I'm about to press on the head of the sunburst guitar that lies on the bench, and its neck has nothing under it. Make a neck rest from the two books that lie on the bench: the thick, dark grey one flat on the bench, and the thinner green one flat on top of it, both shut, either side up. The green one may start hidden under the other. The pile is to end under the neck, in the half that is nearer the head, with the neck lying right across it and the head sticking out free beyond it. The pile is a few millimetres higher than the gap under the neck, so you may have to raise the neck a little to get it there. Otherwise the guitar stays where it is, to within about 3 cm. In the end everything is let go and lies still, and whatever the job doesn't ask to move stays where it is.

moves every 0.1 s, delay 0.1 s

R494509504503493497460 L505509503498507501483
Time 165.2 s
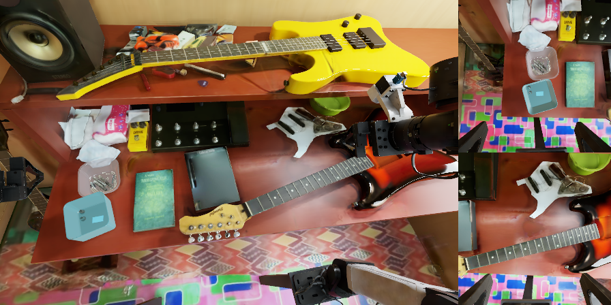C560 R581599312491588546599502517094 L407601284495590544599498515095

R488518508505485495460 L509519507496515503483
R482524512508479493460 L513528509495521504491
R479520516513475492460 L515531511494524504500
R478516519516474492460 L515530512495525505500
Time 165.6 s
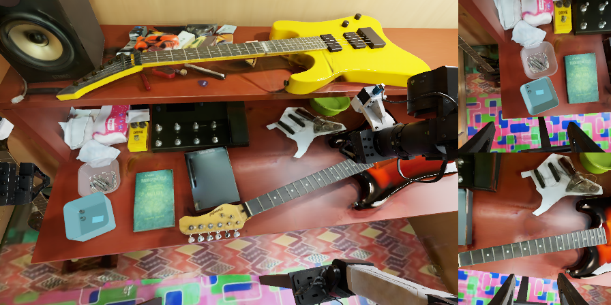C560 R577609313489589544595497531027 L410608286498592540600502500079

R478514521517473492473 L515528513496526504500
R477514522517473492490 L516529513496527504500
R476514523517472493500 L516528513496527504500
R475515522517472493500 L517529512495527504500
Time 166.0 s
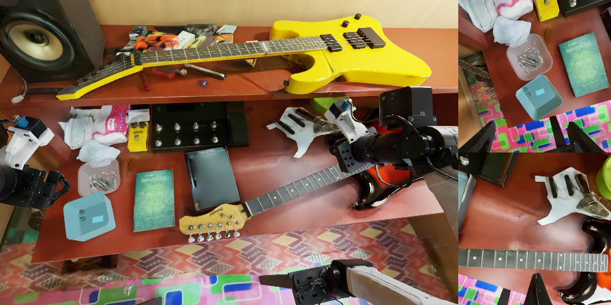C560 R572619317485586548584486552000 L414617289503594534597506475079

R475513522517471493500 L517530512495527503500
R474513521517471493500 L517530511495527503500
R473512521517471494500 L517531510495527503500
R472514521516471494500 L517530510495527503500
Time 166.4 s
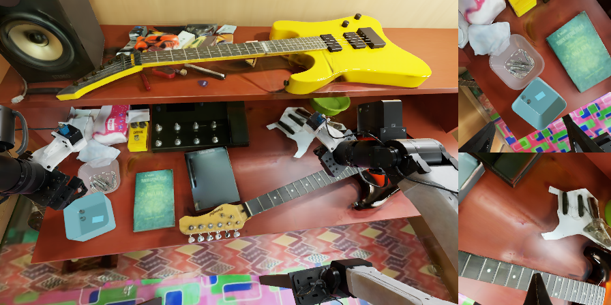C560 R567626320479584551569476568000 L418625292506596528588508453079

R472516521516470494500 L517530509494527503500
R472518521515470494500 L516531509494527504500
R472519520515470494500 L516532508493527504500
R471518520515470494500 L515532506493526504500
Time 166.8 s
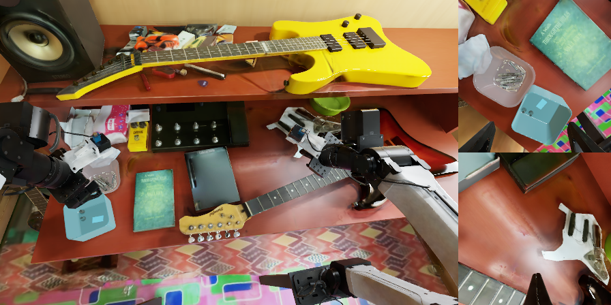C560 R560636325471580552544463582000 L424636296509598519570507429079

R471518520515470494500 L514532506493526504500
R471519522514471494500 L514532505493526504500
R471520524514471495500 L514532505493526504500
R472520529511475497500 L512529503493523504500
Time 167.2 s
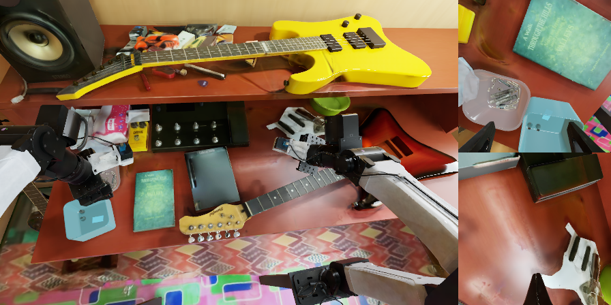C560 R555644330465579551522454586000 L428644300509599512552506415079

R473521531509478500500 L510525502494521504500
R473518533507481502500 L509521501494518503500
R476505530508485503500 L506515500495514502500
R478498529508487504500 L506513499495512502500
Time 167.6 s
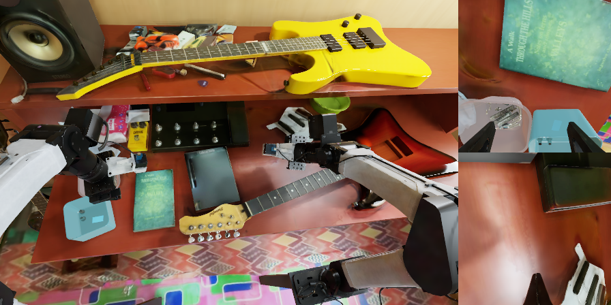C560 R550657338458579544504453588000 L432652302507600505533503406079

R479497525507489504500 L505510500496510501500
R480500522505489503500 L505508501497509501500
R482503517504490503500 L505507501497508501500
R484501514503491503500 L504506500497507501500
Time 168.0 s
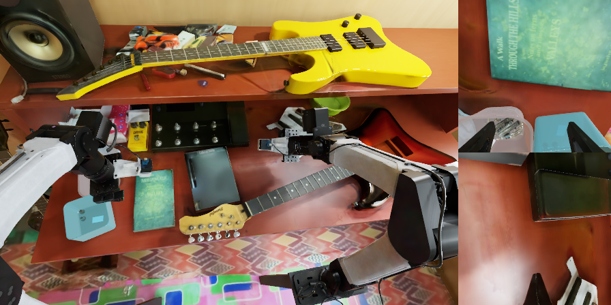C560 R546659345455578544498450586000 L433655302506600503525502403079

R485499512503492503500 L504504500497506501500
R486498511503493503500 L503504499497505500500
R487498510503494503500 L503504499497505500500
R487499509502494503500 L503504499497505500500
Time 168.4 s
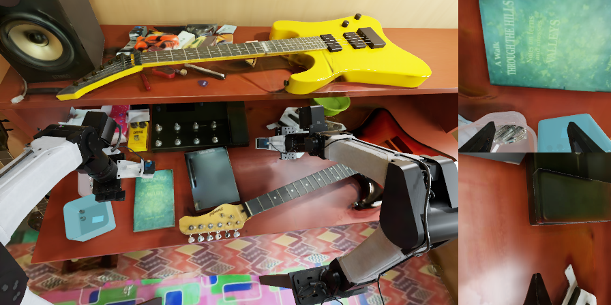C560 R545660348453577543495449586000 L433657303505600503520502402079

R487499509502494503500 L503504499496505500500
R487498508502494503500 L503503498497504500500
R488496505502495503500 L502502497497503500500
R489495504502495503500 L502501496497502500500
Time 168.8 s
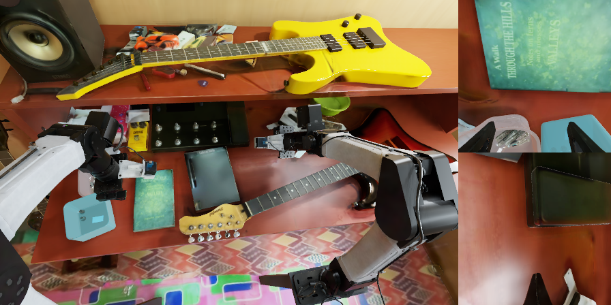C560 R544662349452577542493449586000 L434658304504600502517501401079

R489495503502495503500 L502501495497501499500
R490495503502496503500 L502501495496501499500
R490495503501496503500 L502501495496501499500
R490495502501496503500 L502501495496501499500
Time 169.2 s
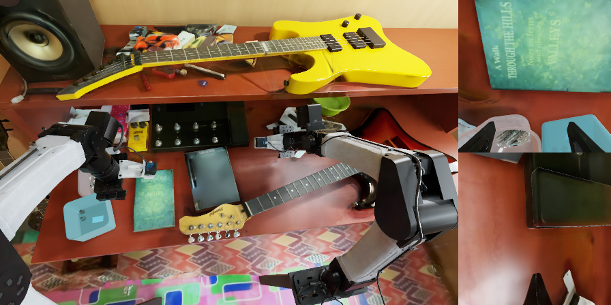C560 R544662349452577542493448585000 L434658304504600502517502401079

R490495502501496503500 L502501495496501499500
R490496502501496503500 L502501495496501499500
R491496502501496503500 L502501495497501499500
R491496502501496503500 L502500495
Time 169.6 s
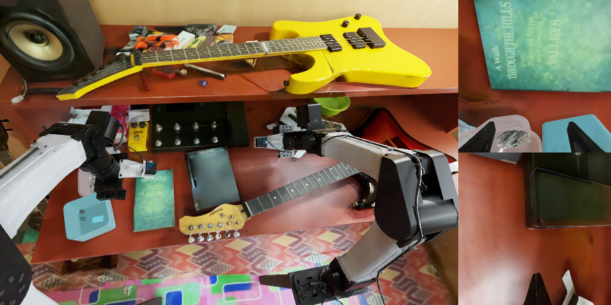C560 R544661350452577543493448585000 L434658304504600501516500401079

R491496502501496503500 L502500496
R491496502501496503500 L502500497
R491496502501497503500 L502500497
R492497501500497503500 L502500497
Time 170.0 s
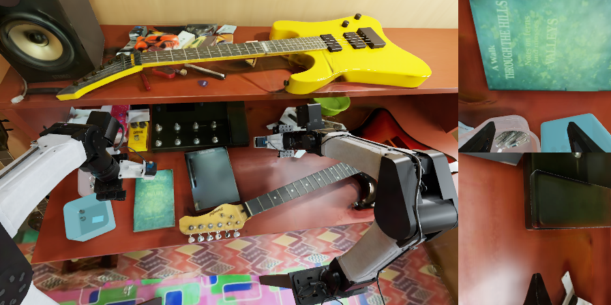C560 R544661350451576542492448585000 L434658304504600500516500401079

R493497501500497502500 L502500497
R493498501500497502500 L502500497
R494498501 L502500497
R494499500 L502500497
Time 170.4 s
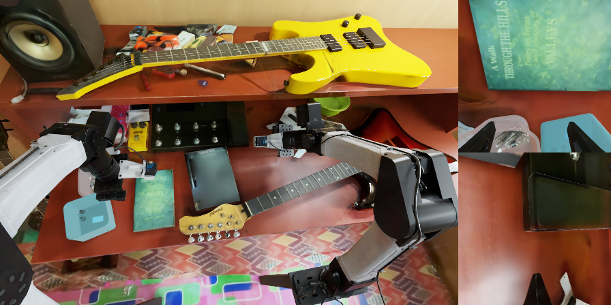C560 R543661350450576542492448585000 L434658303504600500516499401079

R494499500 L502500498
R494498500 L502500498
R494498500 L502500498
R494498500 L501500499
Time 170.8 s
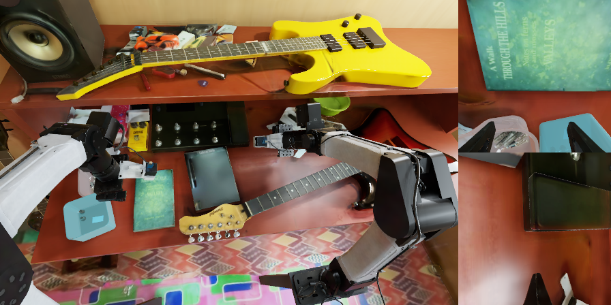C560 R543661350450576542492447585000 L434658303505600499516499401079

R494498499
R494498499
R495499499
R496500499
R497500499
R497500499
R497499499
R497500499
R497500499
R497500499
R497500499
R497500499
R497500499
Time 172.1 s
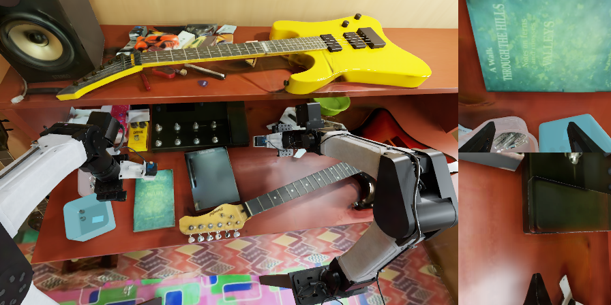C560 R542661350449575542492447585000 L434658303505600499516499401079

R498500499
hold
hold
hold
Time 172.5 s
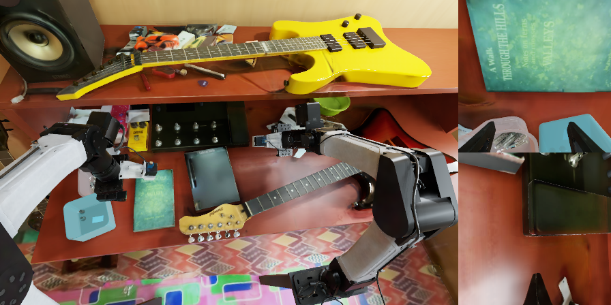C560 R542660350448575541491448585000 L434658303505600499516499401079

hold
L500510500
L501521501
L501528503
L501530507
L501527509
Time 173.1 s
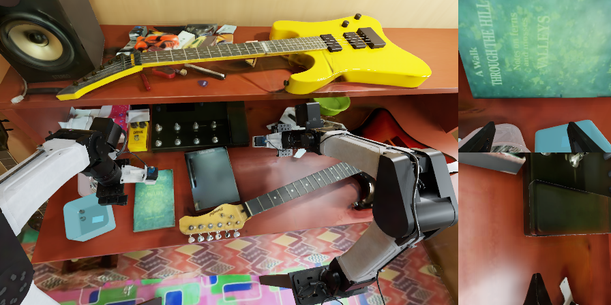C560 R542661350448575541491448585000 L434664301505600497516497401079

L501523508
L501515508
L501509507
L504507506
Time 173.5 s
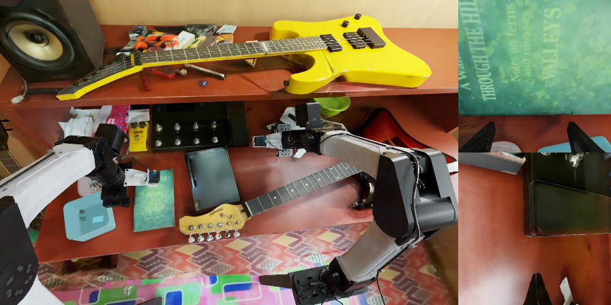C560 R542661350448575541491448585000 L434668302505600499516498401079

L507506505501500499500
L514506506500501498500
L519506506500501496500
L526505508501501495500
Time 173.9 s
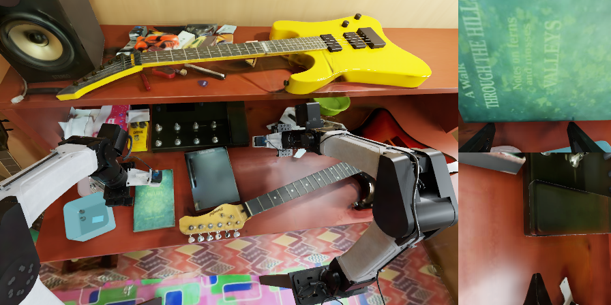C560 R542661350448575541491448585000 L437669302506600499514498401079

L531503510502501493500
L537502512502501492500
L539502514502501490500
L542501515502500491500
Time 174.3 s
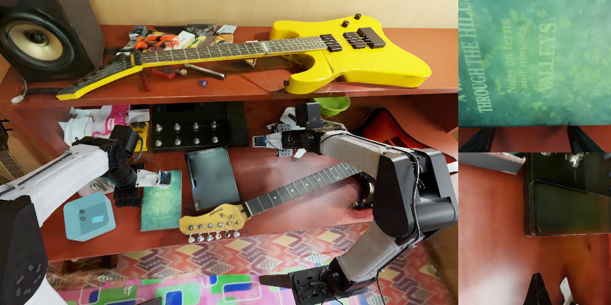C560 R542661350448575541491448585000 L445670303510599498510497401079

L545501515502499492500
L550500515503498493500
L558500515503500493500
L562500515503500492500
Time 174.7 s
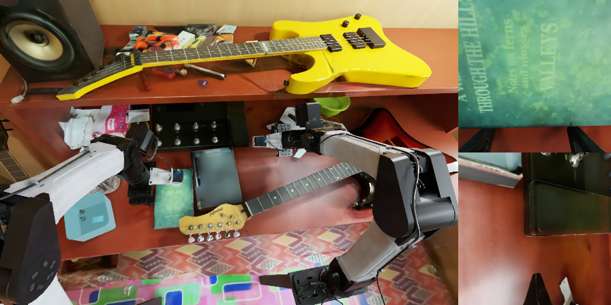C560 R542661350448575541491448585000 L455670305511599499512497401079

L563501514502500492500
L562501513502500492500
L562500513502499492500
L563500512502499492500
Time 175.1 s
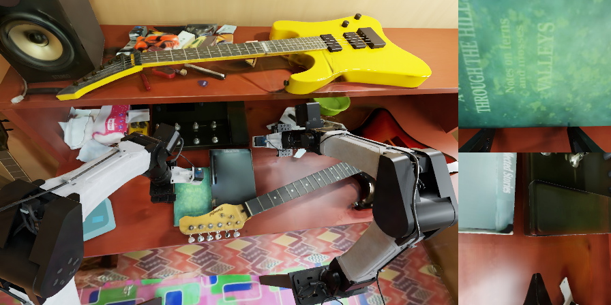C560 R542661350448575541491448585000 L469670306511599499510498400079

L564500512501498492500
L564500512501498492500
L564501512502498491500
L557501511502498492500
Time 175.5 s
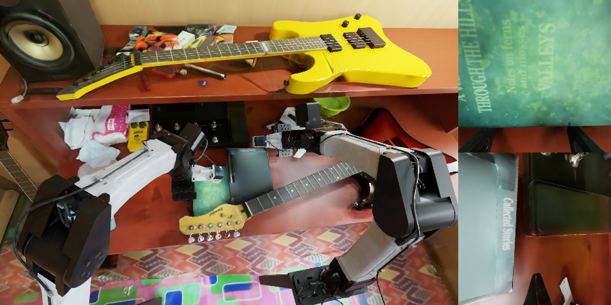C560 R542661350448575541491448585000 L484670308512599499510497401079

L550500510502498492500
L544500510502499493500
L540500509502499493500
L533501509502499493500
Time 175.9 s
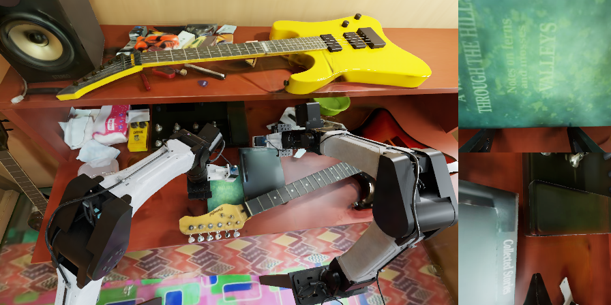C560 R542661350448575541491448585000 L493670309513599498511497401079

L528501508502500493500
L514502507503500493500
L503502506503500493500
L496491505503500493500
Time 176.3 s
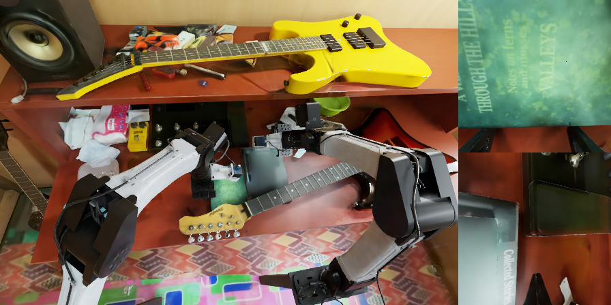C560 R542661350448575541491448585000 L494670309513599498511497401079

L491478504503500494500
L492462504502500495500
L494447505503500496500
L498454506504500497500
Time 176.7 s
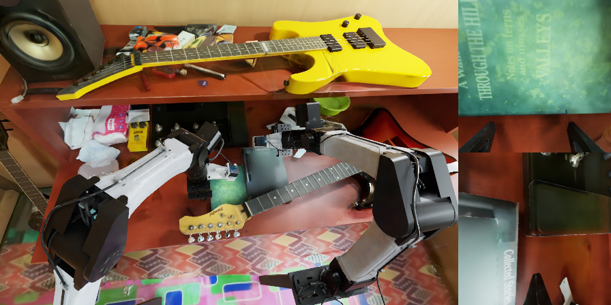C560 R542661350448575541491448585000 L491665308517599497511495401079

L501466506504500497500
L499481503
L499489503
L501489506503500498500
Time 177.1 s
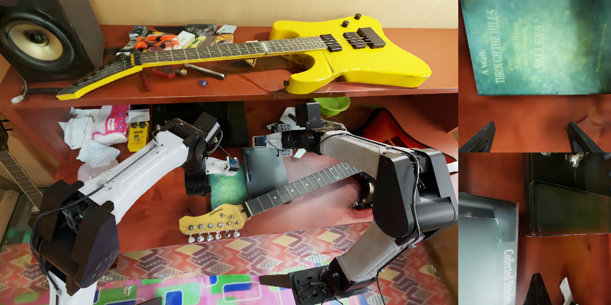C560 R542661350448575541491448585000 L491659308517598498510496401079

L502489507503500498500
L502489508504500498500
L502489508504500498500
L502489509504500498500
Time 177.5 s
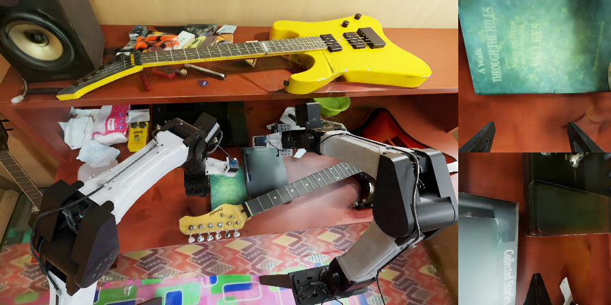C560 R542661350448575541491448585000 L491659308517598497510495401079

L502489509504499498500
L502489509504499498500
L502490509504499498500
L502490509504499498500
R497504500501498502500 L503475506506494495472
R495509499501496504500 L504460503507489492472
R493511499502495506500 L504452501508486490484
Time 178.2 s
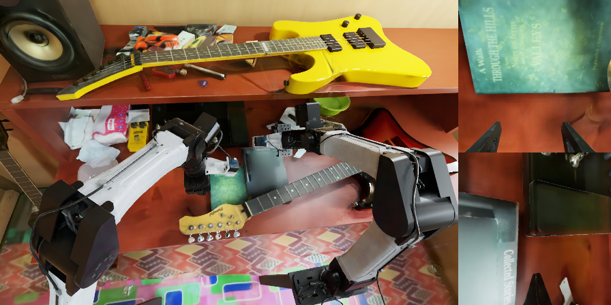C560 R542661350448575541491447585000 L491658308518598498511496401059

R491515499499490508500 L507449493509482487500
R490517499496487510500 L509455485509479486500
R489514500490487507500 L512465477509476485500
R492507501486490504500 L517468475510475484500
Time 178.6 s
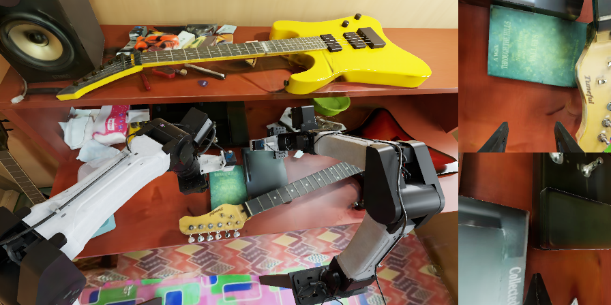C560 R537667351439572532485449585000 L490645300527596508530500404051

R495502496482492501500 L520469476512474483500
R498503490479494499500 L520468480512472482500
R502506481478496497500 L518468484513471483500
R505509474479498496500 L517468485513470483500
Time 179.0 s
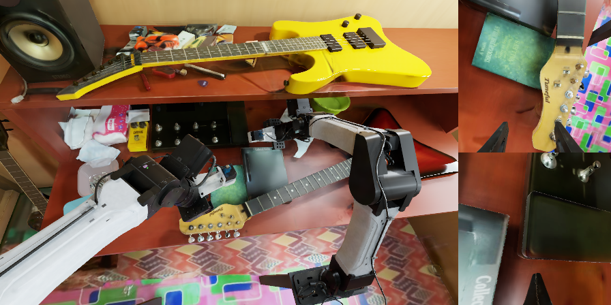C560 R535666355438576520479460589000 L495638286535591520549500413051

R507509467480500495500 L517472486513470482500
R508508467481501495500 L516476485513469482500
R509506469483501494500 L515480491510470479500
R509503470484501493500 L515482496507471476500
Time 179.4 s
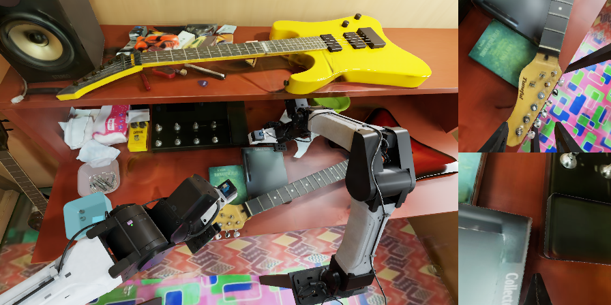C560 R537667349440579509478473594000 L498635275540586532564500423051

R509502469486501492500 L514484499505473473500
R510503463485501491500 L515485499505474471500
R511503455485502490500 L518485497505475470500
R513503447483502489500 L520485496505476469500
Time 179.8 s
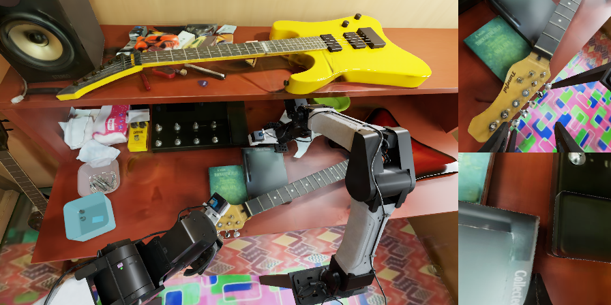C560 R538667347443582506477477595000 L500637268546579541577487438051

R514503442482502488500 L520484497505476469500
R514504442482502488500 L520483497505475468500
R513504446483502490500 L519482497505475467500
R513504448484502492500 L519481497505474466500
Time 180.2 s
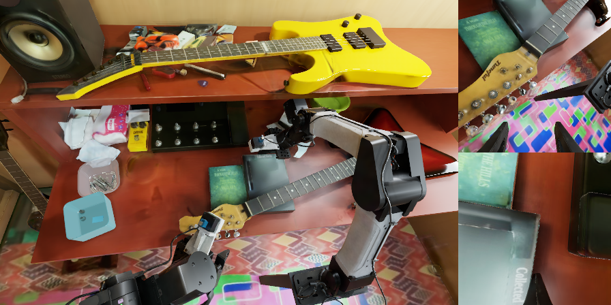C560 R539666339449586503477483596000 L504641260553569549582471451051

R512505455484502494500 L517481498504474466500
R510505462486501494500 L516480498504474465500
R506505476492501496500 L514483500503473465500
R504504486499501498500 L513488501502473466500
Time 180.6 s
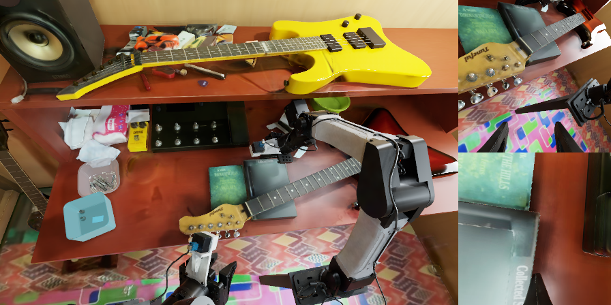C560 R540666335450587501477485596000 L509643253559554560580451466051

R498503492506502499500 L511490503502473466500
R492501497512504501500 L509490504502474465500
R481499499511505501500 L507490505502474464500
R472497501509505502500 L506490506502475463500
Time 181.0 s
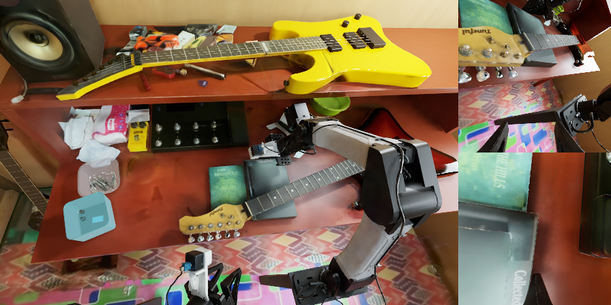C560 R539667336450586510478476595000 L512648250557544569575437478051

R462497498505505501500 L505491507502475463500
R460497496502506501500 L503492508501476464500
R472497496501506500500 L501487508501480469500
R473497497500507500500 L499488509501481469500
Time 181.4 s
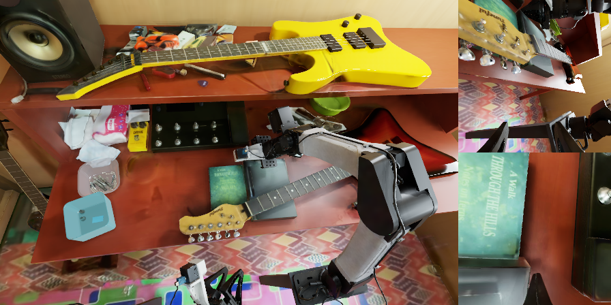C560 R524667334449584516479469593000 L514653250552530580560421490051

R471498497500508500500 L499492508501481469500
R475498498500507500500 L498496507501484474500
R470498497500506500500 L498498506501483474500
R468500498499507499500 L500495506500482470500
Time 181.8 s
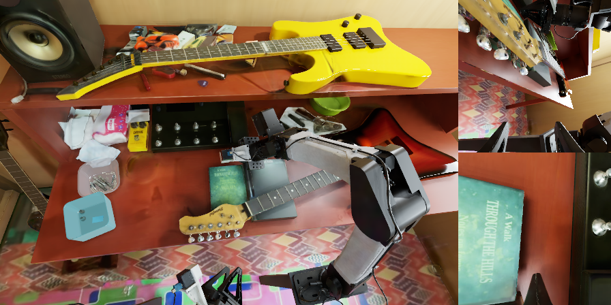C560 R515666332449584518481469593000 L514657251547521586547412496051

R474501501500506499500 L500495505500484474500
R485500504500506500500 L499499504500483473500
R498500506500506500500 L498501504500482470500
R503500508500505500500 L499508504500481469500
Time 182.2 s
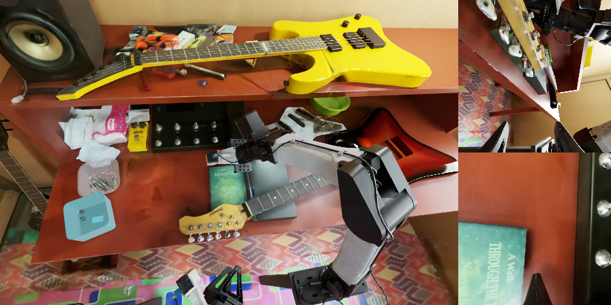C560 R507666331450585518482470594000 L515660251539513591529404501051

R503499508501504500500 L496510504500481471500
R503499507501504500500 L494502503500484475500
R504499506501504500500 L494500503500488481500
R504499506501504500500 L493502502500491486500
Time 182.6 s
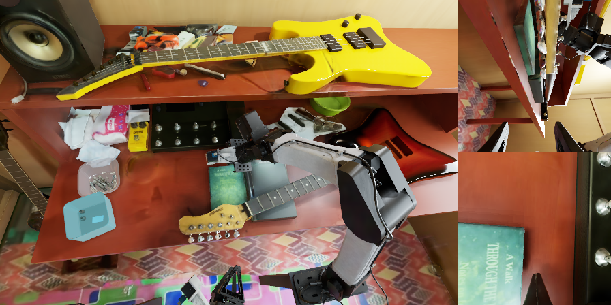C560 R507666331450585518483470594000 L516665252531507595511401503051

R503500506501503500500 L494506502499493491500
R503500506501503500500 L494508501499495493500
R503499506501503500500 L495507501500495494500
R504500506501503500500 L496508501500496495500
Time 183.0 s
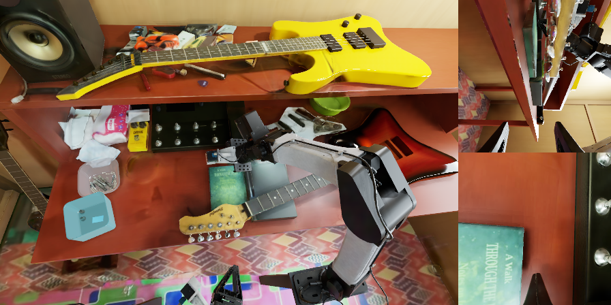C560 R507666331450585518483470594000 L515667252529507595507400505051

R504500506501503500500 L496509501500496496500
R503499506501503500500 L496505501500496495500
R503500506501503500500 L497503501500496496500
R504500506501503500500 L496502501501496497500
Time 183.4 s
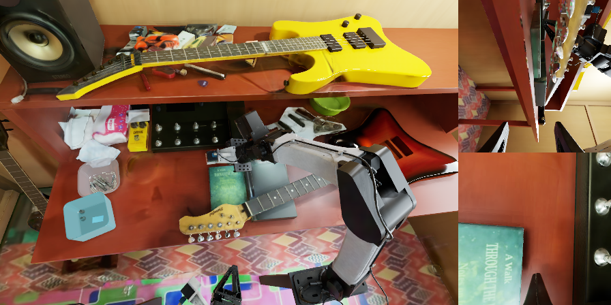C560 R507666331450585518483470594000 L515669252529507596506400505051

R504500506501503500500 L496501501501496497500
R504500506501503500500 L496500501501496497500
R504500506501503500500 L496499501501496497500
R504500506501503500500 L496499501501496497500
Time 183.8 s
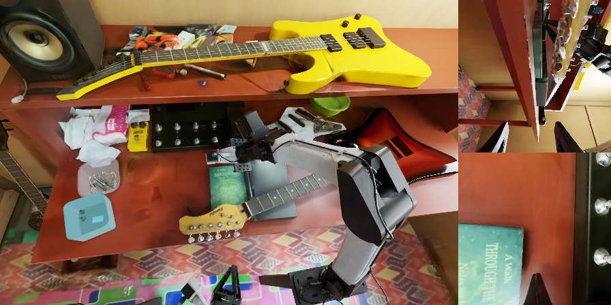C560 R507666331450584519483469594000 L515670252529507596506400506051

R504500505500503500500 L496499501501496497500
R503500504 L496499501501496497500
R502501502 L497499501501496497500
L497499500500497497500
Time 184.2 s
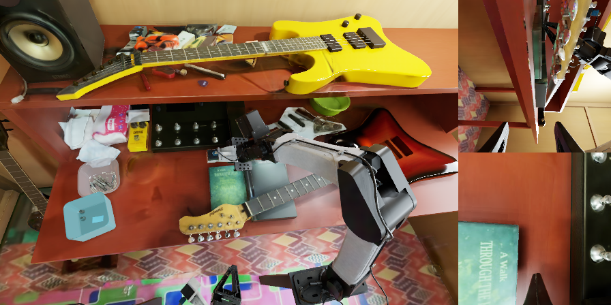C560 R508666332450584520485469594000 L515670252527506596505400505051

L498499500
hold
hold
hold
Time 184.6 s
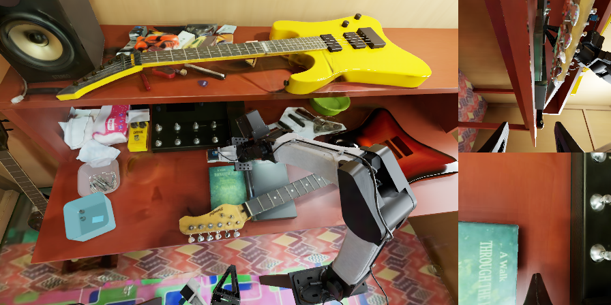C560 R508666332450584520485469594000 L514670252526506596503400505051

hold
hold
L501498500
L501498500
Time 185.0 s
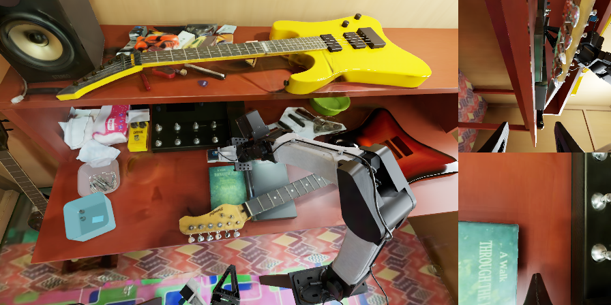C560 R508666332450584520486469594000 L514670252525506597504400505051

R500504501499501499500 L501498500
R500508501499502499500 L501498500
R500512501498503499500 L501497500
R500513500497503500500 L501497500
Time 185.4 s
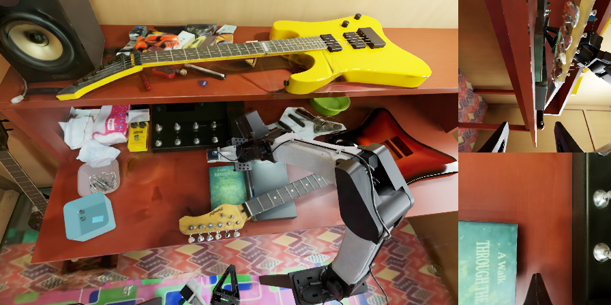C560 R508668333451585520487471595000 L514670252525506597504400505051

R500509500498502500500 L501498500
R499505499 L501498500
R500502496498501500500 L501497500
R500501493 L501498500
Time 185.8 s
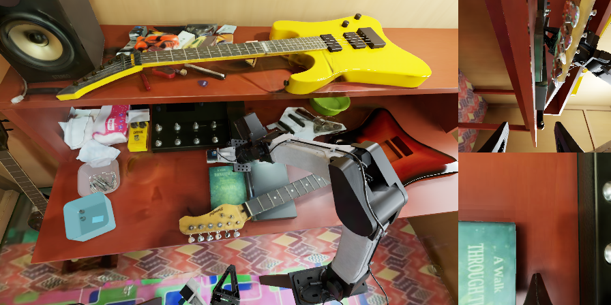C560 R508670333452585519489472595000 L514670252525506597504400505051

R501501490497500500500 L501498500
R501502487496499499500 L501497500
R502502481494499498500 L501497500
R503501475491499497500 L501497500
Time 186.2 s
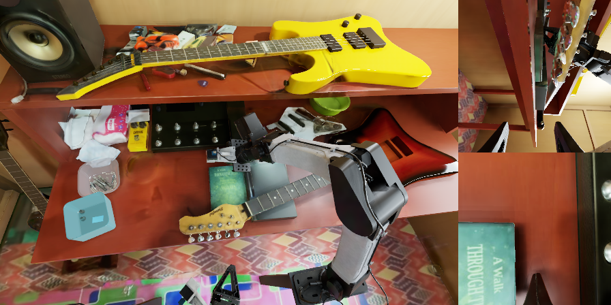C560 R508670333452586519490473596000 L514670252525506597504400505051

R504501470489500496500 L501498500
R505501465487499495500 L501497500
R505500460486499493500 L501498500
R505500457485498490500 L501498500
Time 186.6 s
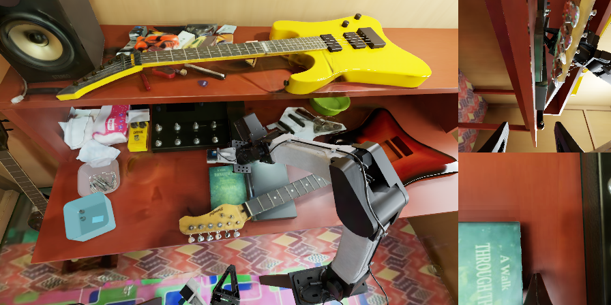C560 R509670330454587516491478597000 L514670252525506597504400505051

R505500454485499486500 L501498500
R506501450484499483500 L501498500
R508501449484499480500 L501498500
R510500451484499479500 L501498500
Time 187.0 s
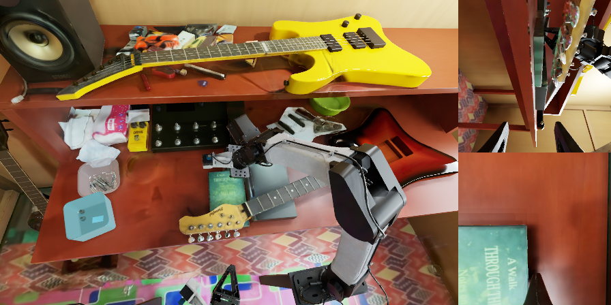C560 R508670324462592509490486599000 L514670252525506597504400505051

R512501455485500479500 L501498500
R513504459486500480500 L501498500
R515507461487500482500 L501498500
R514507466489500486500 L501498500
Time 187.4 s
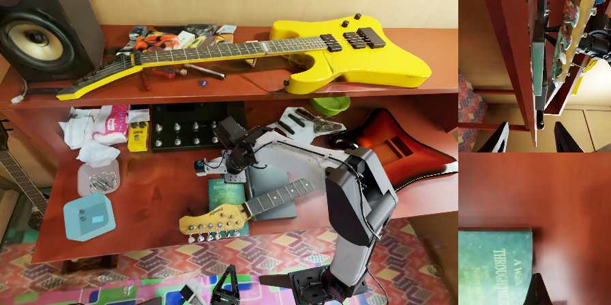C560 R507668316477597501489496599000 L514670252525506597504400505051

R514506468489499487500 L501498500
R513506470489499487500
R511505470489499487500
R511505469489498487500
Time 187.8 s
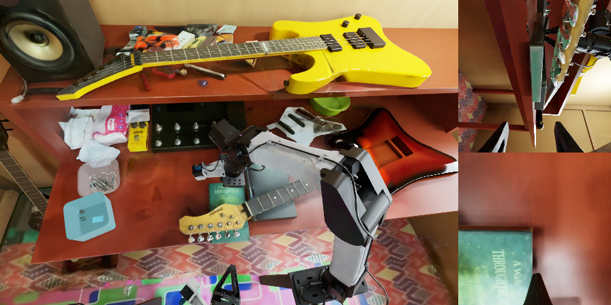C560 R508669313483599499490500600000 L514670252525506597503400505051

R511504467489498487500
R511503470490498489500
R511503473491498491500
R511503476492498493500
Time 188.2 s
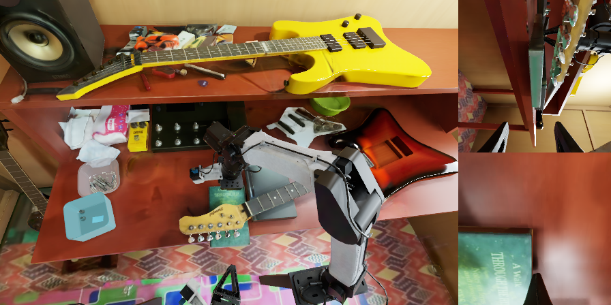C560 R509669310489599495490504599000 L514670252525506597503400505051

R510503478493498494500
R509503479493498494500
R509503479493498494500
R509503479493498494500
R509503479493498494500
R509503479493498494500
R509503479493497494500
R509503479493497494500
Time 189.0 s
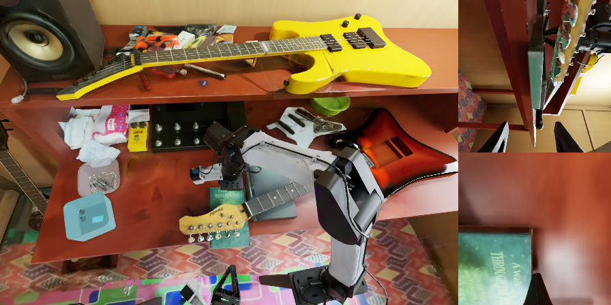C560 R509669310490599495491505599000 L514670252525506597503400505051

R509503481493497495500
R508503483494498495500
R508502484494498496500
R508502484494498496500
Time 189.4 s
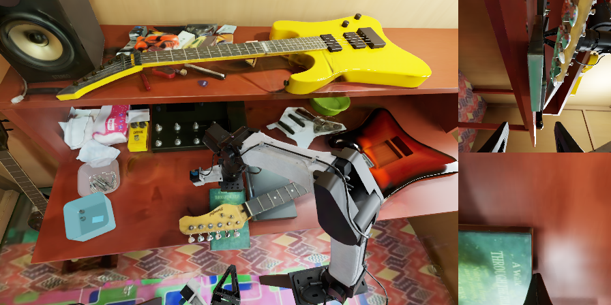C560 R509669309491599494491505599000 L514670252525506597503400505051

R508503484494498496500
R508503484494498496500
R508502484494498496500
R508502484494498496500
R508503484494498496500
R508503484494498496500
R507502484494498496500
R506503479494496496500
R504502474494495496500
R502503469494494496500
R502502465495494496500
R503501469495494496500
R503498474496495497500
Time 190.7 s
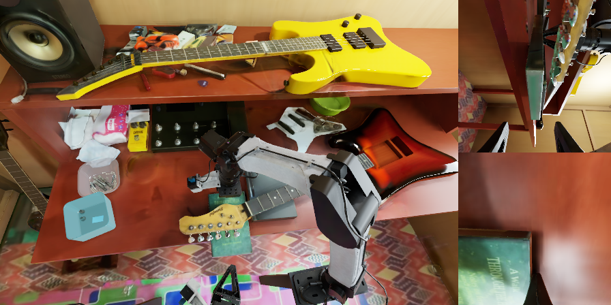C560 R508671304494600492486507599000 L514670252525506597503400505051

R504495481496496498500
R506495484496497499500
R506495485496498499500
R506495485496498499500
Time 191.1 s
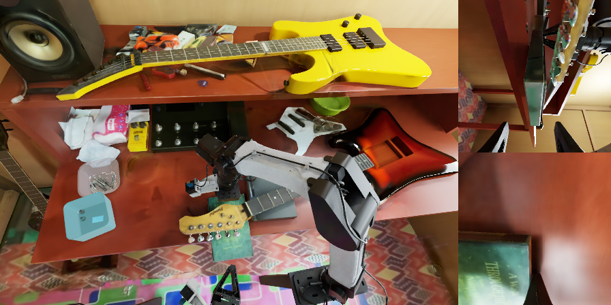C560 R507671302495600492485507599000 L514670252525506597503400505051

R506494499496499503500
R505494513497500507500
R503493523497500514500
R502492533499500520500
R497492536500499524500
R494492534501497526500
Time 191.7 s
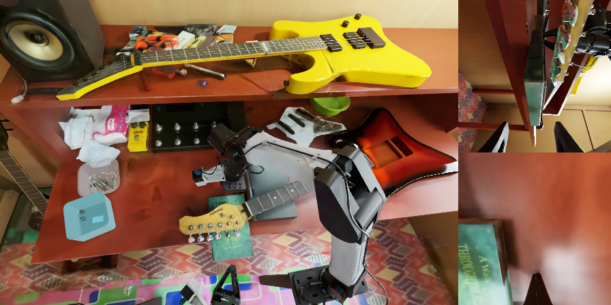C560 R510670311484598491489508599000 L514670252525506597503400505051

R494493533502495527500
R495494534502494527500
R497495536503494525500
R498497538504494524500
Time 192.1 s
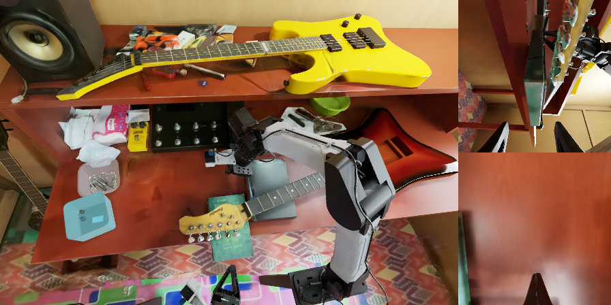C560 R512669325459591493489503599000 L514670252525506597503400505051

R495495530504494520500
R502491528505494519500
R511491527506494517500
R525494520505495512500
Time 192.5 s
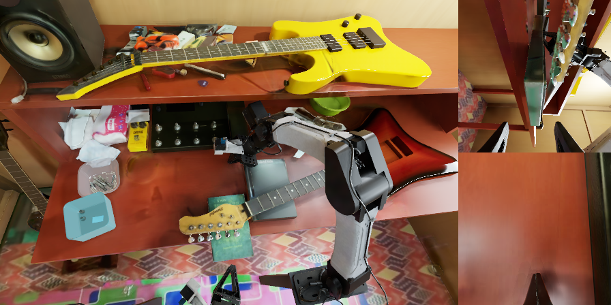C560 R513669333444583493487499599000 L514670252525506597503400505051

R537497516505496507500
R542498508504496504500
R540498498502495504500
R526498485500494502500
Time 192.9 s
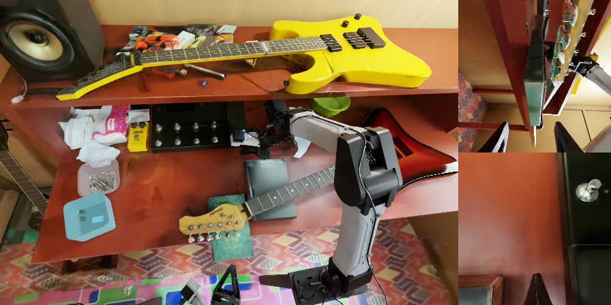C560 R527669341441581499489493599000 L514670252525506597503400505051

R513495477498493500500
R503490470498493498500
R502490464498493495500
R503490460498494493500
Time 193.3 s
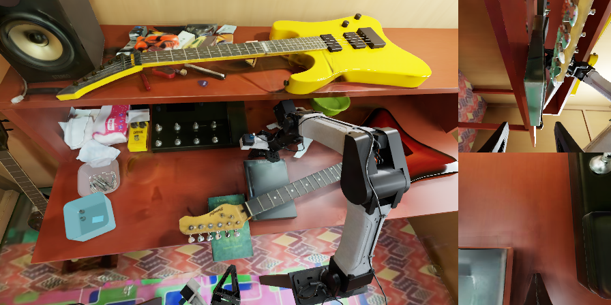C560 R531670338442581496487495599000 L514670252525506597503400505051

R503490460498494492500
R504493457496495492500
R505495455494495492500
R505497456493496494500
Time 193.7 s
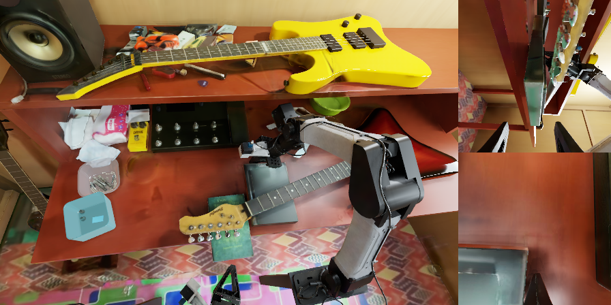C560 R531668331448585497482493598000 L514670252525506597503400505051

R506498458491496495500
R505498466492497497500
R504498471492497497500
R502499488498497499500
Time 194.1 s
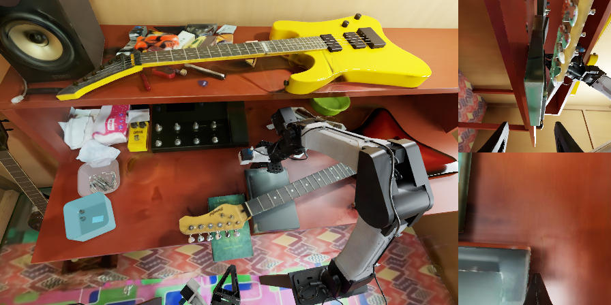C560 R532668326450586496480494598000 L514670252525506597503400505051

R500499503504497500500
R501497510512498500500
R501495516519498501500
R510483512520498496500
R518466509520498492500
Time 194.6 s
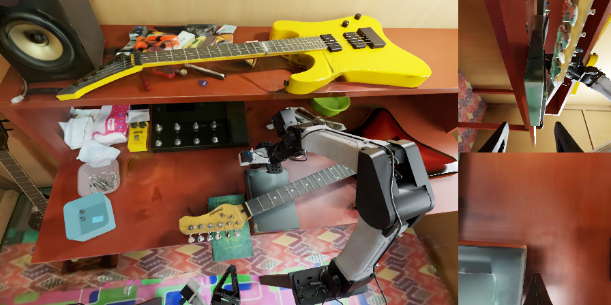C560 R533670328451587502480486597000 L514670252525506597503400505051

R532452500515497486500
R543450489509497480500
R550463478501496479500
R552475474496495479500
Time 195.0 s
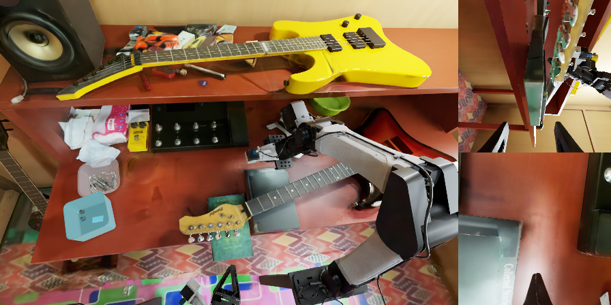C560 R540657329461591514476476594000 L514670252525506597503400505051

R552484469493494480500
R539488473494494485500
R538485473495494485500
R539482474496493485500
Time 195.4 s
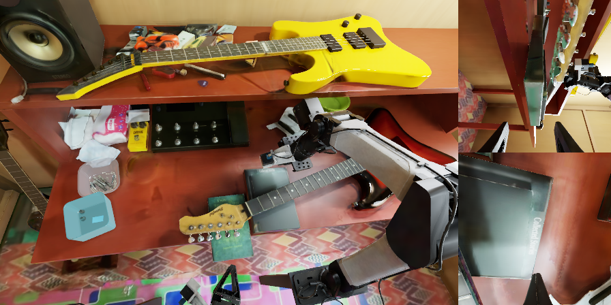C560 R554654323479597507470487594000 L514670252525506597503400505051

R544479473496493484500
R536481477496494487500
R535484478496494489500
R534488479496494490500
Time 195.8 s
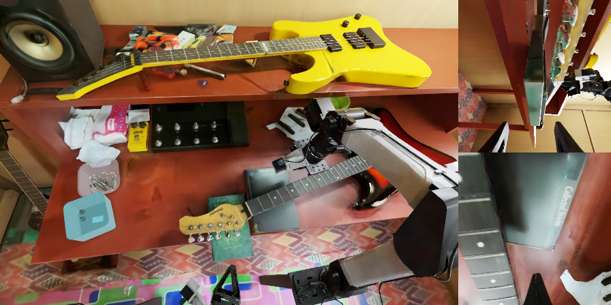C560 R564650318491600503465494594000 L514670252525506597503400505051

R534489480497495491500
R530490481497495491500
R520492482497495494500
R517496484497496496500
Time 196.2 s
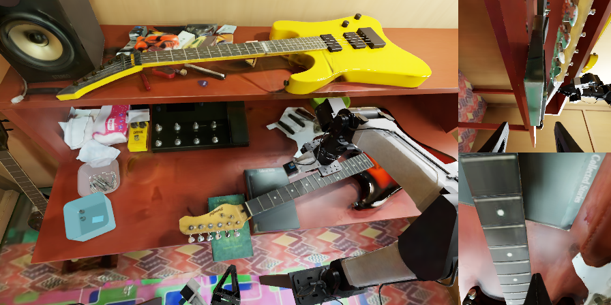C560 R572648316498600501464498593000 L514670252525506597503400505051

R516498485498496498500
R517499485498497498500
R515499486498497498500
R513499489499497499500
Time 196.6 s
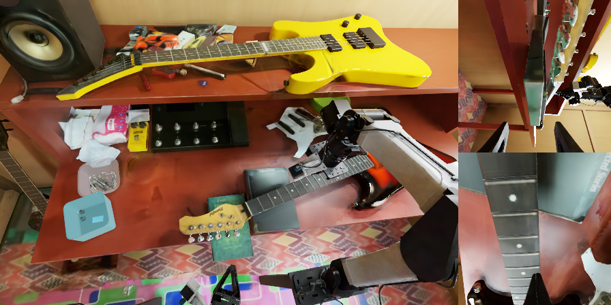C560 R576649314499600500463500593000 L514670252525506597503400505051

R512499489499497499500
R512499490500497499500
R510498491500497499500
R507497492501497499500
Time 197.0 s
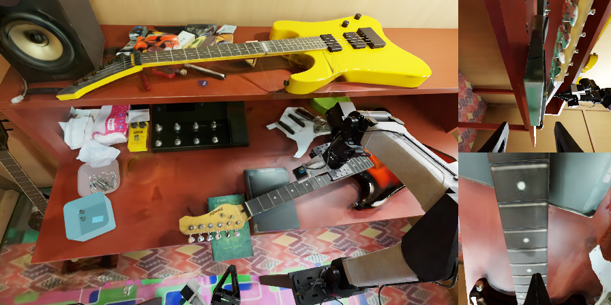C560 R579650313500600498463501593000 L514670252525506597503400505051

R505496492501497499500
R503496492
R503496493
R503496493
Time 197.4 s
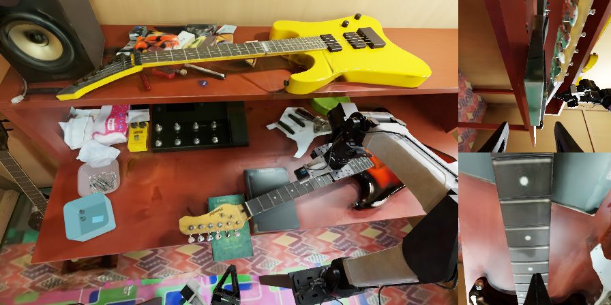C560 R579650313500600499463501593000 L514670252525506597503400505051

R503496492
R503496492
R503497492
R503496492
R503496492
R503496492
R503496492
R503496492
R503497493
R502499495
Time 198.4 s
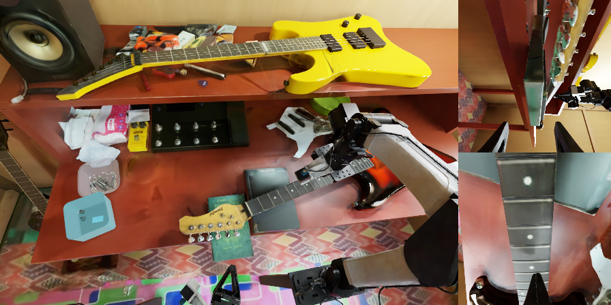C560 R580649313500600501461499592000 L514670252525506597503400505051

R501500496
R501501496
R501501496
R501501496
R501501496
R501501496
R500501496
R500501497
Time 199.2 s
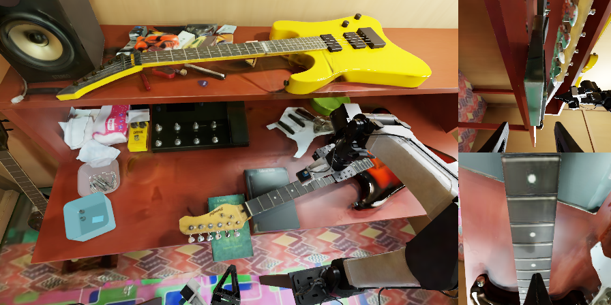C560 R580649312501600501461500592000 L514670252525506597503400505051

R500500498
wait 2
R485500497498502500500 L500500503
R470500495497504499500 L500499506500499500500
R458500494497506498500 L500499508
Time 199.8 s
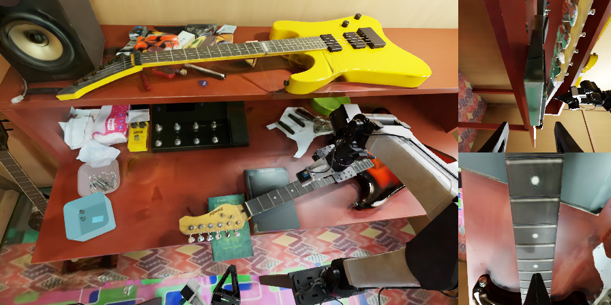C560 R579649311501600499461501592000 L514669252525506597503400505051

R465499496498507498500 L500500508
R467499498498510498500 L500500509500499501500
R465499499497511498500 L500501509500498501500
R457500499497511497500 L500501510
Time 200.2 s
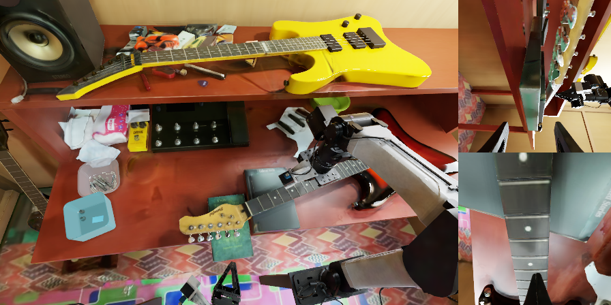C560 R568649309503600497463504593000 L514669254524506597502400505051

R465501498497509498500 L500501509
R466501498497510498500 L500502509
R464500497497511497500 L500502509500499502500
R455500497497511497500 L500502511
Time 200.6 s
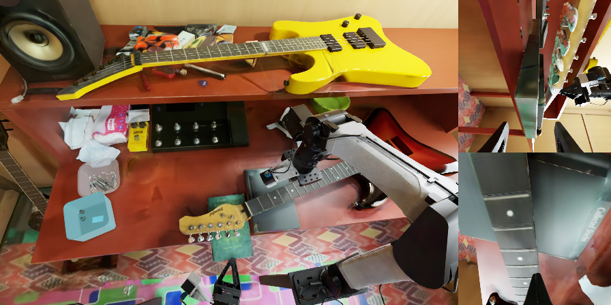C560 R555648308505600494470507595000 L514668257522506597502400505051

R464500497498509498500 L500503509
R465501496497510498500 L500503509500499501500
R463500495497511498500 L500503508500499501500
R454501495496511498500 L500503510500498501500
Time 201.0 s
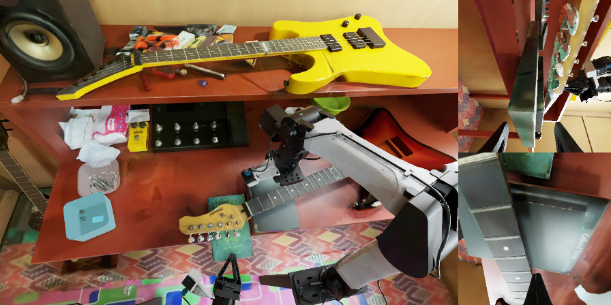C560 R544648307507599493475509597000 L514668259521505598501400505051

R462502494497509498500 L499504508
R464505492496510498500 L499504509
R463508490495510498500 L499504510500499503500
R457509490494510498500 L499504511500498503500
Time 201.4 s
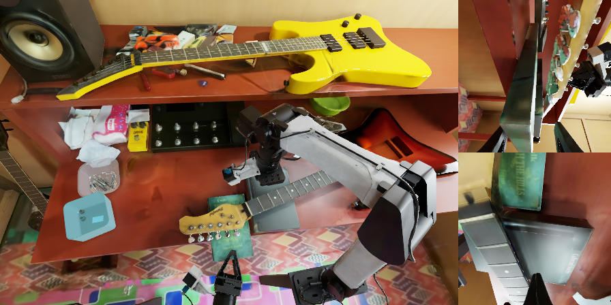C560 R534648306510599491480511597000 L514667261519505598501400505051

R462522486493507497500 L499504509
R473532483491506496500 L500505505
R485536484492505496500 L500506502499501503500
R489537488493504498500 L500506502
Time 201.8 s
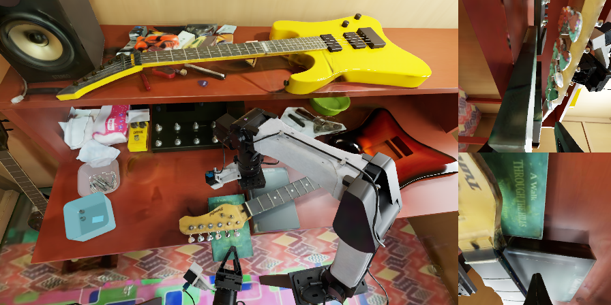C560 R525655302514598484486518597000 L514667263517505598501400505051

R490535492496503500500 L499506502
R489533495498502501500 L499504502
R488525497 L499504502
R488517498 L498503502
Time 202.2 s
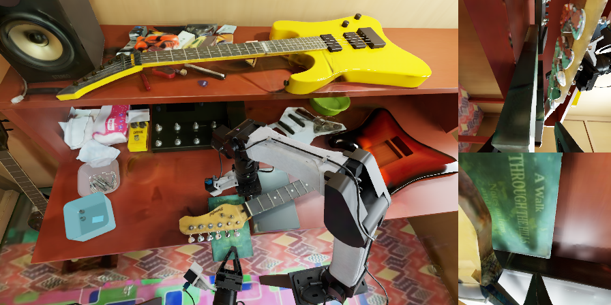C560 R525663300516597481487521597000 L515668263518506598502400506051

R492512499500501500500 L498503502
R498510498499501498500 L499503502
R508510499499500496500 L498503502
R517510500499500494500 L498503502
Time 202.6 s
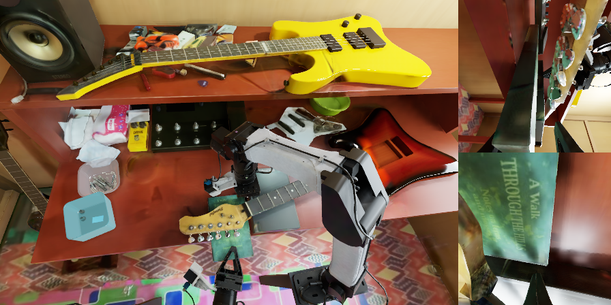C560 R525664301516597482487520597000 L515668263518506598503400506051

R524509502500499493500 L498503502
R531509502500499491500 L499503502
R536509503499499490500 L498503502
R540509503498500489500 L498503502
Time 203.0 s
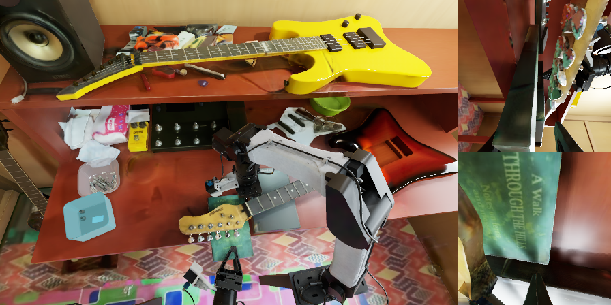C560 R526664301514598483486519597000 L515668263518506598502400506051

R536510503498499489500 L499503501
R532511501498499488500 L498502501
R514511499498500491500 L498503501
R497510497497500494500 L498503501
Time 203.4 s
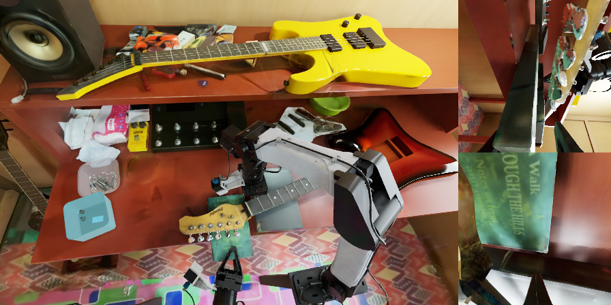C560 R529663302513598483486519597000 L515668263518506598502400506051

R496496501497501496500 L498502501
R495481505497502499500 L499502501
R496481505 L498502501
R506475504500502503500 L498502501
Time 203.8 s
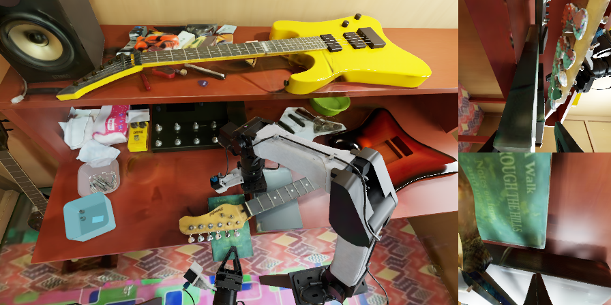C560 R528659304514598483487519597000 L515668263518506598503400506051

R517473504501502503500 L498502501
R520468505502502505500 L498502501
R527469505503499506500 L498502501
R532475503503495505500 L499502501
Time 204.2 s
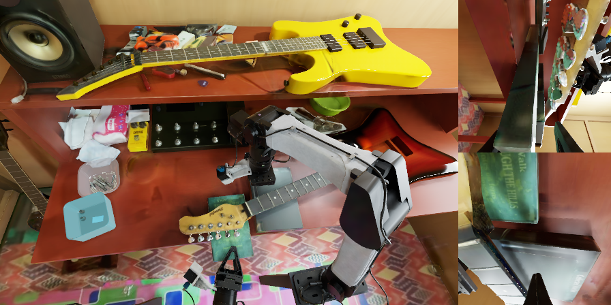C560 R535651307510598486489515598000 L514668263518506598502400506051

R534482502503494504500 L499502501
R537490503503491504500
R538495505504488504500
R539499507505486504500
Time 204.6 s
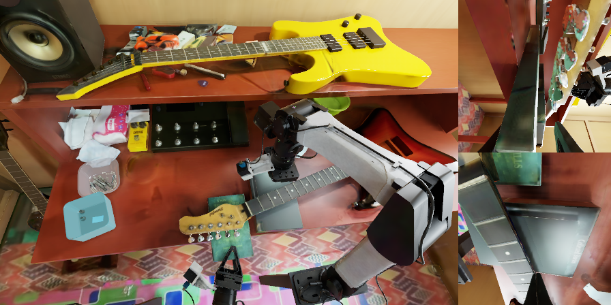C560 R546647307507599488486513598000 L514668264518506598503400506051

R538500511507485505500
R538500513508484505500
R538500513508484505500
R535501513508485505500
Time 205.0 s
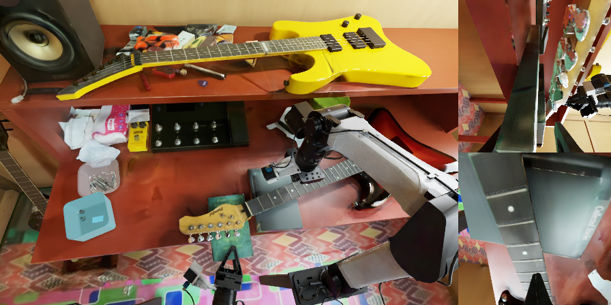C560 R563647308504600492475509596000 L514668264518507598503400506051

R530501512507486504500
R524502512506487503500
R518501511505489503500
R511501509505491502500
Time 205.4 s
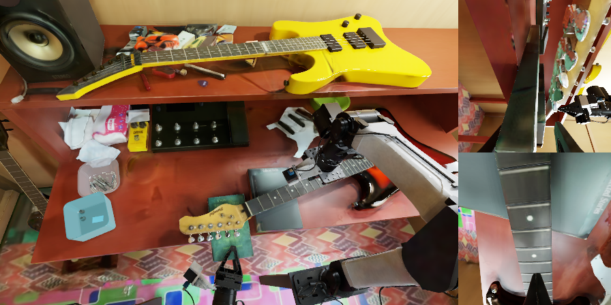C560 R573647309502600495467505594000 L514668264518507598503400506051

R508501508504494502500
R507501507503496502500
R507502507503497502500
R507502506503498502500
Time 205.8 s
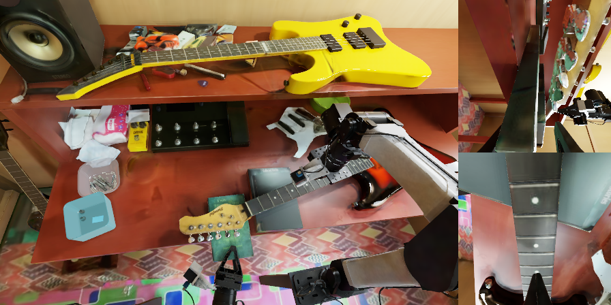C560 R577648310502600497462504593000 L514668264518507598503400506051

R505503505502498502500
R505502506502499502500
R505502506503499502500
R503501506503499502500
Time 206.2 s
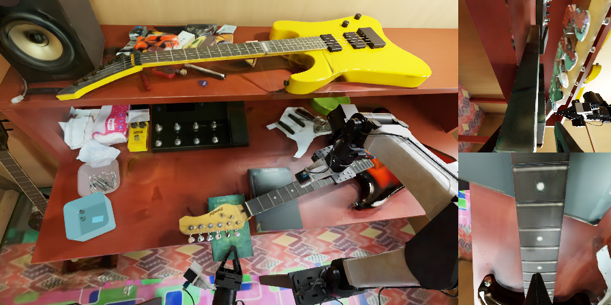C560 R580649310502600497462504592000 L514668264518507598503400506051

R500501505502499502500
R497500505502499502500
R496499505
R496499505
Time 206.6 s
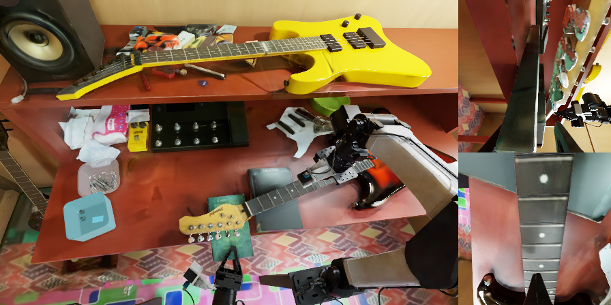C560 R581649310502600497461504592000 L514668264518507598503400506051

R496499505
R496499505
R496499505
R497499505
R497499505
R498500504
R498499503
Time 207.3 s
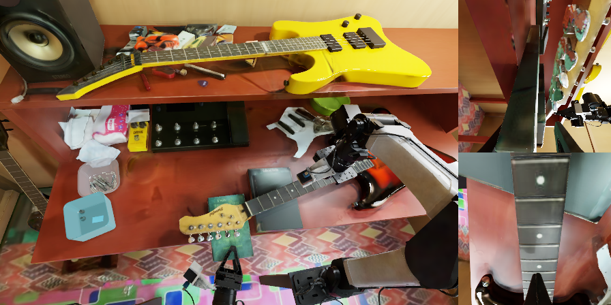C560 R581649311501600498461502592000 L514668264518507598503400506051

R499499503
R499499502
R499499502
R499499502
R499499502
R499499502
R499500502
R499499502
R499499502
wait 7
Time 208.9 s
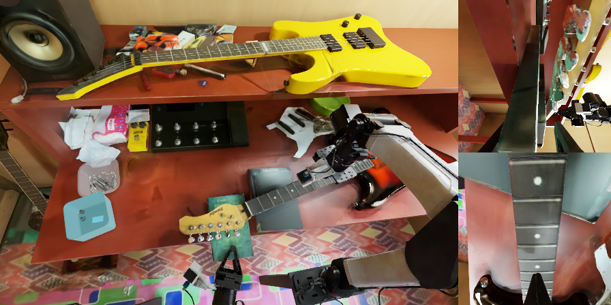C560 R580649311500600498461501592000 L514668264518507598503400506051

hold
hold
hold
R500501500500500500540 L500500500500500500460
R500502500500500500540 L500500500500500500460
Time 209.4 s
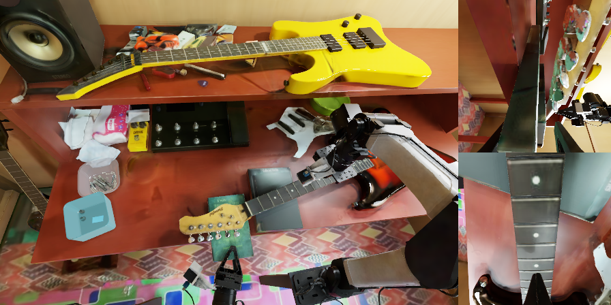C560 R580649311500600499461501592014 L514668264518507598503400506032

R500504500500500500540 L500500500500500500474
R500506500500500500539 L499500500501499500490
R500510499500500500532 L499500500501499500491
R500515498499500499513 L500500500501499501491
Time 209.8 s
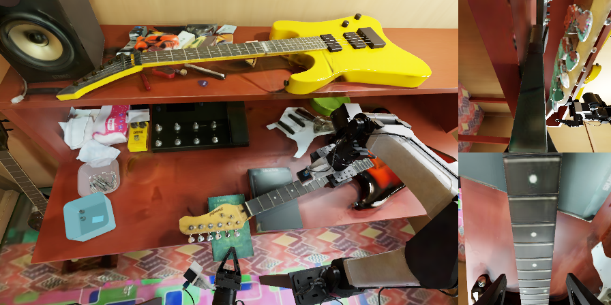C560 R580649313500600501461500592077 L514669264518506598501400506016

R500521496 L500498500
R501523496 L500498500
R501521496 L500497500
R501519497 L500496500
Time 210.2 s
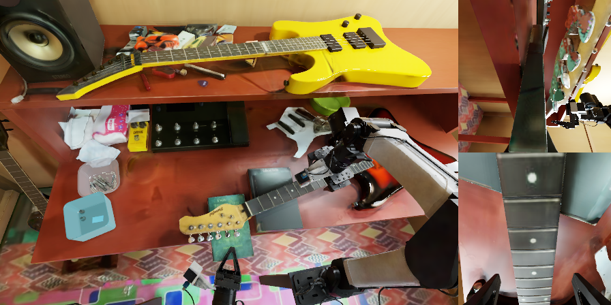C560 R580653312500600501461499592077 L514669264518506598501400506016

R501518497 L500495500
R501518497 L500494501
R501518496 L500494500
R501517496 L500492500
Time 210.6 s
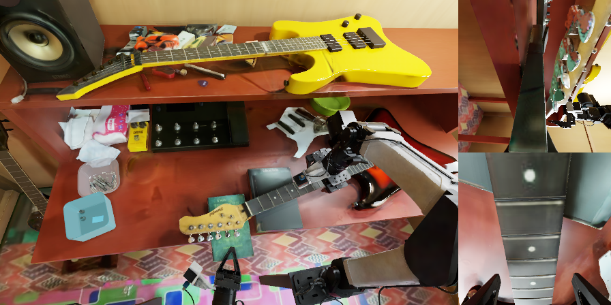C560 R580656313500600501461499592077 L514669264518506598501400506016

R501517495 L500491500
R501515495 L500491500
R501512494 L500491501
R501510494 L500491500
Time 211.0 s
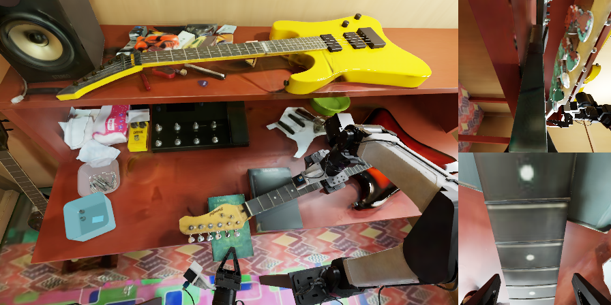C560 R580658313500600502461499592077 L514669264518506598502400506016

R501509494497500499500 L500491500
R501509493497500499500 L500491500
R501509493497500499500 L500491500
R501509493497500499500 L499491500
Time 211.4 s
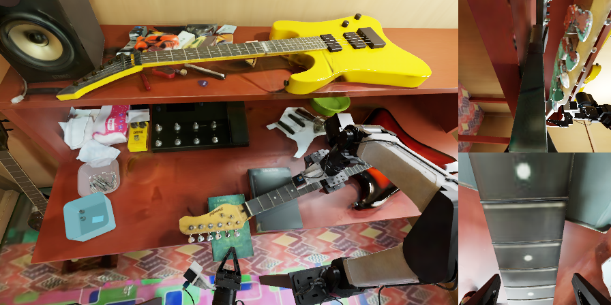C560 R580658313500600502461498592077 L514668264518506598503400506016

R501509493496500499500 L500492500
R501509493496500499500 L500493501
R501508493496500499500 L500493501
R501508493497500499500 L501493500
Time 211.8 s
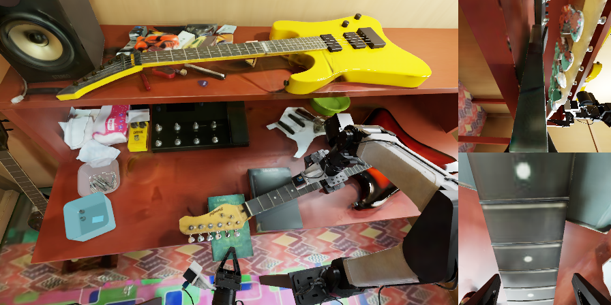C560 R580658313500600502461498592077 L514668264518507598505400506016

R501508493497500499500 L501493500
R501508493497500499500 L500493501500499497490
R501508493497500499500 L501493500500499497490
R501508493497500499500 L501493500500499497490
R501508493497500499500 L501494500500499496490
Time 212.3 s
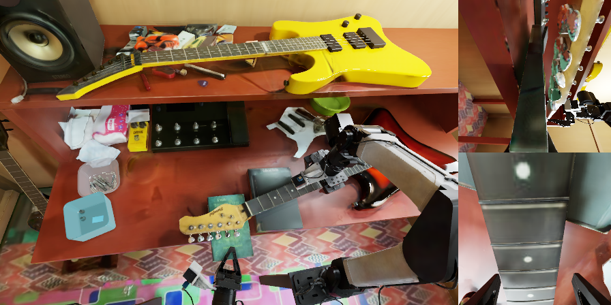C560 R580659313500600502461499592077 L514668264518507598507400506016

R501506494 L500494501500499496490
R501504496 L500494500500499496490
R501502498 L500494500500499496490
R501502499 L500494500500499496490
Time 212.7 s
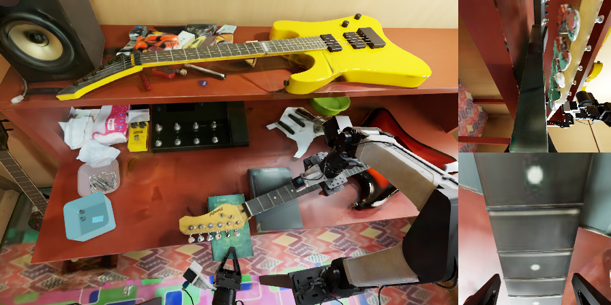C560 R580660312500600500461500592077 L514668264518507598507400506016

R501502499 L500494500500499496490
R501502499 L500494501500499496490
R501502499 L500494500500499496490
R501502498 L500494500501500496490
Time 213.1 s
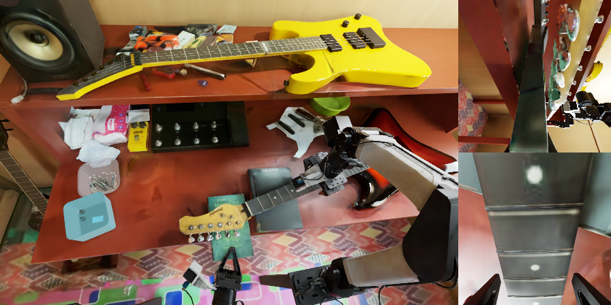C560 R580660312500600500461500592077 L514668264518507598507400506016

R501502498 L500495501501500496490
R501501498 L501495500501499496490
L501495500500499496490
L501496501500499496490
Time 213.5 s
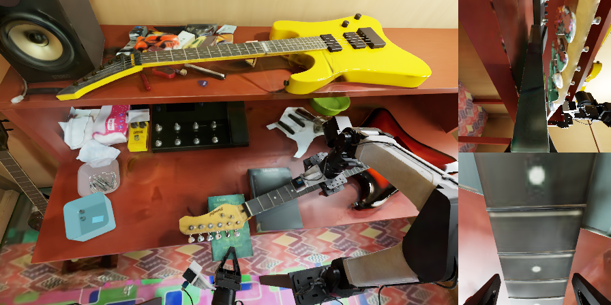C560 R580660312500600500461500592077 L514667264518507598507400506016

L501496501500499496490
L501496501500499496490
L501496500500499496490
L501496501500499496490
L501496500500499497490
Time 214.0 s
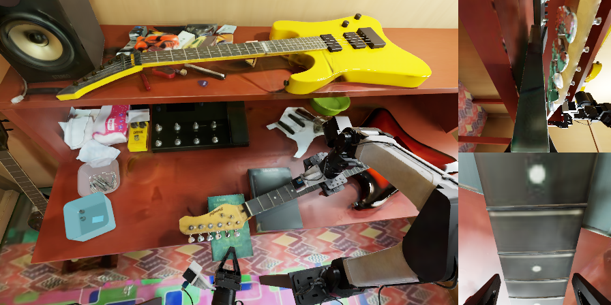C560 R581660312501600500461500592077 L514667264518507598506400506016

L502496500500499497490
L501496501500499497490
L501496501500499497490
R500500500499500501460 L502496500500499497490
R499500500499500501460 L501496500500499497490
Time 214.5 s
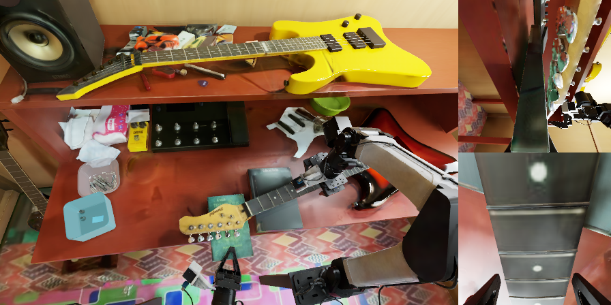C560 R581660311501600500461501592068 L514667264518507598506400506016

R499500500499500501477 L501496501500499497490
R500500500499500500487 L501496501
R500500500499500500487 L501496500
R500500500500500500487 L501496500
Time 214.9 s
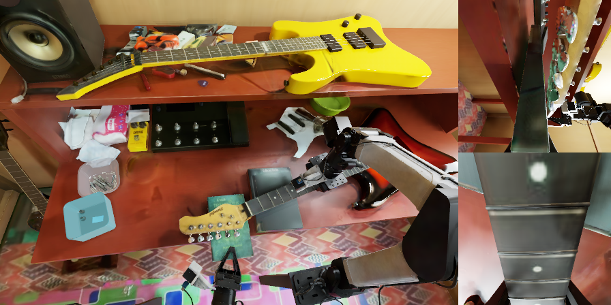C560 R581660311501600500461501592050 L514667264518507598505400506016

L501496501
L501496500
L501496500
L501496500
L501496501
L501496500
L501496500
L501496501
L501496501
L501496500
L501497500
L501497501
L501496500
R500498500 L501496500
R500495500 L501497500
R500493500 L501496501
R500491500 L501496501
R500489500 L501496500
R500487500 L501495500
R500485500 L501493500
R500484500 L501492501
R500483500 L501491500501500497490
R500482500 L501490500501500496490
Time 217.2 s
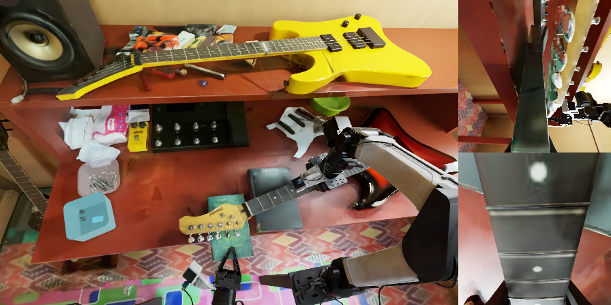C560 R581660311501600500461501592050 L514667264518507598507400506016

R500482500 L501489500502499496490
R500482500 L502489501501499495490
R500482499 L502489501501499495490
R500482499 L502490500501499494490
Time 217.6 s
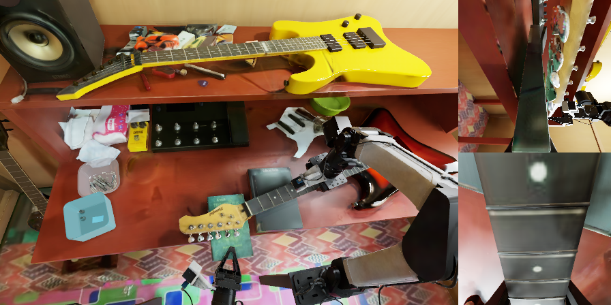C560 R581660312501600500461501592050 L514667264518507598508400506016

R500482499 L502490500501499494490
R500482499 L502490501501499494490
R500482499 L502490501501499494490
R500483499 L502490500501499494490
R500487498 L502490500501499494490
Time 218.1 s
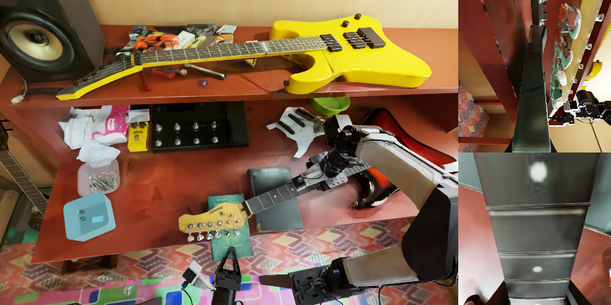C560 R580659312500600499461501592050 L514667264518507598509401506016

R500491498 L502490501501499493490
R500492498 L502490501501499493490
R500492498 L502490500501499493490
R500492498 L502490500501499493490
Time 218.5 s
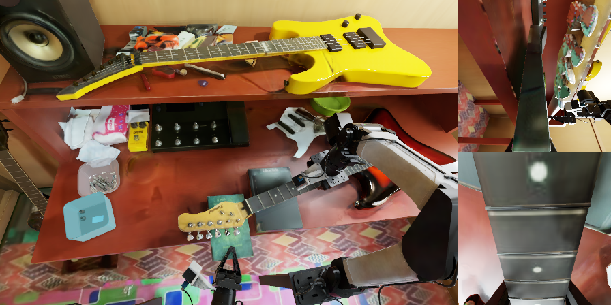C560 R580658312500600499461501592050 L514666264518507598509401505016

R500493498 L502491501501499494490
R500492498 L502491501501499493490
R500493498 L502491500501499493490
R500493498 L502491500501499493490
R500493498 L501491500500499494490
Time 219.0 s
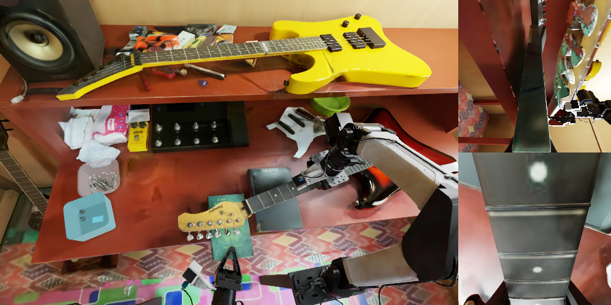C560 R580658312500600498461501592050 L514666264518507598508400505016

R500493498 L501491500500499494490
R500493498 L501491501501499494490
R500493498 L502490501501499493490
R500494498 L502490500501499493490
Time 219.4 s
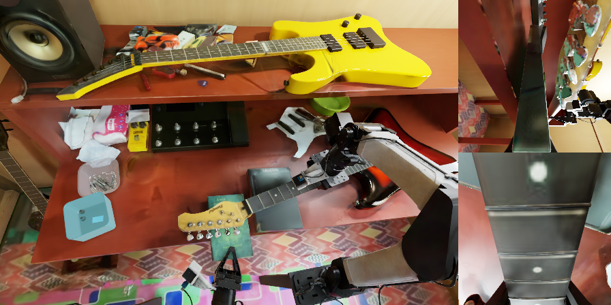C560 R580657312500600498461502592050 L514666264518507598509401505016

R500495499 L502491500501499493490
R501496500 L502491501501499493490
R500497500 L502491501501499493490
R500497500 L502492500500499493490
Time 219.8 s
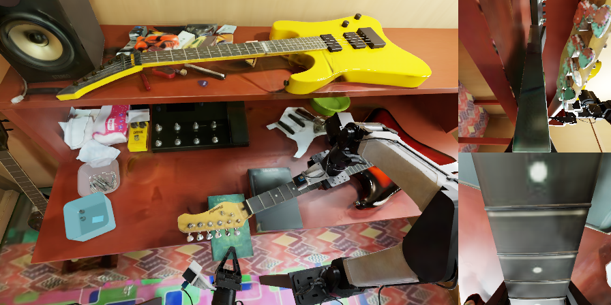C560 R580657311500600498461502592050 L514666264518507598509401505016

R500497500 L501492500500499494490
R500497500 L501492500500499494490
R500497500 L502491501501499493490
R500497501 L502490501501499493490
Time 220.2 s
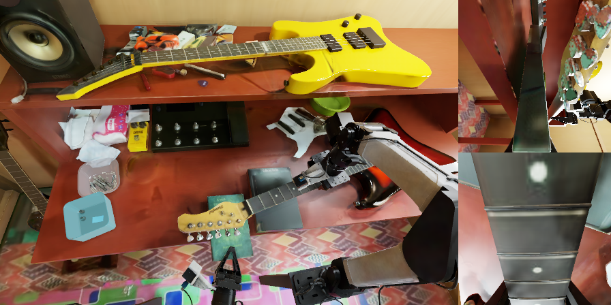C560 R580657311500600498461502592050 L514666264518507598509401505016

R500498501 L502490501501499493490
R500499502 L502491500501499493490
R500499502 L502491500501499493490
R500499502 L502491500501499493490
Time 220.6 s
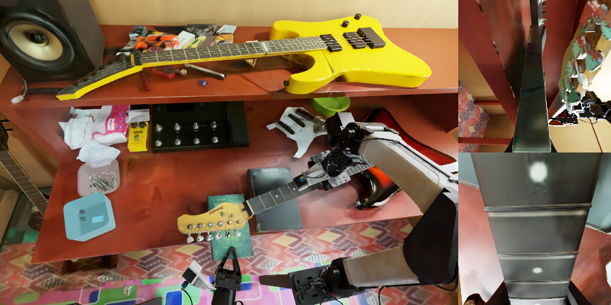C560 R580656311500600498461502592050 L514666264518507598509401505016

R500499502 L502492501500499493490
R500500503 L502492501500499493490
R500500503 L502492500500499493490
R500500503 L502491500501499493490
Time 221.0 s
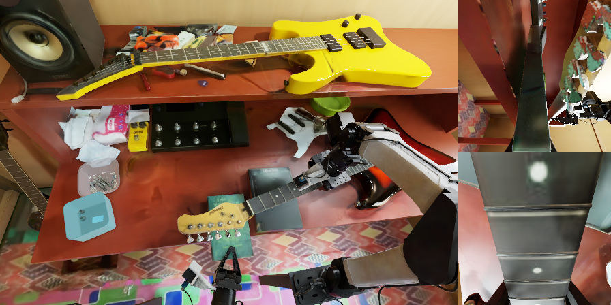C560 R580656311500600498461502592050 L514666264518507598509401505016

R500500503 L502491501501499493490
R500500503 L502490501501499493490
R500500503 L502491501501499493490
R500500503 L502491500501499493490
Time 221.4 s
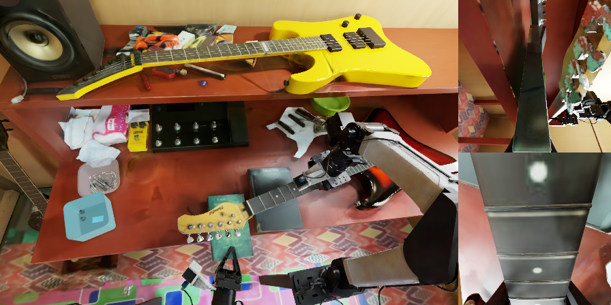C560 R580656311500600498461502592050 L514666264518507598509401505016

R500500503 L502492500501499493490
R500500503 L502492501500499493490
R500500503 L502492501500499494490
R500500502 L502492500500499494490
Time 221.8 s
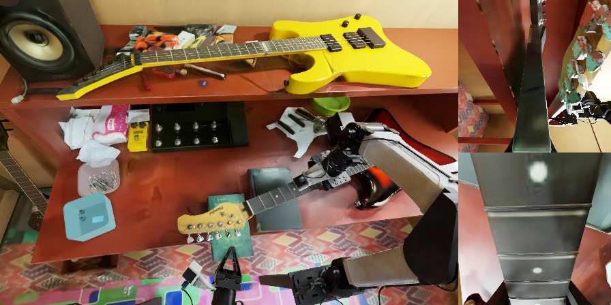C560 R580656311500600498461502592050 L514666264518507598509401505016

R500500502 L502491500501499493490
R500500502 L502490501501499493490
R500500502 L502490501501499493490
R500500502 L502491501501499493490
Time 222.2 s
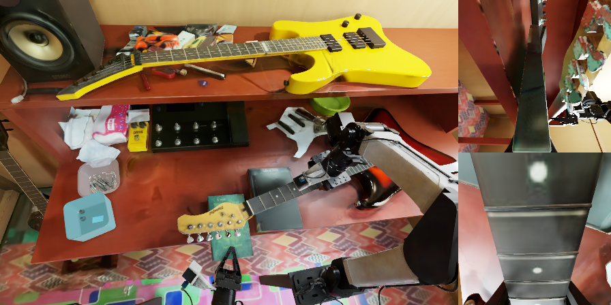C560 R580656311500600498461502592050 L514666264518507598509401505016

R500500502 L502491500501499493490
R500498502 L502489500501499493490
R500497502 L502488500501499493490
R500495502 L502486501501499493490
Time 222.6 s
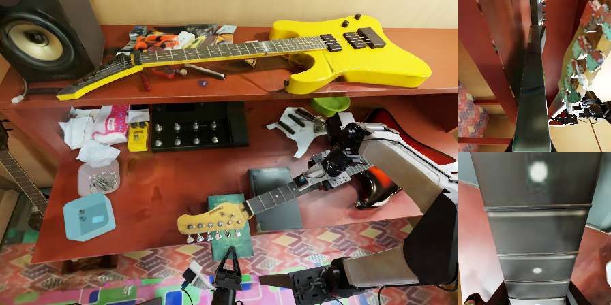C560 R580656311500600498461502592050 L514666264518507598509401505016

R500494502 L501484501501499493490
R500493502 L502482500501499493490
R500492502 L502480500501499493490
R500493502 L502480501502499493490
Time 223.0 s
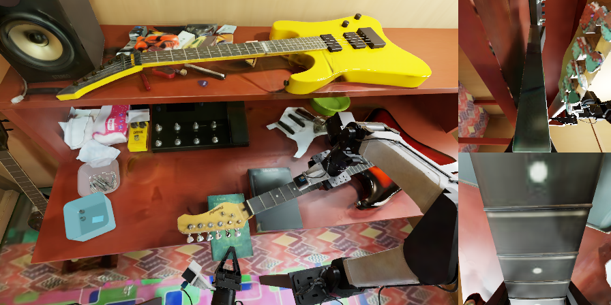C560 R580656311500600498461502592050 L514665264518506598508400505016

R500493502 L502482501502499494490
R500494502 L501482501502499494490
R500495502 L501482501501499493490
R500496502 L501480500501499492490
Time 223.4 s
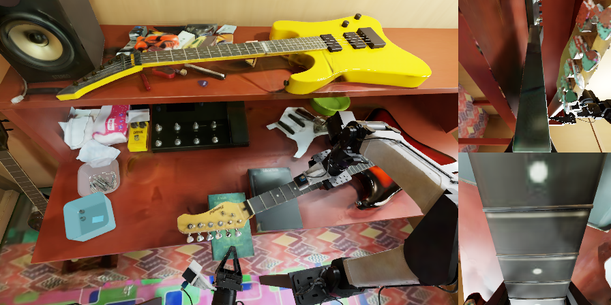C560 R580655311501600498461502592050 L514663264518506598510401504016

R500496503 L502479501501499492490
R500496503 L502481501501499493490
R500496503 L501482501502499494490
R500496502 L501485500501499494490
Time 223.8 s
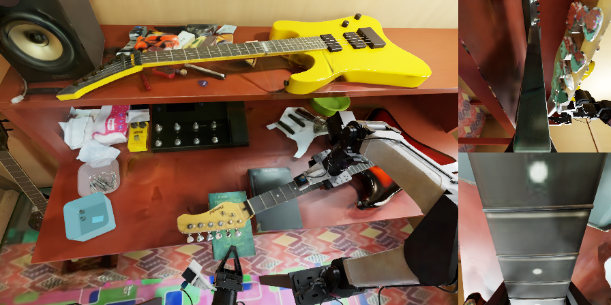C560 R580655311501600498461502592050 L514660264518505598509400504016

R500496503 L501486500501499493490
R500497502 L502486501501499492490
R500497502 L502487501501499492490
R500497502 L502487501501499492490
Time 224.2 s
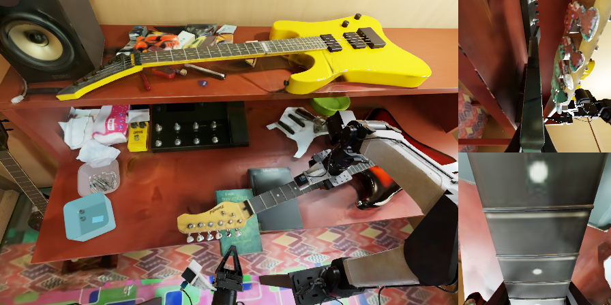C560 R580655311501600498461502592050 L514660264518505598510401503016

R500497502 L502487501501499491490
R500497502 L502487501501499491490
R500497502 L502487500501499491490
R500498502 L502487500501499491490
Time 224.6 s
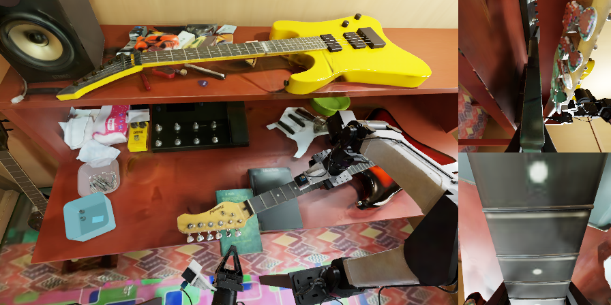C560 R580654311501600498461502592050 L514660264518505598510401503016

R500498502 L501488501500499491490
R500499503 L501488501500499491490
R500499503 L501488500500499491490
R500499503 L502488500501499491490
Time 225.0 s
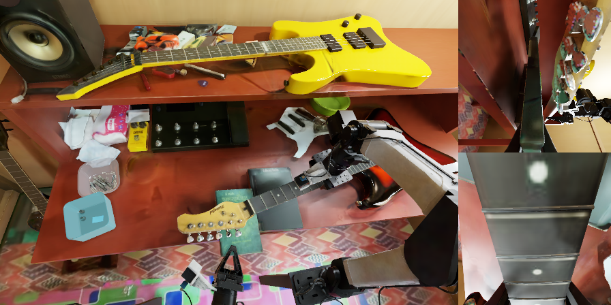C560 R581654311501600498461502592050 L514660264518505598511401503016

R500499503 L502487501501499491490
R499499503 L502487501501499491490
R500500503 L502488501500499491490
R500500503 L502488500500499491490
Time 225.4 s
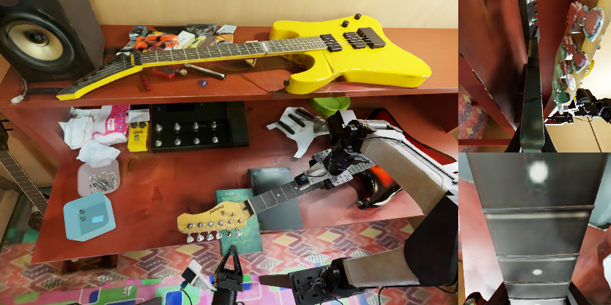C560 R581654311501600498461502592050 L514660264518505598511401503016

R499500503 L502488501500499491490
R499500503 L502488501501499490490
R500500503 L502487500501499490490
R500500503 L502487501501499490490
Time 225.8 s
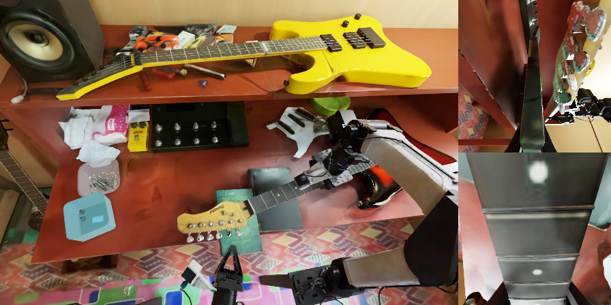C560 R581654311501600498461502592050 L514660264518505598511401503016

R499500503 L502489501500499491490
R500500503 L502489500500499491490
R500500503 L502489501500499491490
R499500503 L502489501500499491490
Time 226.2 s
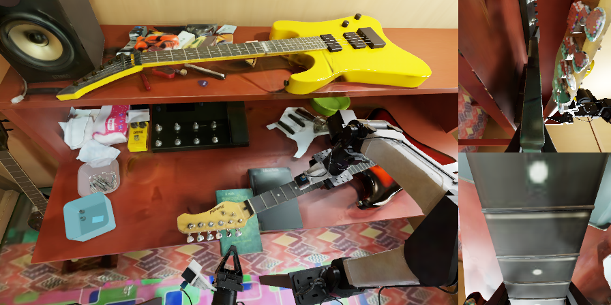C560 R581654311501600498461502592050 L514660264518505598510401503016

R499500503 L502488501501499491490
R500500503 L502488501501499491490
R500500503 L502486500500499489490
R500500503 L502485501500499487490
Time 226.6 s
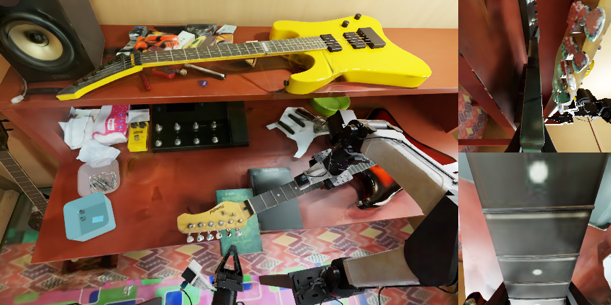C560 R581654311501600498461502592050 L514660264518505598510401503016

R500500503 L502483501499499485490
R499500503 L502482500499499484490
R500500503 L501482500499499485490
R500500503 L501485501500499487490
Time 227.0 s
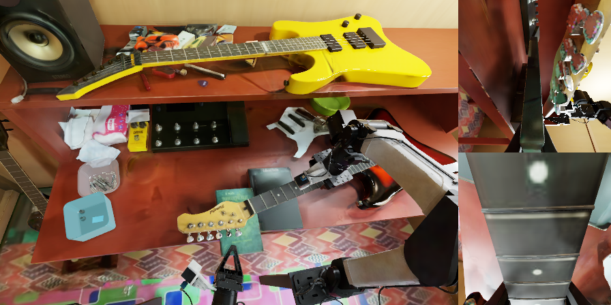C560 R581654311501600498461502592050 L514658264518505598506400504016

R500500502 L506488501500499489490
R500500503 L511488502500499490490
R500500503 L520489503501499490490
R500500502 L527490505501499491490
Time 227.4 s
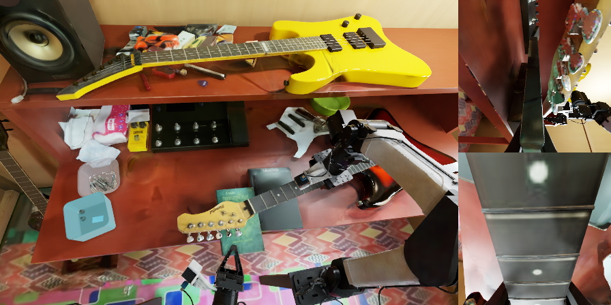C560 R581654311501600498461502592050 L516657264518504598502400504016

R500500503 L531494506501499493490
R500500503 L532499506501499496490
R500500503 L532502506
R500500503 L533502507502500498490
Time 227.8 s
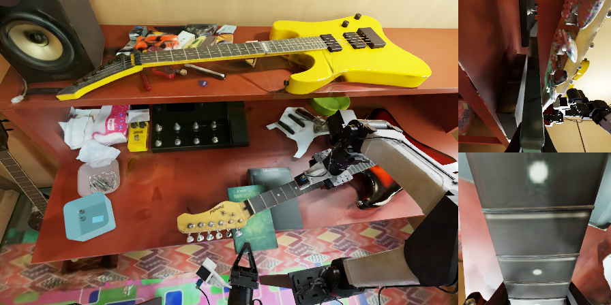C560 R581654311501600498461502592050 L526656265517503598499400503016

R500500503 L532501508
R500500502 L532501508502501498490
R500500502 L532499508
R500500503 L531498507501502497490
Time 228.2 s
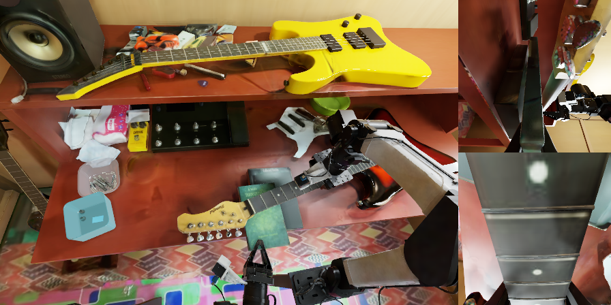C560 R581654311501600498461502592050 L534658268516502599501400502016

R500501502 L524497506501502497490
R500500502 L521499505501502498490
R500500502 L519500505501502497490
R500500502 L519501505501501497490
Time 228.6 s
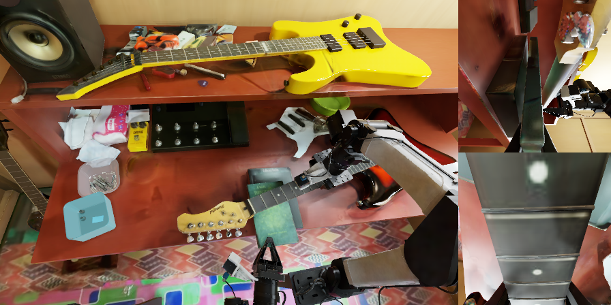C560 R581654311501600498461502592050 L539658269516502599502400502016

R500500502 L515499504501501496490
R500501502 L513499504501502496490
R500500502 L512500504500502495490
R500501502 L511499504500502495490
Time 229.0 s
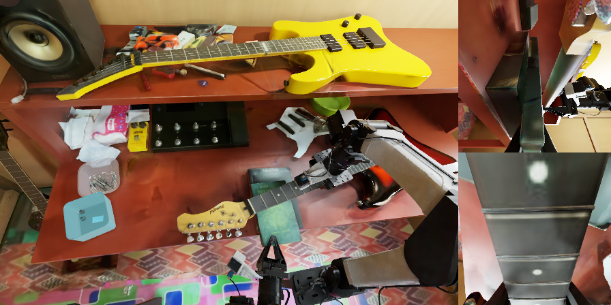C560 R581654311501600498461502592050 L542660270516502599504400501016

R500501502 L512500504500502494490
R500501502 L512502504501502494490
R500500502 L511503504501502494490
R500501502 L509502502501502495490
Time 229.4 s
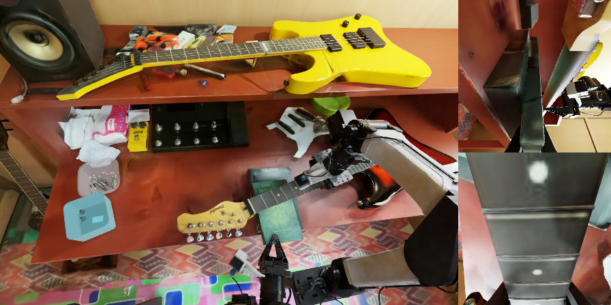C560 R581654311501600498461502592050 L543660271516502599504400501016

R500500502 L508501501500502496490
R500501502 L507501501500502496490
R500501502 L507501501500502496490
R500500502 L507501501500502496490
R500500502 L507501501500502496490
R500501502 L507501501500502496490
R500500502 L507501501500502496490
R500500502 L507501501500502497490
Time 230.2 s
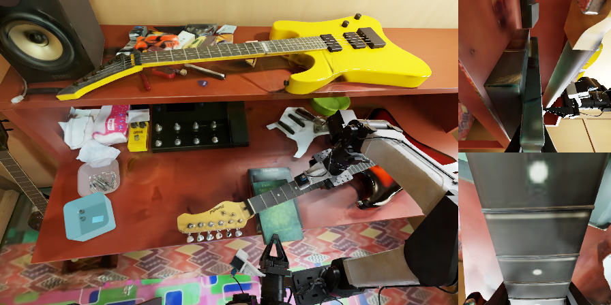C560 R581654311501600498461502592050 L544660272515502599502400501016

R500500502 L506501501500502497490
R500501502 L505501500500502497490
R500501502 L505501500500502498490
R500501502 L504501500500502498490
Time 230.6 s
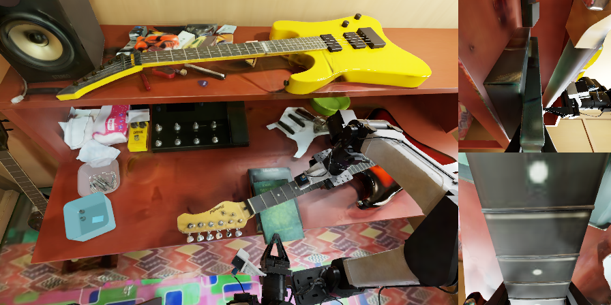C560 R581654311501600498461502592050 L545660272515502599501400501016

R500501502 L504500500500502498490
R500500502 L504501500500502498490
R500500502 L504501500500502498490
R500501502 L504500500500502498490
R500501502 L504500500501502498490
R500500502 L504500500501502498490
R500500502 L504500500
R500500502 L504500500
R500500502 L504500500
R500501502 L504499500
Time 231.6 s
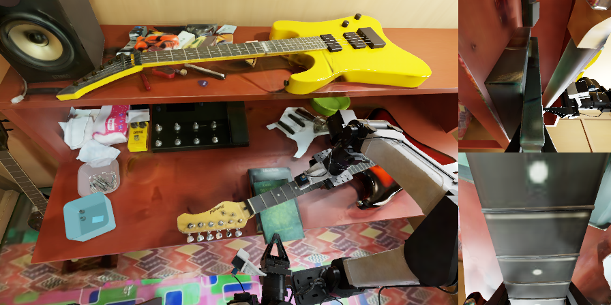C560 R581654311501600498461502592050 L545661272515501599500400501016

R500500502 L504499500
R500500502 L504499500
R500500502 L504499500500502499525
R500500502 L503499499500502499525
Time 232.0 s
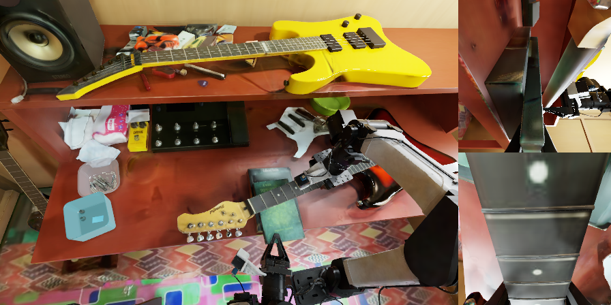C560 R581654311501600498461502592050 L545661272516501599500400501021

R500500502 L503499499500502499519
R500501502
hold
hold
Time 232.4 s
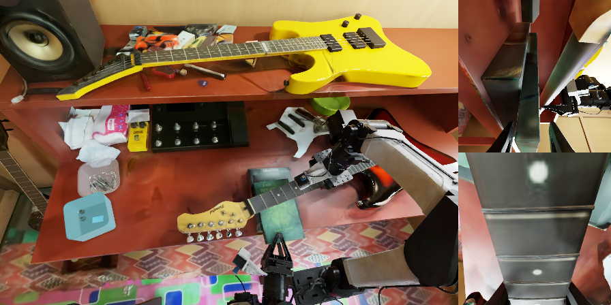C560 R581654311501600498461502592050 L546660272518501598499400501039

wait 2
L499501493
L500501486500500501500
L500501480
L500501477500500502500
L499501478
L497501484
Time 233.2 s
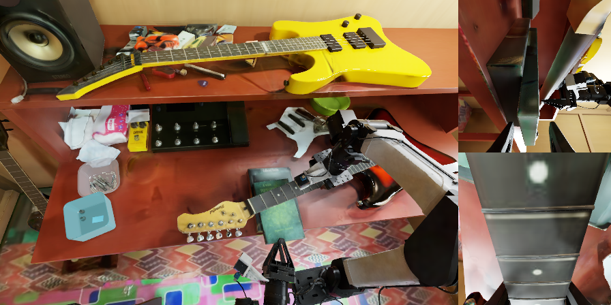C560 R581654311501600498461502592050 L547660266520501598499400501039

L496501488500498503500
L496501489500498503500
L496501489500498503500
L497501488500499503500
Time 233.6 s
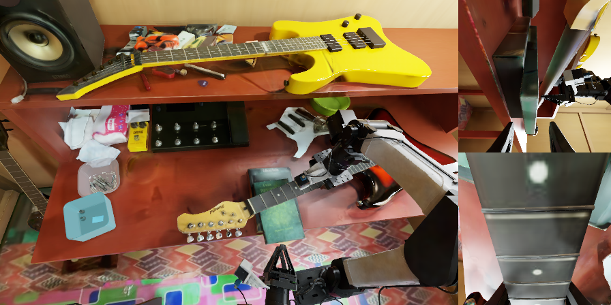C560 R581654311501600498461502592050 L547660264520501598500400501039

L497501488500499503500
L497500491500499503500
L496500494500499503500
L496500496
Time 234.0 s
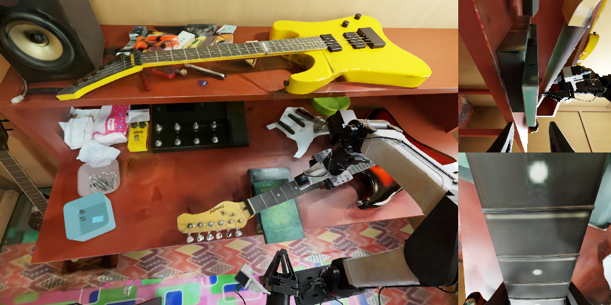C560 R581654311501600498461502592050 L548661261520501598500400501039

L496500497
L496500497
L496500497
L497499497
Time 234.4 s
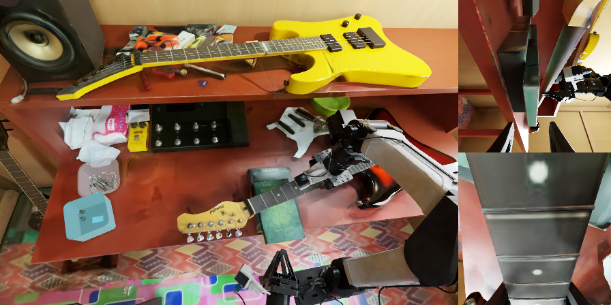C560 R581654311501600498461502592050 L547661261520501598502400501039

L498498498
L499496499
L499496500
L500496499
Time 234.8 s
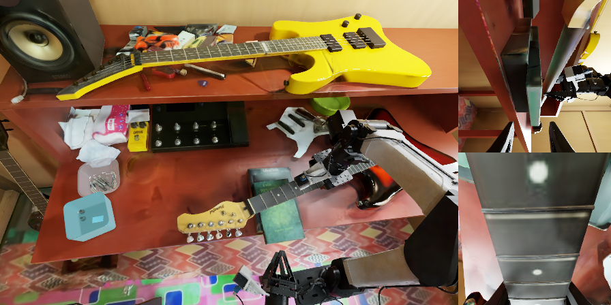C560 R581654311501600498461502592050 L547662261519501598503400501039

L500495500
L500495500
L500495500500499498461
L500495500500499498461
L500495499500500498482
L501495499
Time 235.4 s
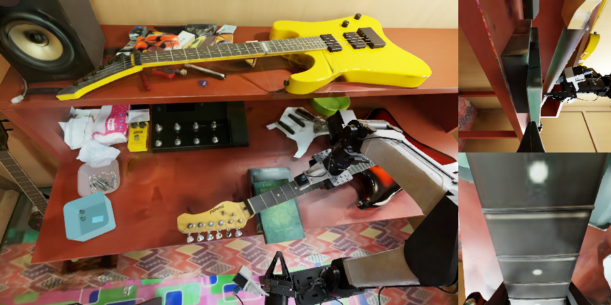C560 R581654311501600498461502592050 L546662261519501598504400501000

L501495499
L501495499
L501495499
L501495500
L502495506
L503496513
L504496519500502498500
L505496523
L504496525
L504496524
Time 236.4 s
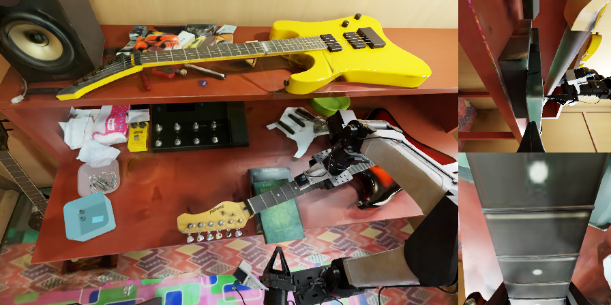C560 R581654311501600498461502592050 L546662266519502598503400501000

L504496521
L503496521
L502496521
L502496516
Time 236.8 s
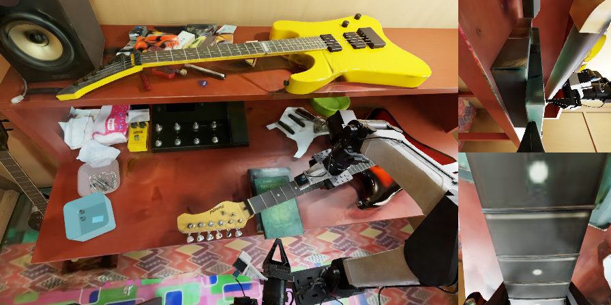C560 R581654311501600498461502592050 L547662270521502598503400501000

L502496515
L502496514
L501496516
L501496518
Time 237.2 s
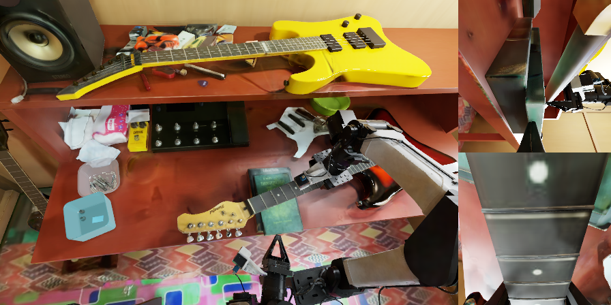C560 R581654311501600498461502592050 L547662272521502598503400501000

L501496516
L501496513
L502496510
L502496509
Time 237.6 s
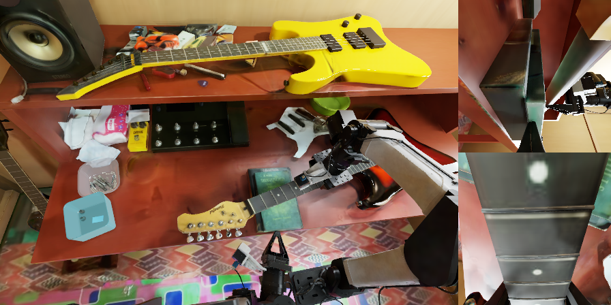C560 R581654311501600498461502592050 L546662274521502598503400501000

L502496509
L502496509
L502496509
L502497508
L501498504
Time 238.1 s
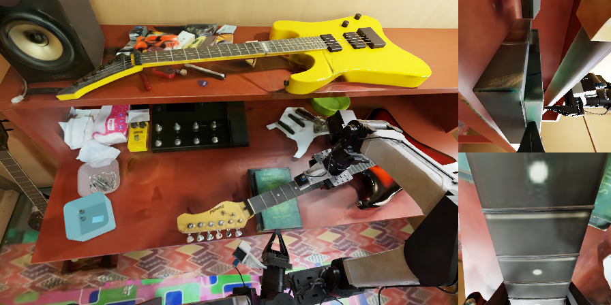C560 R581654311501600498461502592050 L547661276521502598502400501000

hold
hold
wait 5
L497500486
L493501473
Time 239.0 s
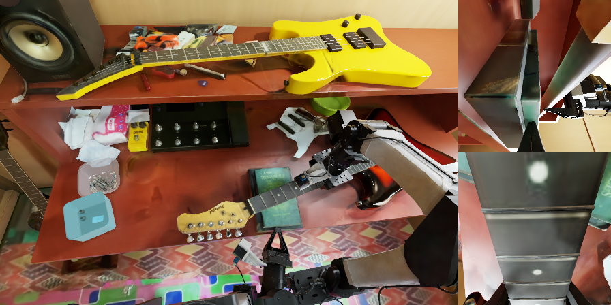C560 R581654311501600498461502592050 L547661277520501598502400501000

R500502500 L488500461
R500503500 L485498452
R500503500 L488492465
R500504500 L487487472500499498500
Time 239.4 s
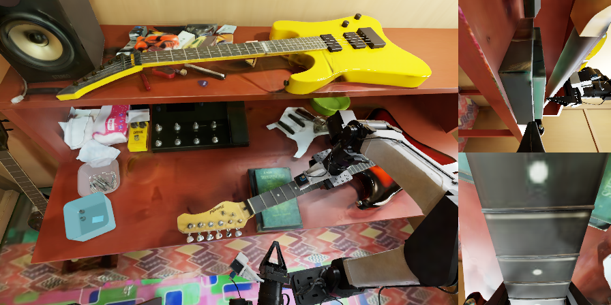C560 R580654311501600498461502592050 L545663263524502597504400501000

R500505500 L486487476
R500505500 L484489476500499499500
R500505500 L488491476
R500505500 L490493477
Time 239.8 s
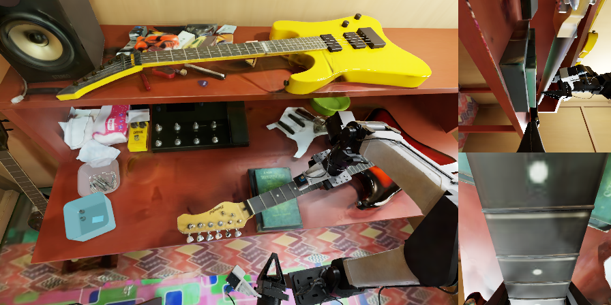C560 R580655311501600498461502592050 L542660258525501597504400500000

R500504500 L491494484
R500506500 L491495491
R500508500 L492495496
R500510500 L493496497
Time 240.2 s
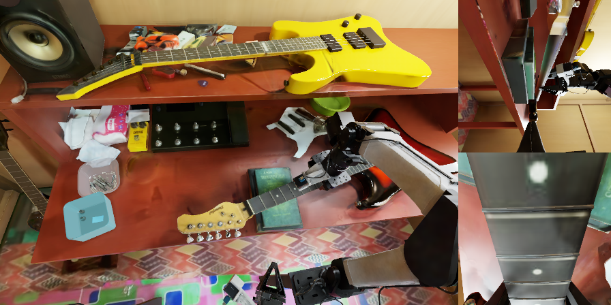C560 R580656311501600499461502592050 L541659254525501597503400500000

R500511500 L494496497
R500511500 L495496497
R501510500 L495496497
R501510501 L495496497
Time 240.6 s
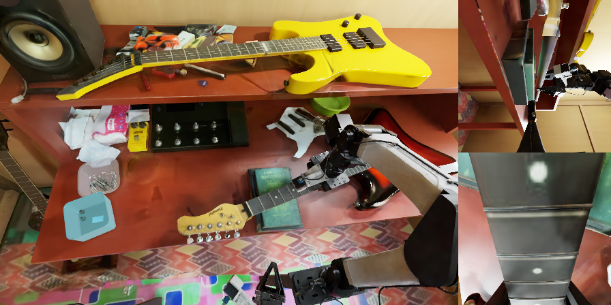C560 R580658311501600499461501592050 L541659254524501597503400500000

R501509500 L495496497
R501509501 L495496497
R501510501 L496497497
R501509501 L498498497
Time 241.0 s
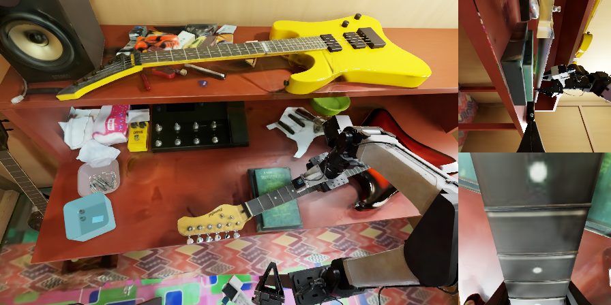C560 R580658310501600499461501592050 L540658254524501597502400500000

R501508501 L499501499
R501507501 L499502500
R501507501
R501507501
R501507501
R501507501
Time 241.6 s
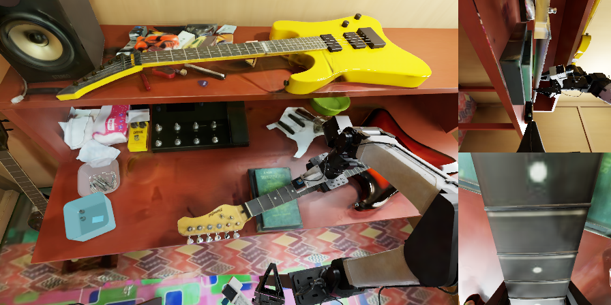C560 R580659311501600499461501592050 L540658253524501597502400500000

R501506500
R502504499
R502503498
R502503498
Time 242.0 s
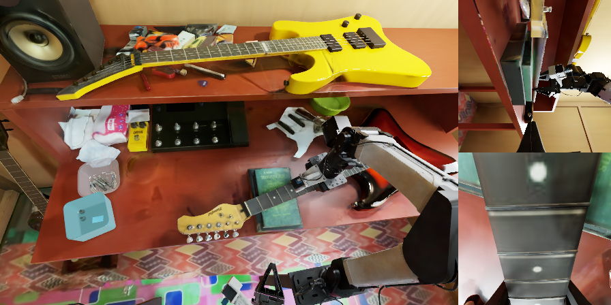C560 R580659311501600500461501592050 L540658253524501597502400500000

R502503498
R502503498
R502503498
R502503498
R501503498
R501503498
R501503498
R502503498498499500540
R501503498498499500540
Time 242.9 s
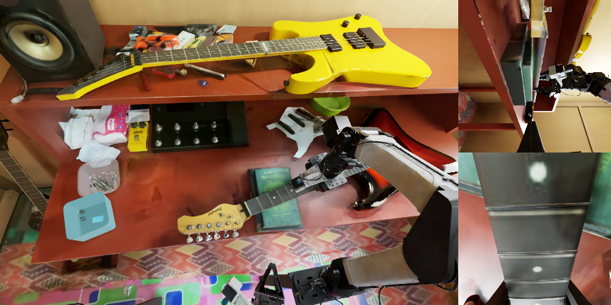C560 R580659312500600501461500592056 L540658253524501597502400500000

R500503494497499500527
R497505484492499500500
R497506479490500500500
R497506477489500500500
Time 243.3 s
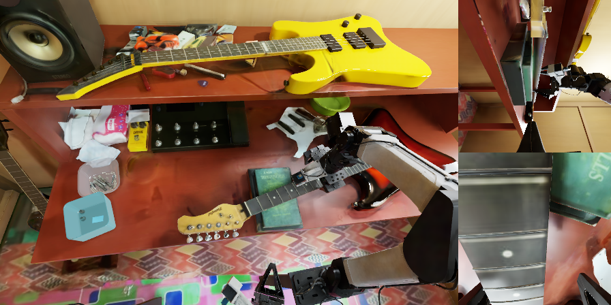C560 R581659317500600509461492592089 L540658253524501597502400500000

R497506476489500500500
R497506476489500500500
R497506476489500500500
R497500476489500500500
R497494476489500500500
R497480477489500500500
R497469478490500500500
R497457477490500500500
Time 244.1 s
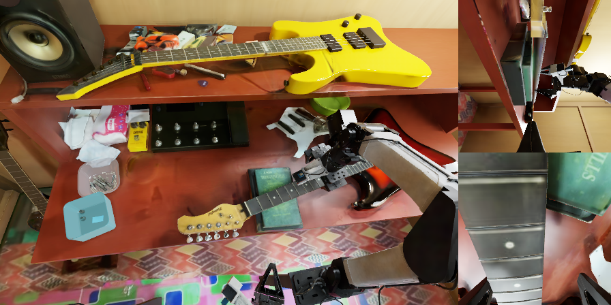C560 R581654317500600507461494592089 L540658253524501597502400500000

R497450477491500500500
R497449474490500500500
R497454468487500500500
R497473465485500500500
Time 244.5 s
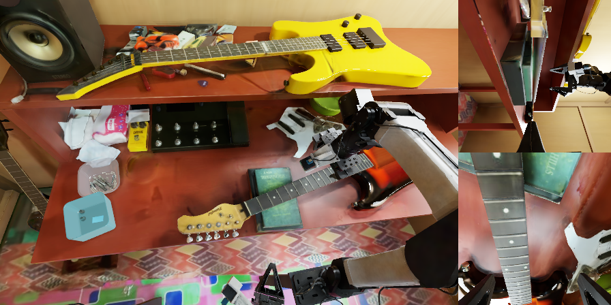C560 R581639320500599512461489591089 L540658253524501597502400500000

R497490465485500500500
R497503466485500500500
R496505470487500500500
R496504474488500500500
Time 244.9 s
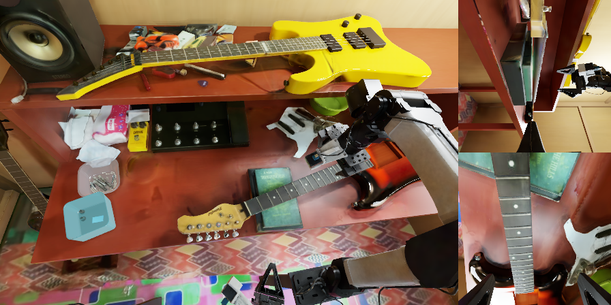C560 R581633318500600509461492592089 L540658253524501597502400500000

R497504475489500500500
R497504475489500500500
R496504476489500500500
R496504476489500500500
R497504476490500500500
R497504477490500500500
R496504477490500500500
R496504477490500500500
R497504477490500500500
R497504477490500500500
R496504477490500500500
R496504477490500500500
R500500500500500500500
hold
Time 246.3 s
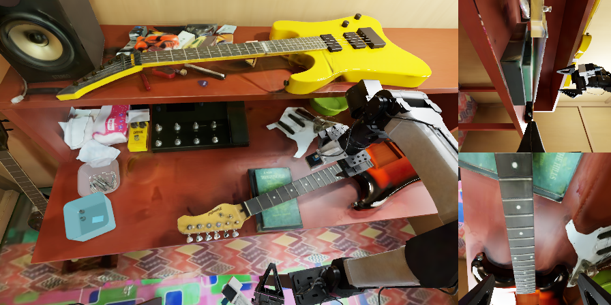C560 R581633318500600508461493592089 L540658253524501597502400500000

hold
R498501492496500500500
R498502488495500500500
R498502487494500500500
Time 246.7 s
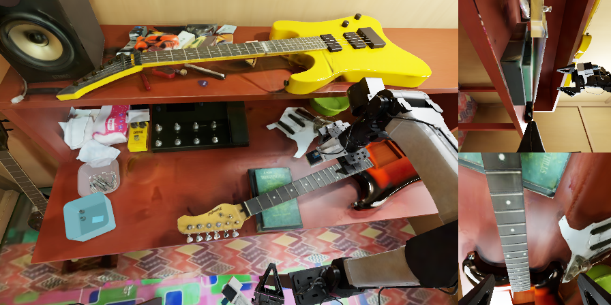C560 R582633321500599513461488591089 L540658253524501597502400500000

R498502487494500500500
R498502487494500500500
R498502487494500500500
R498502487494500500500
R498502488495500500500
R498501491496500500500
R499501494
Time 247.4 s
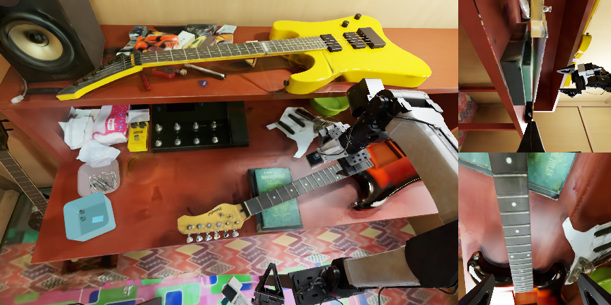C560 R582633319500600510461491592089 L540658253524501597502400500000

R499501496
R499501497
R499501497
R499501497
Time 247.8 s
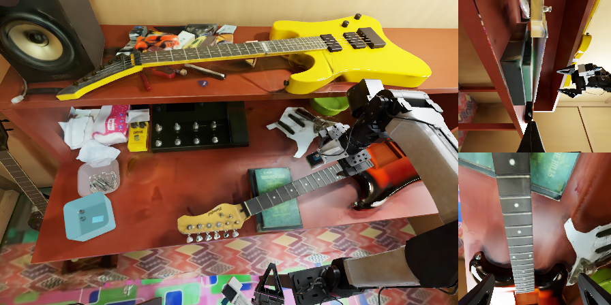C560 R582633318500600509461492592089 L540658253524501597502400500000

R499501497
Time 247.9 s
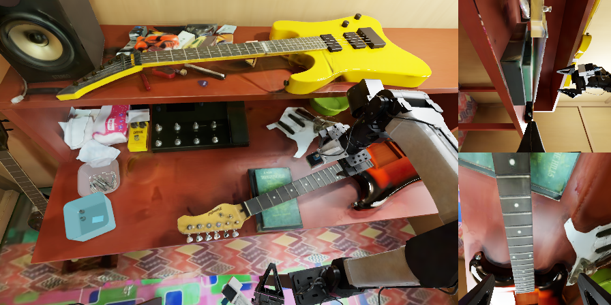C560 R582633318500600509461492592089 L540658253524501597502400500000

done
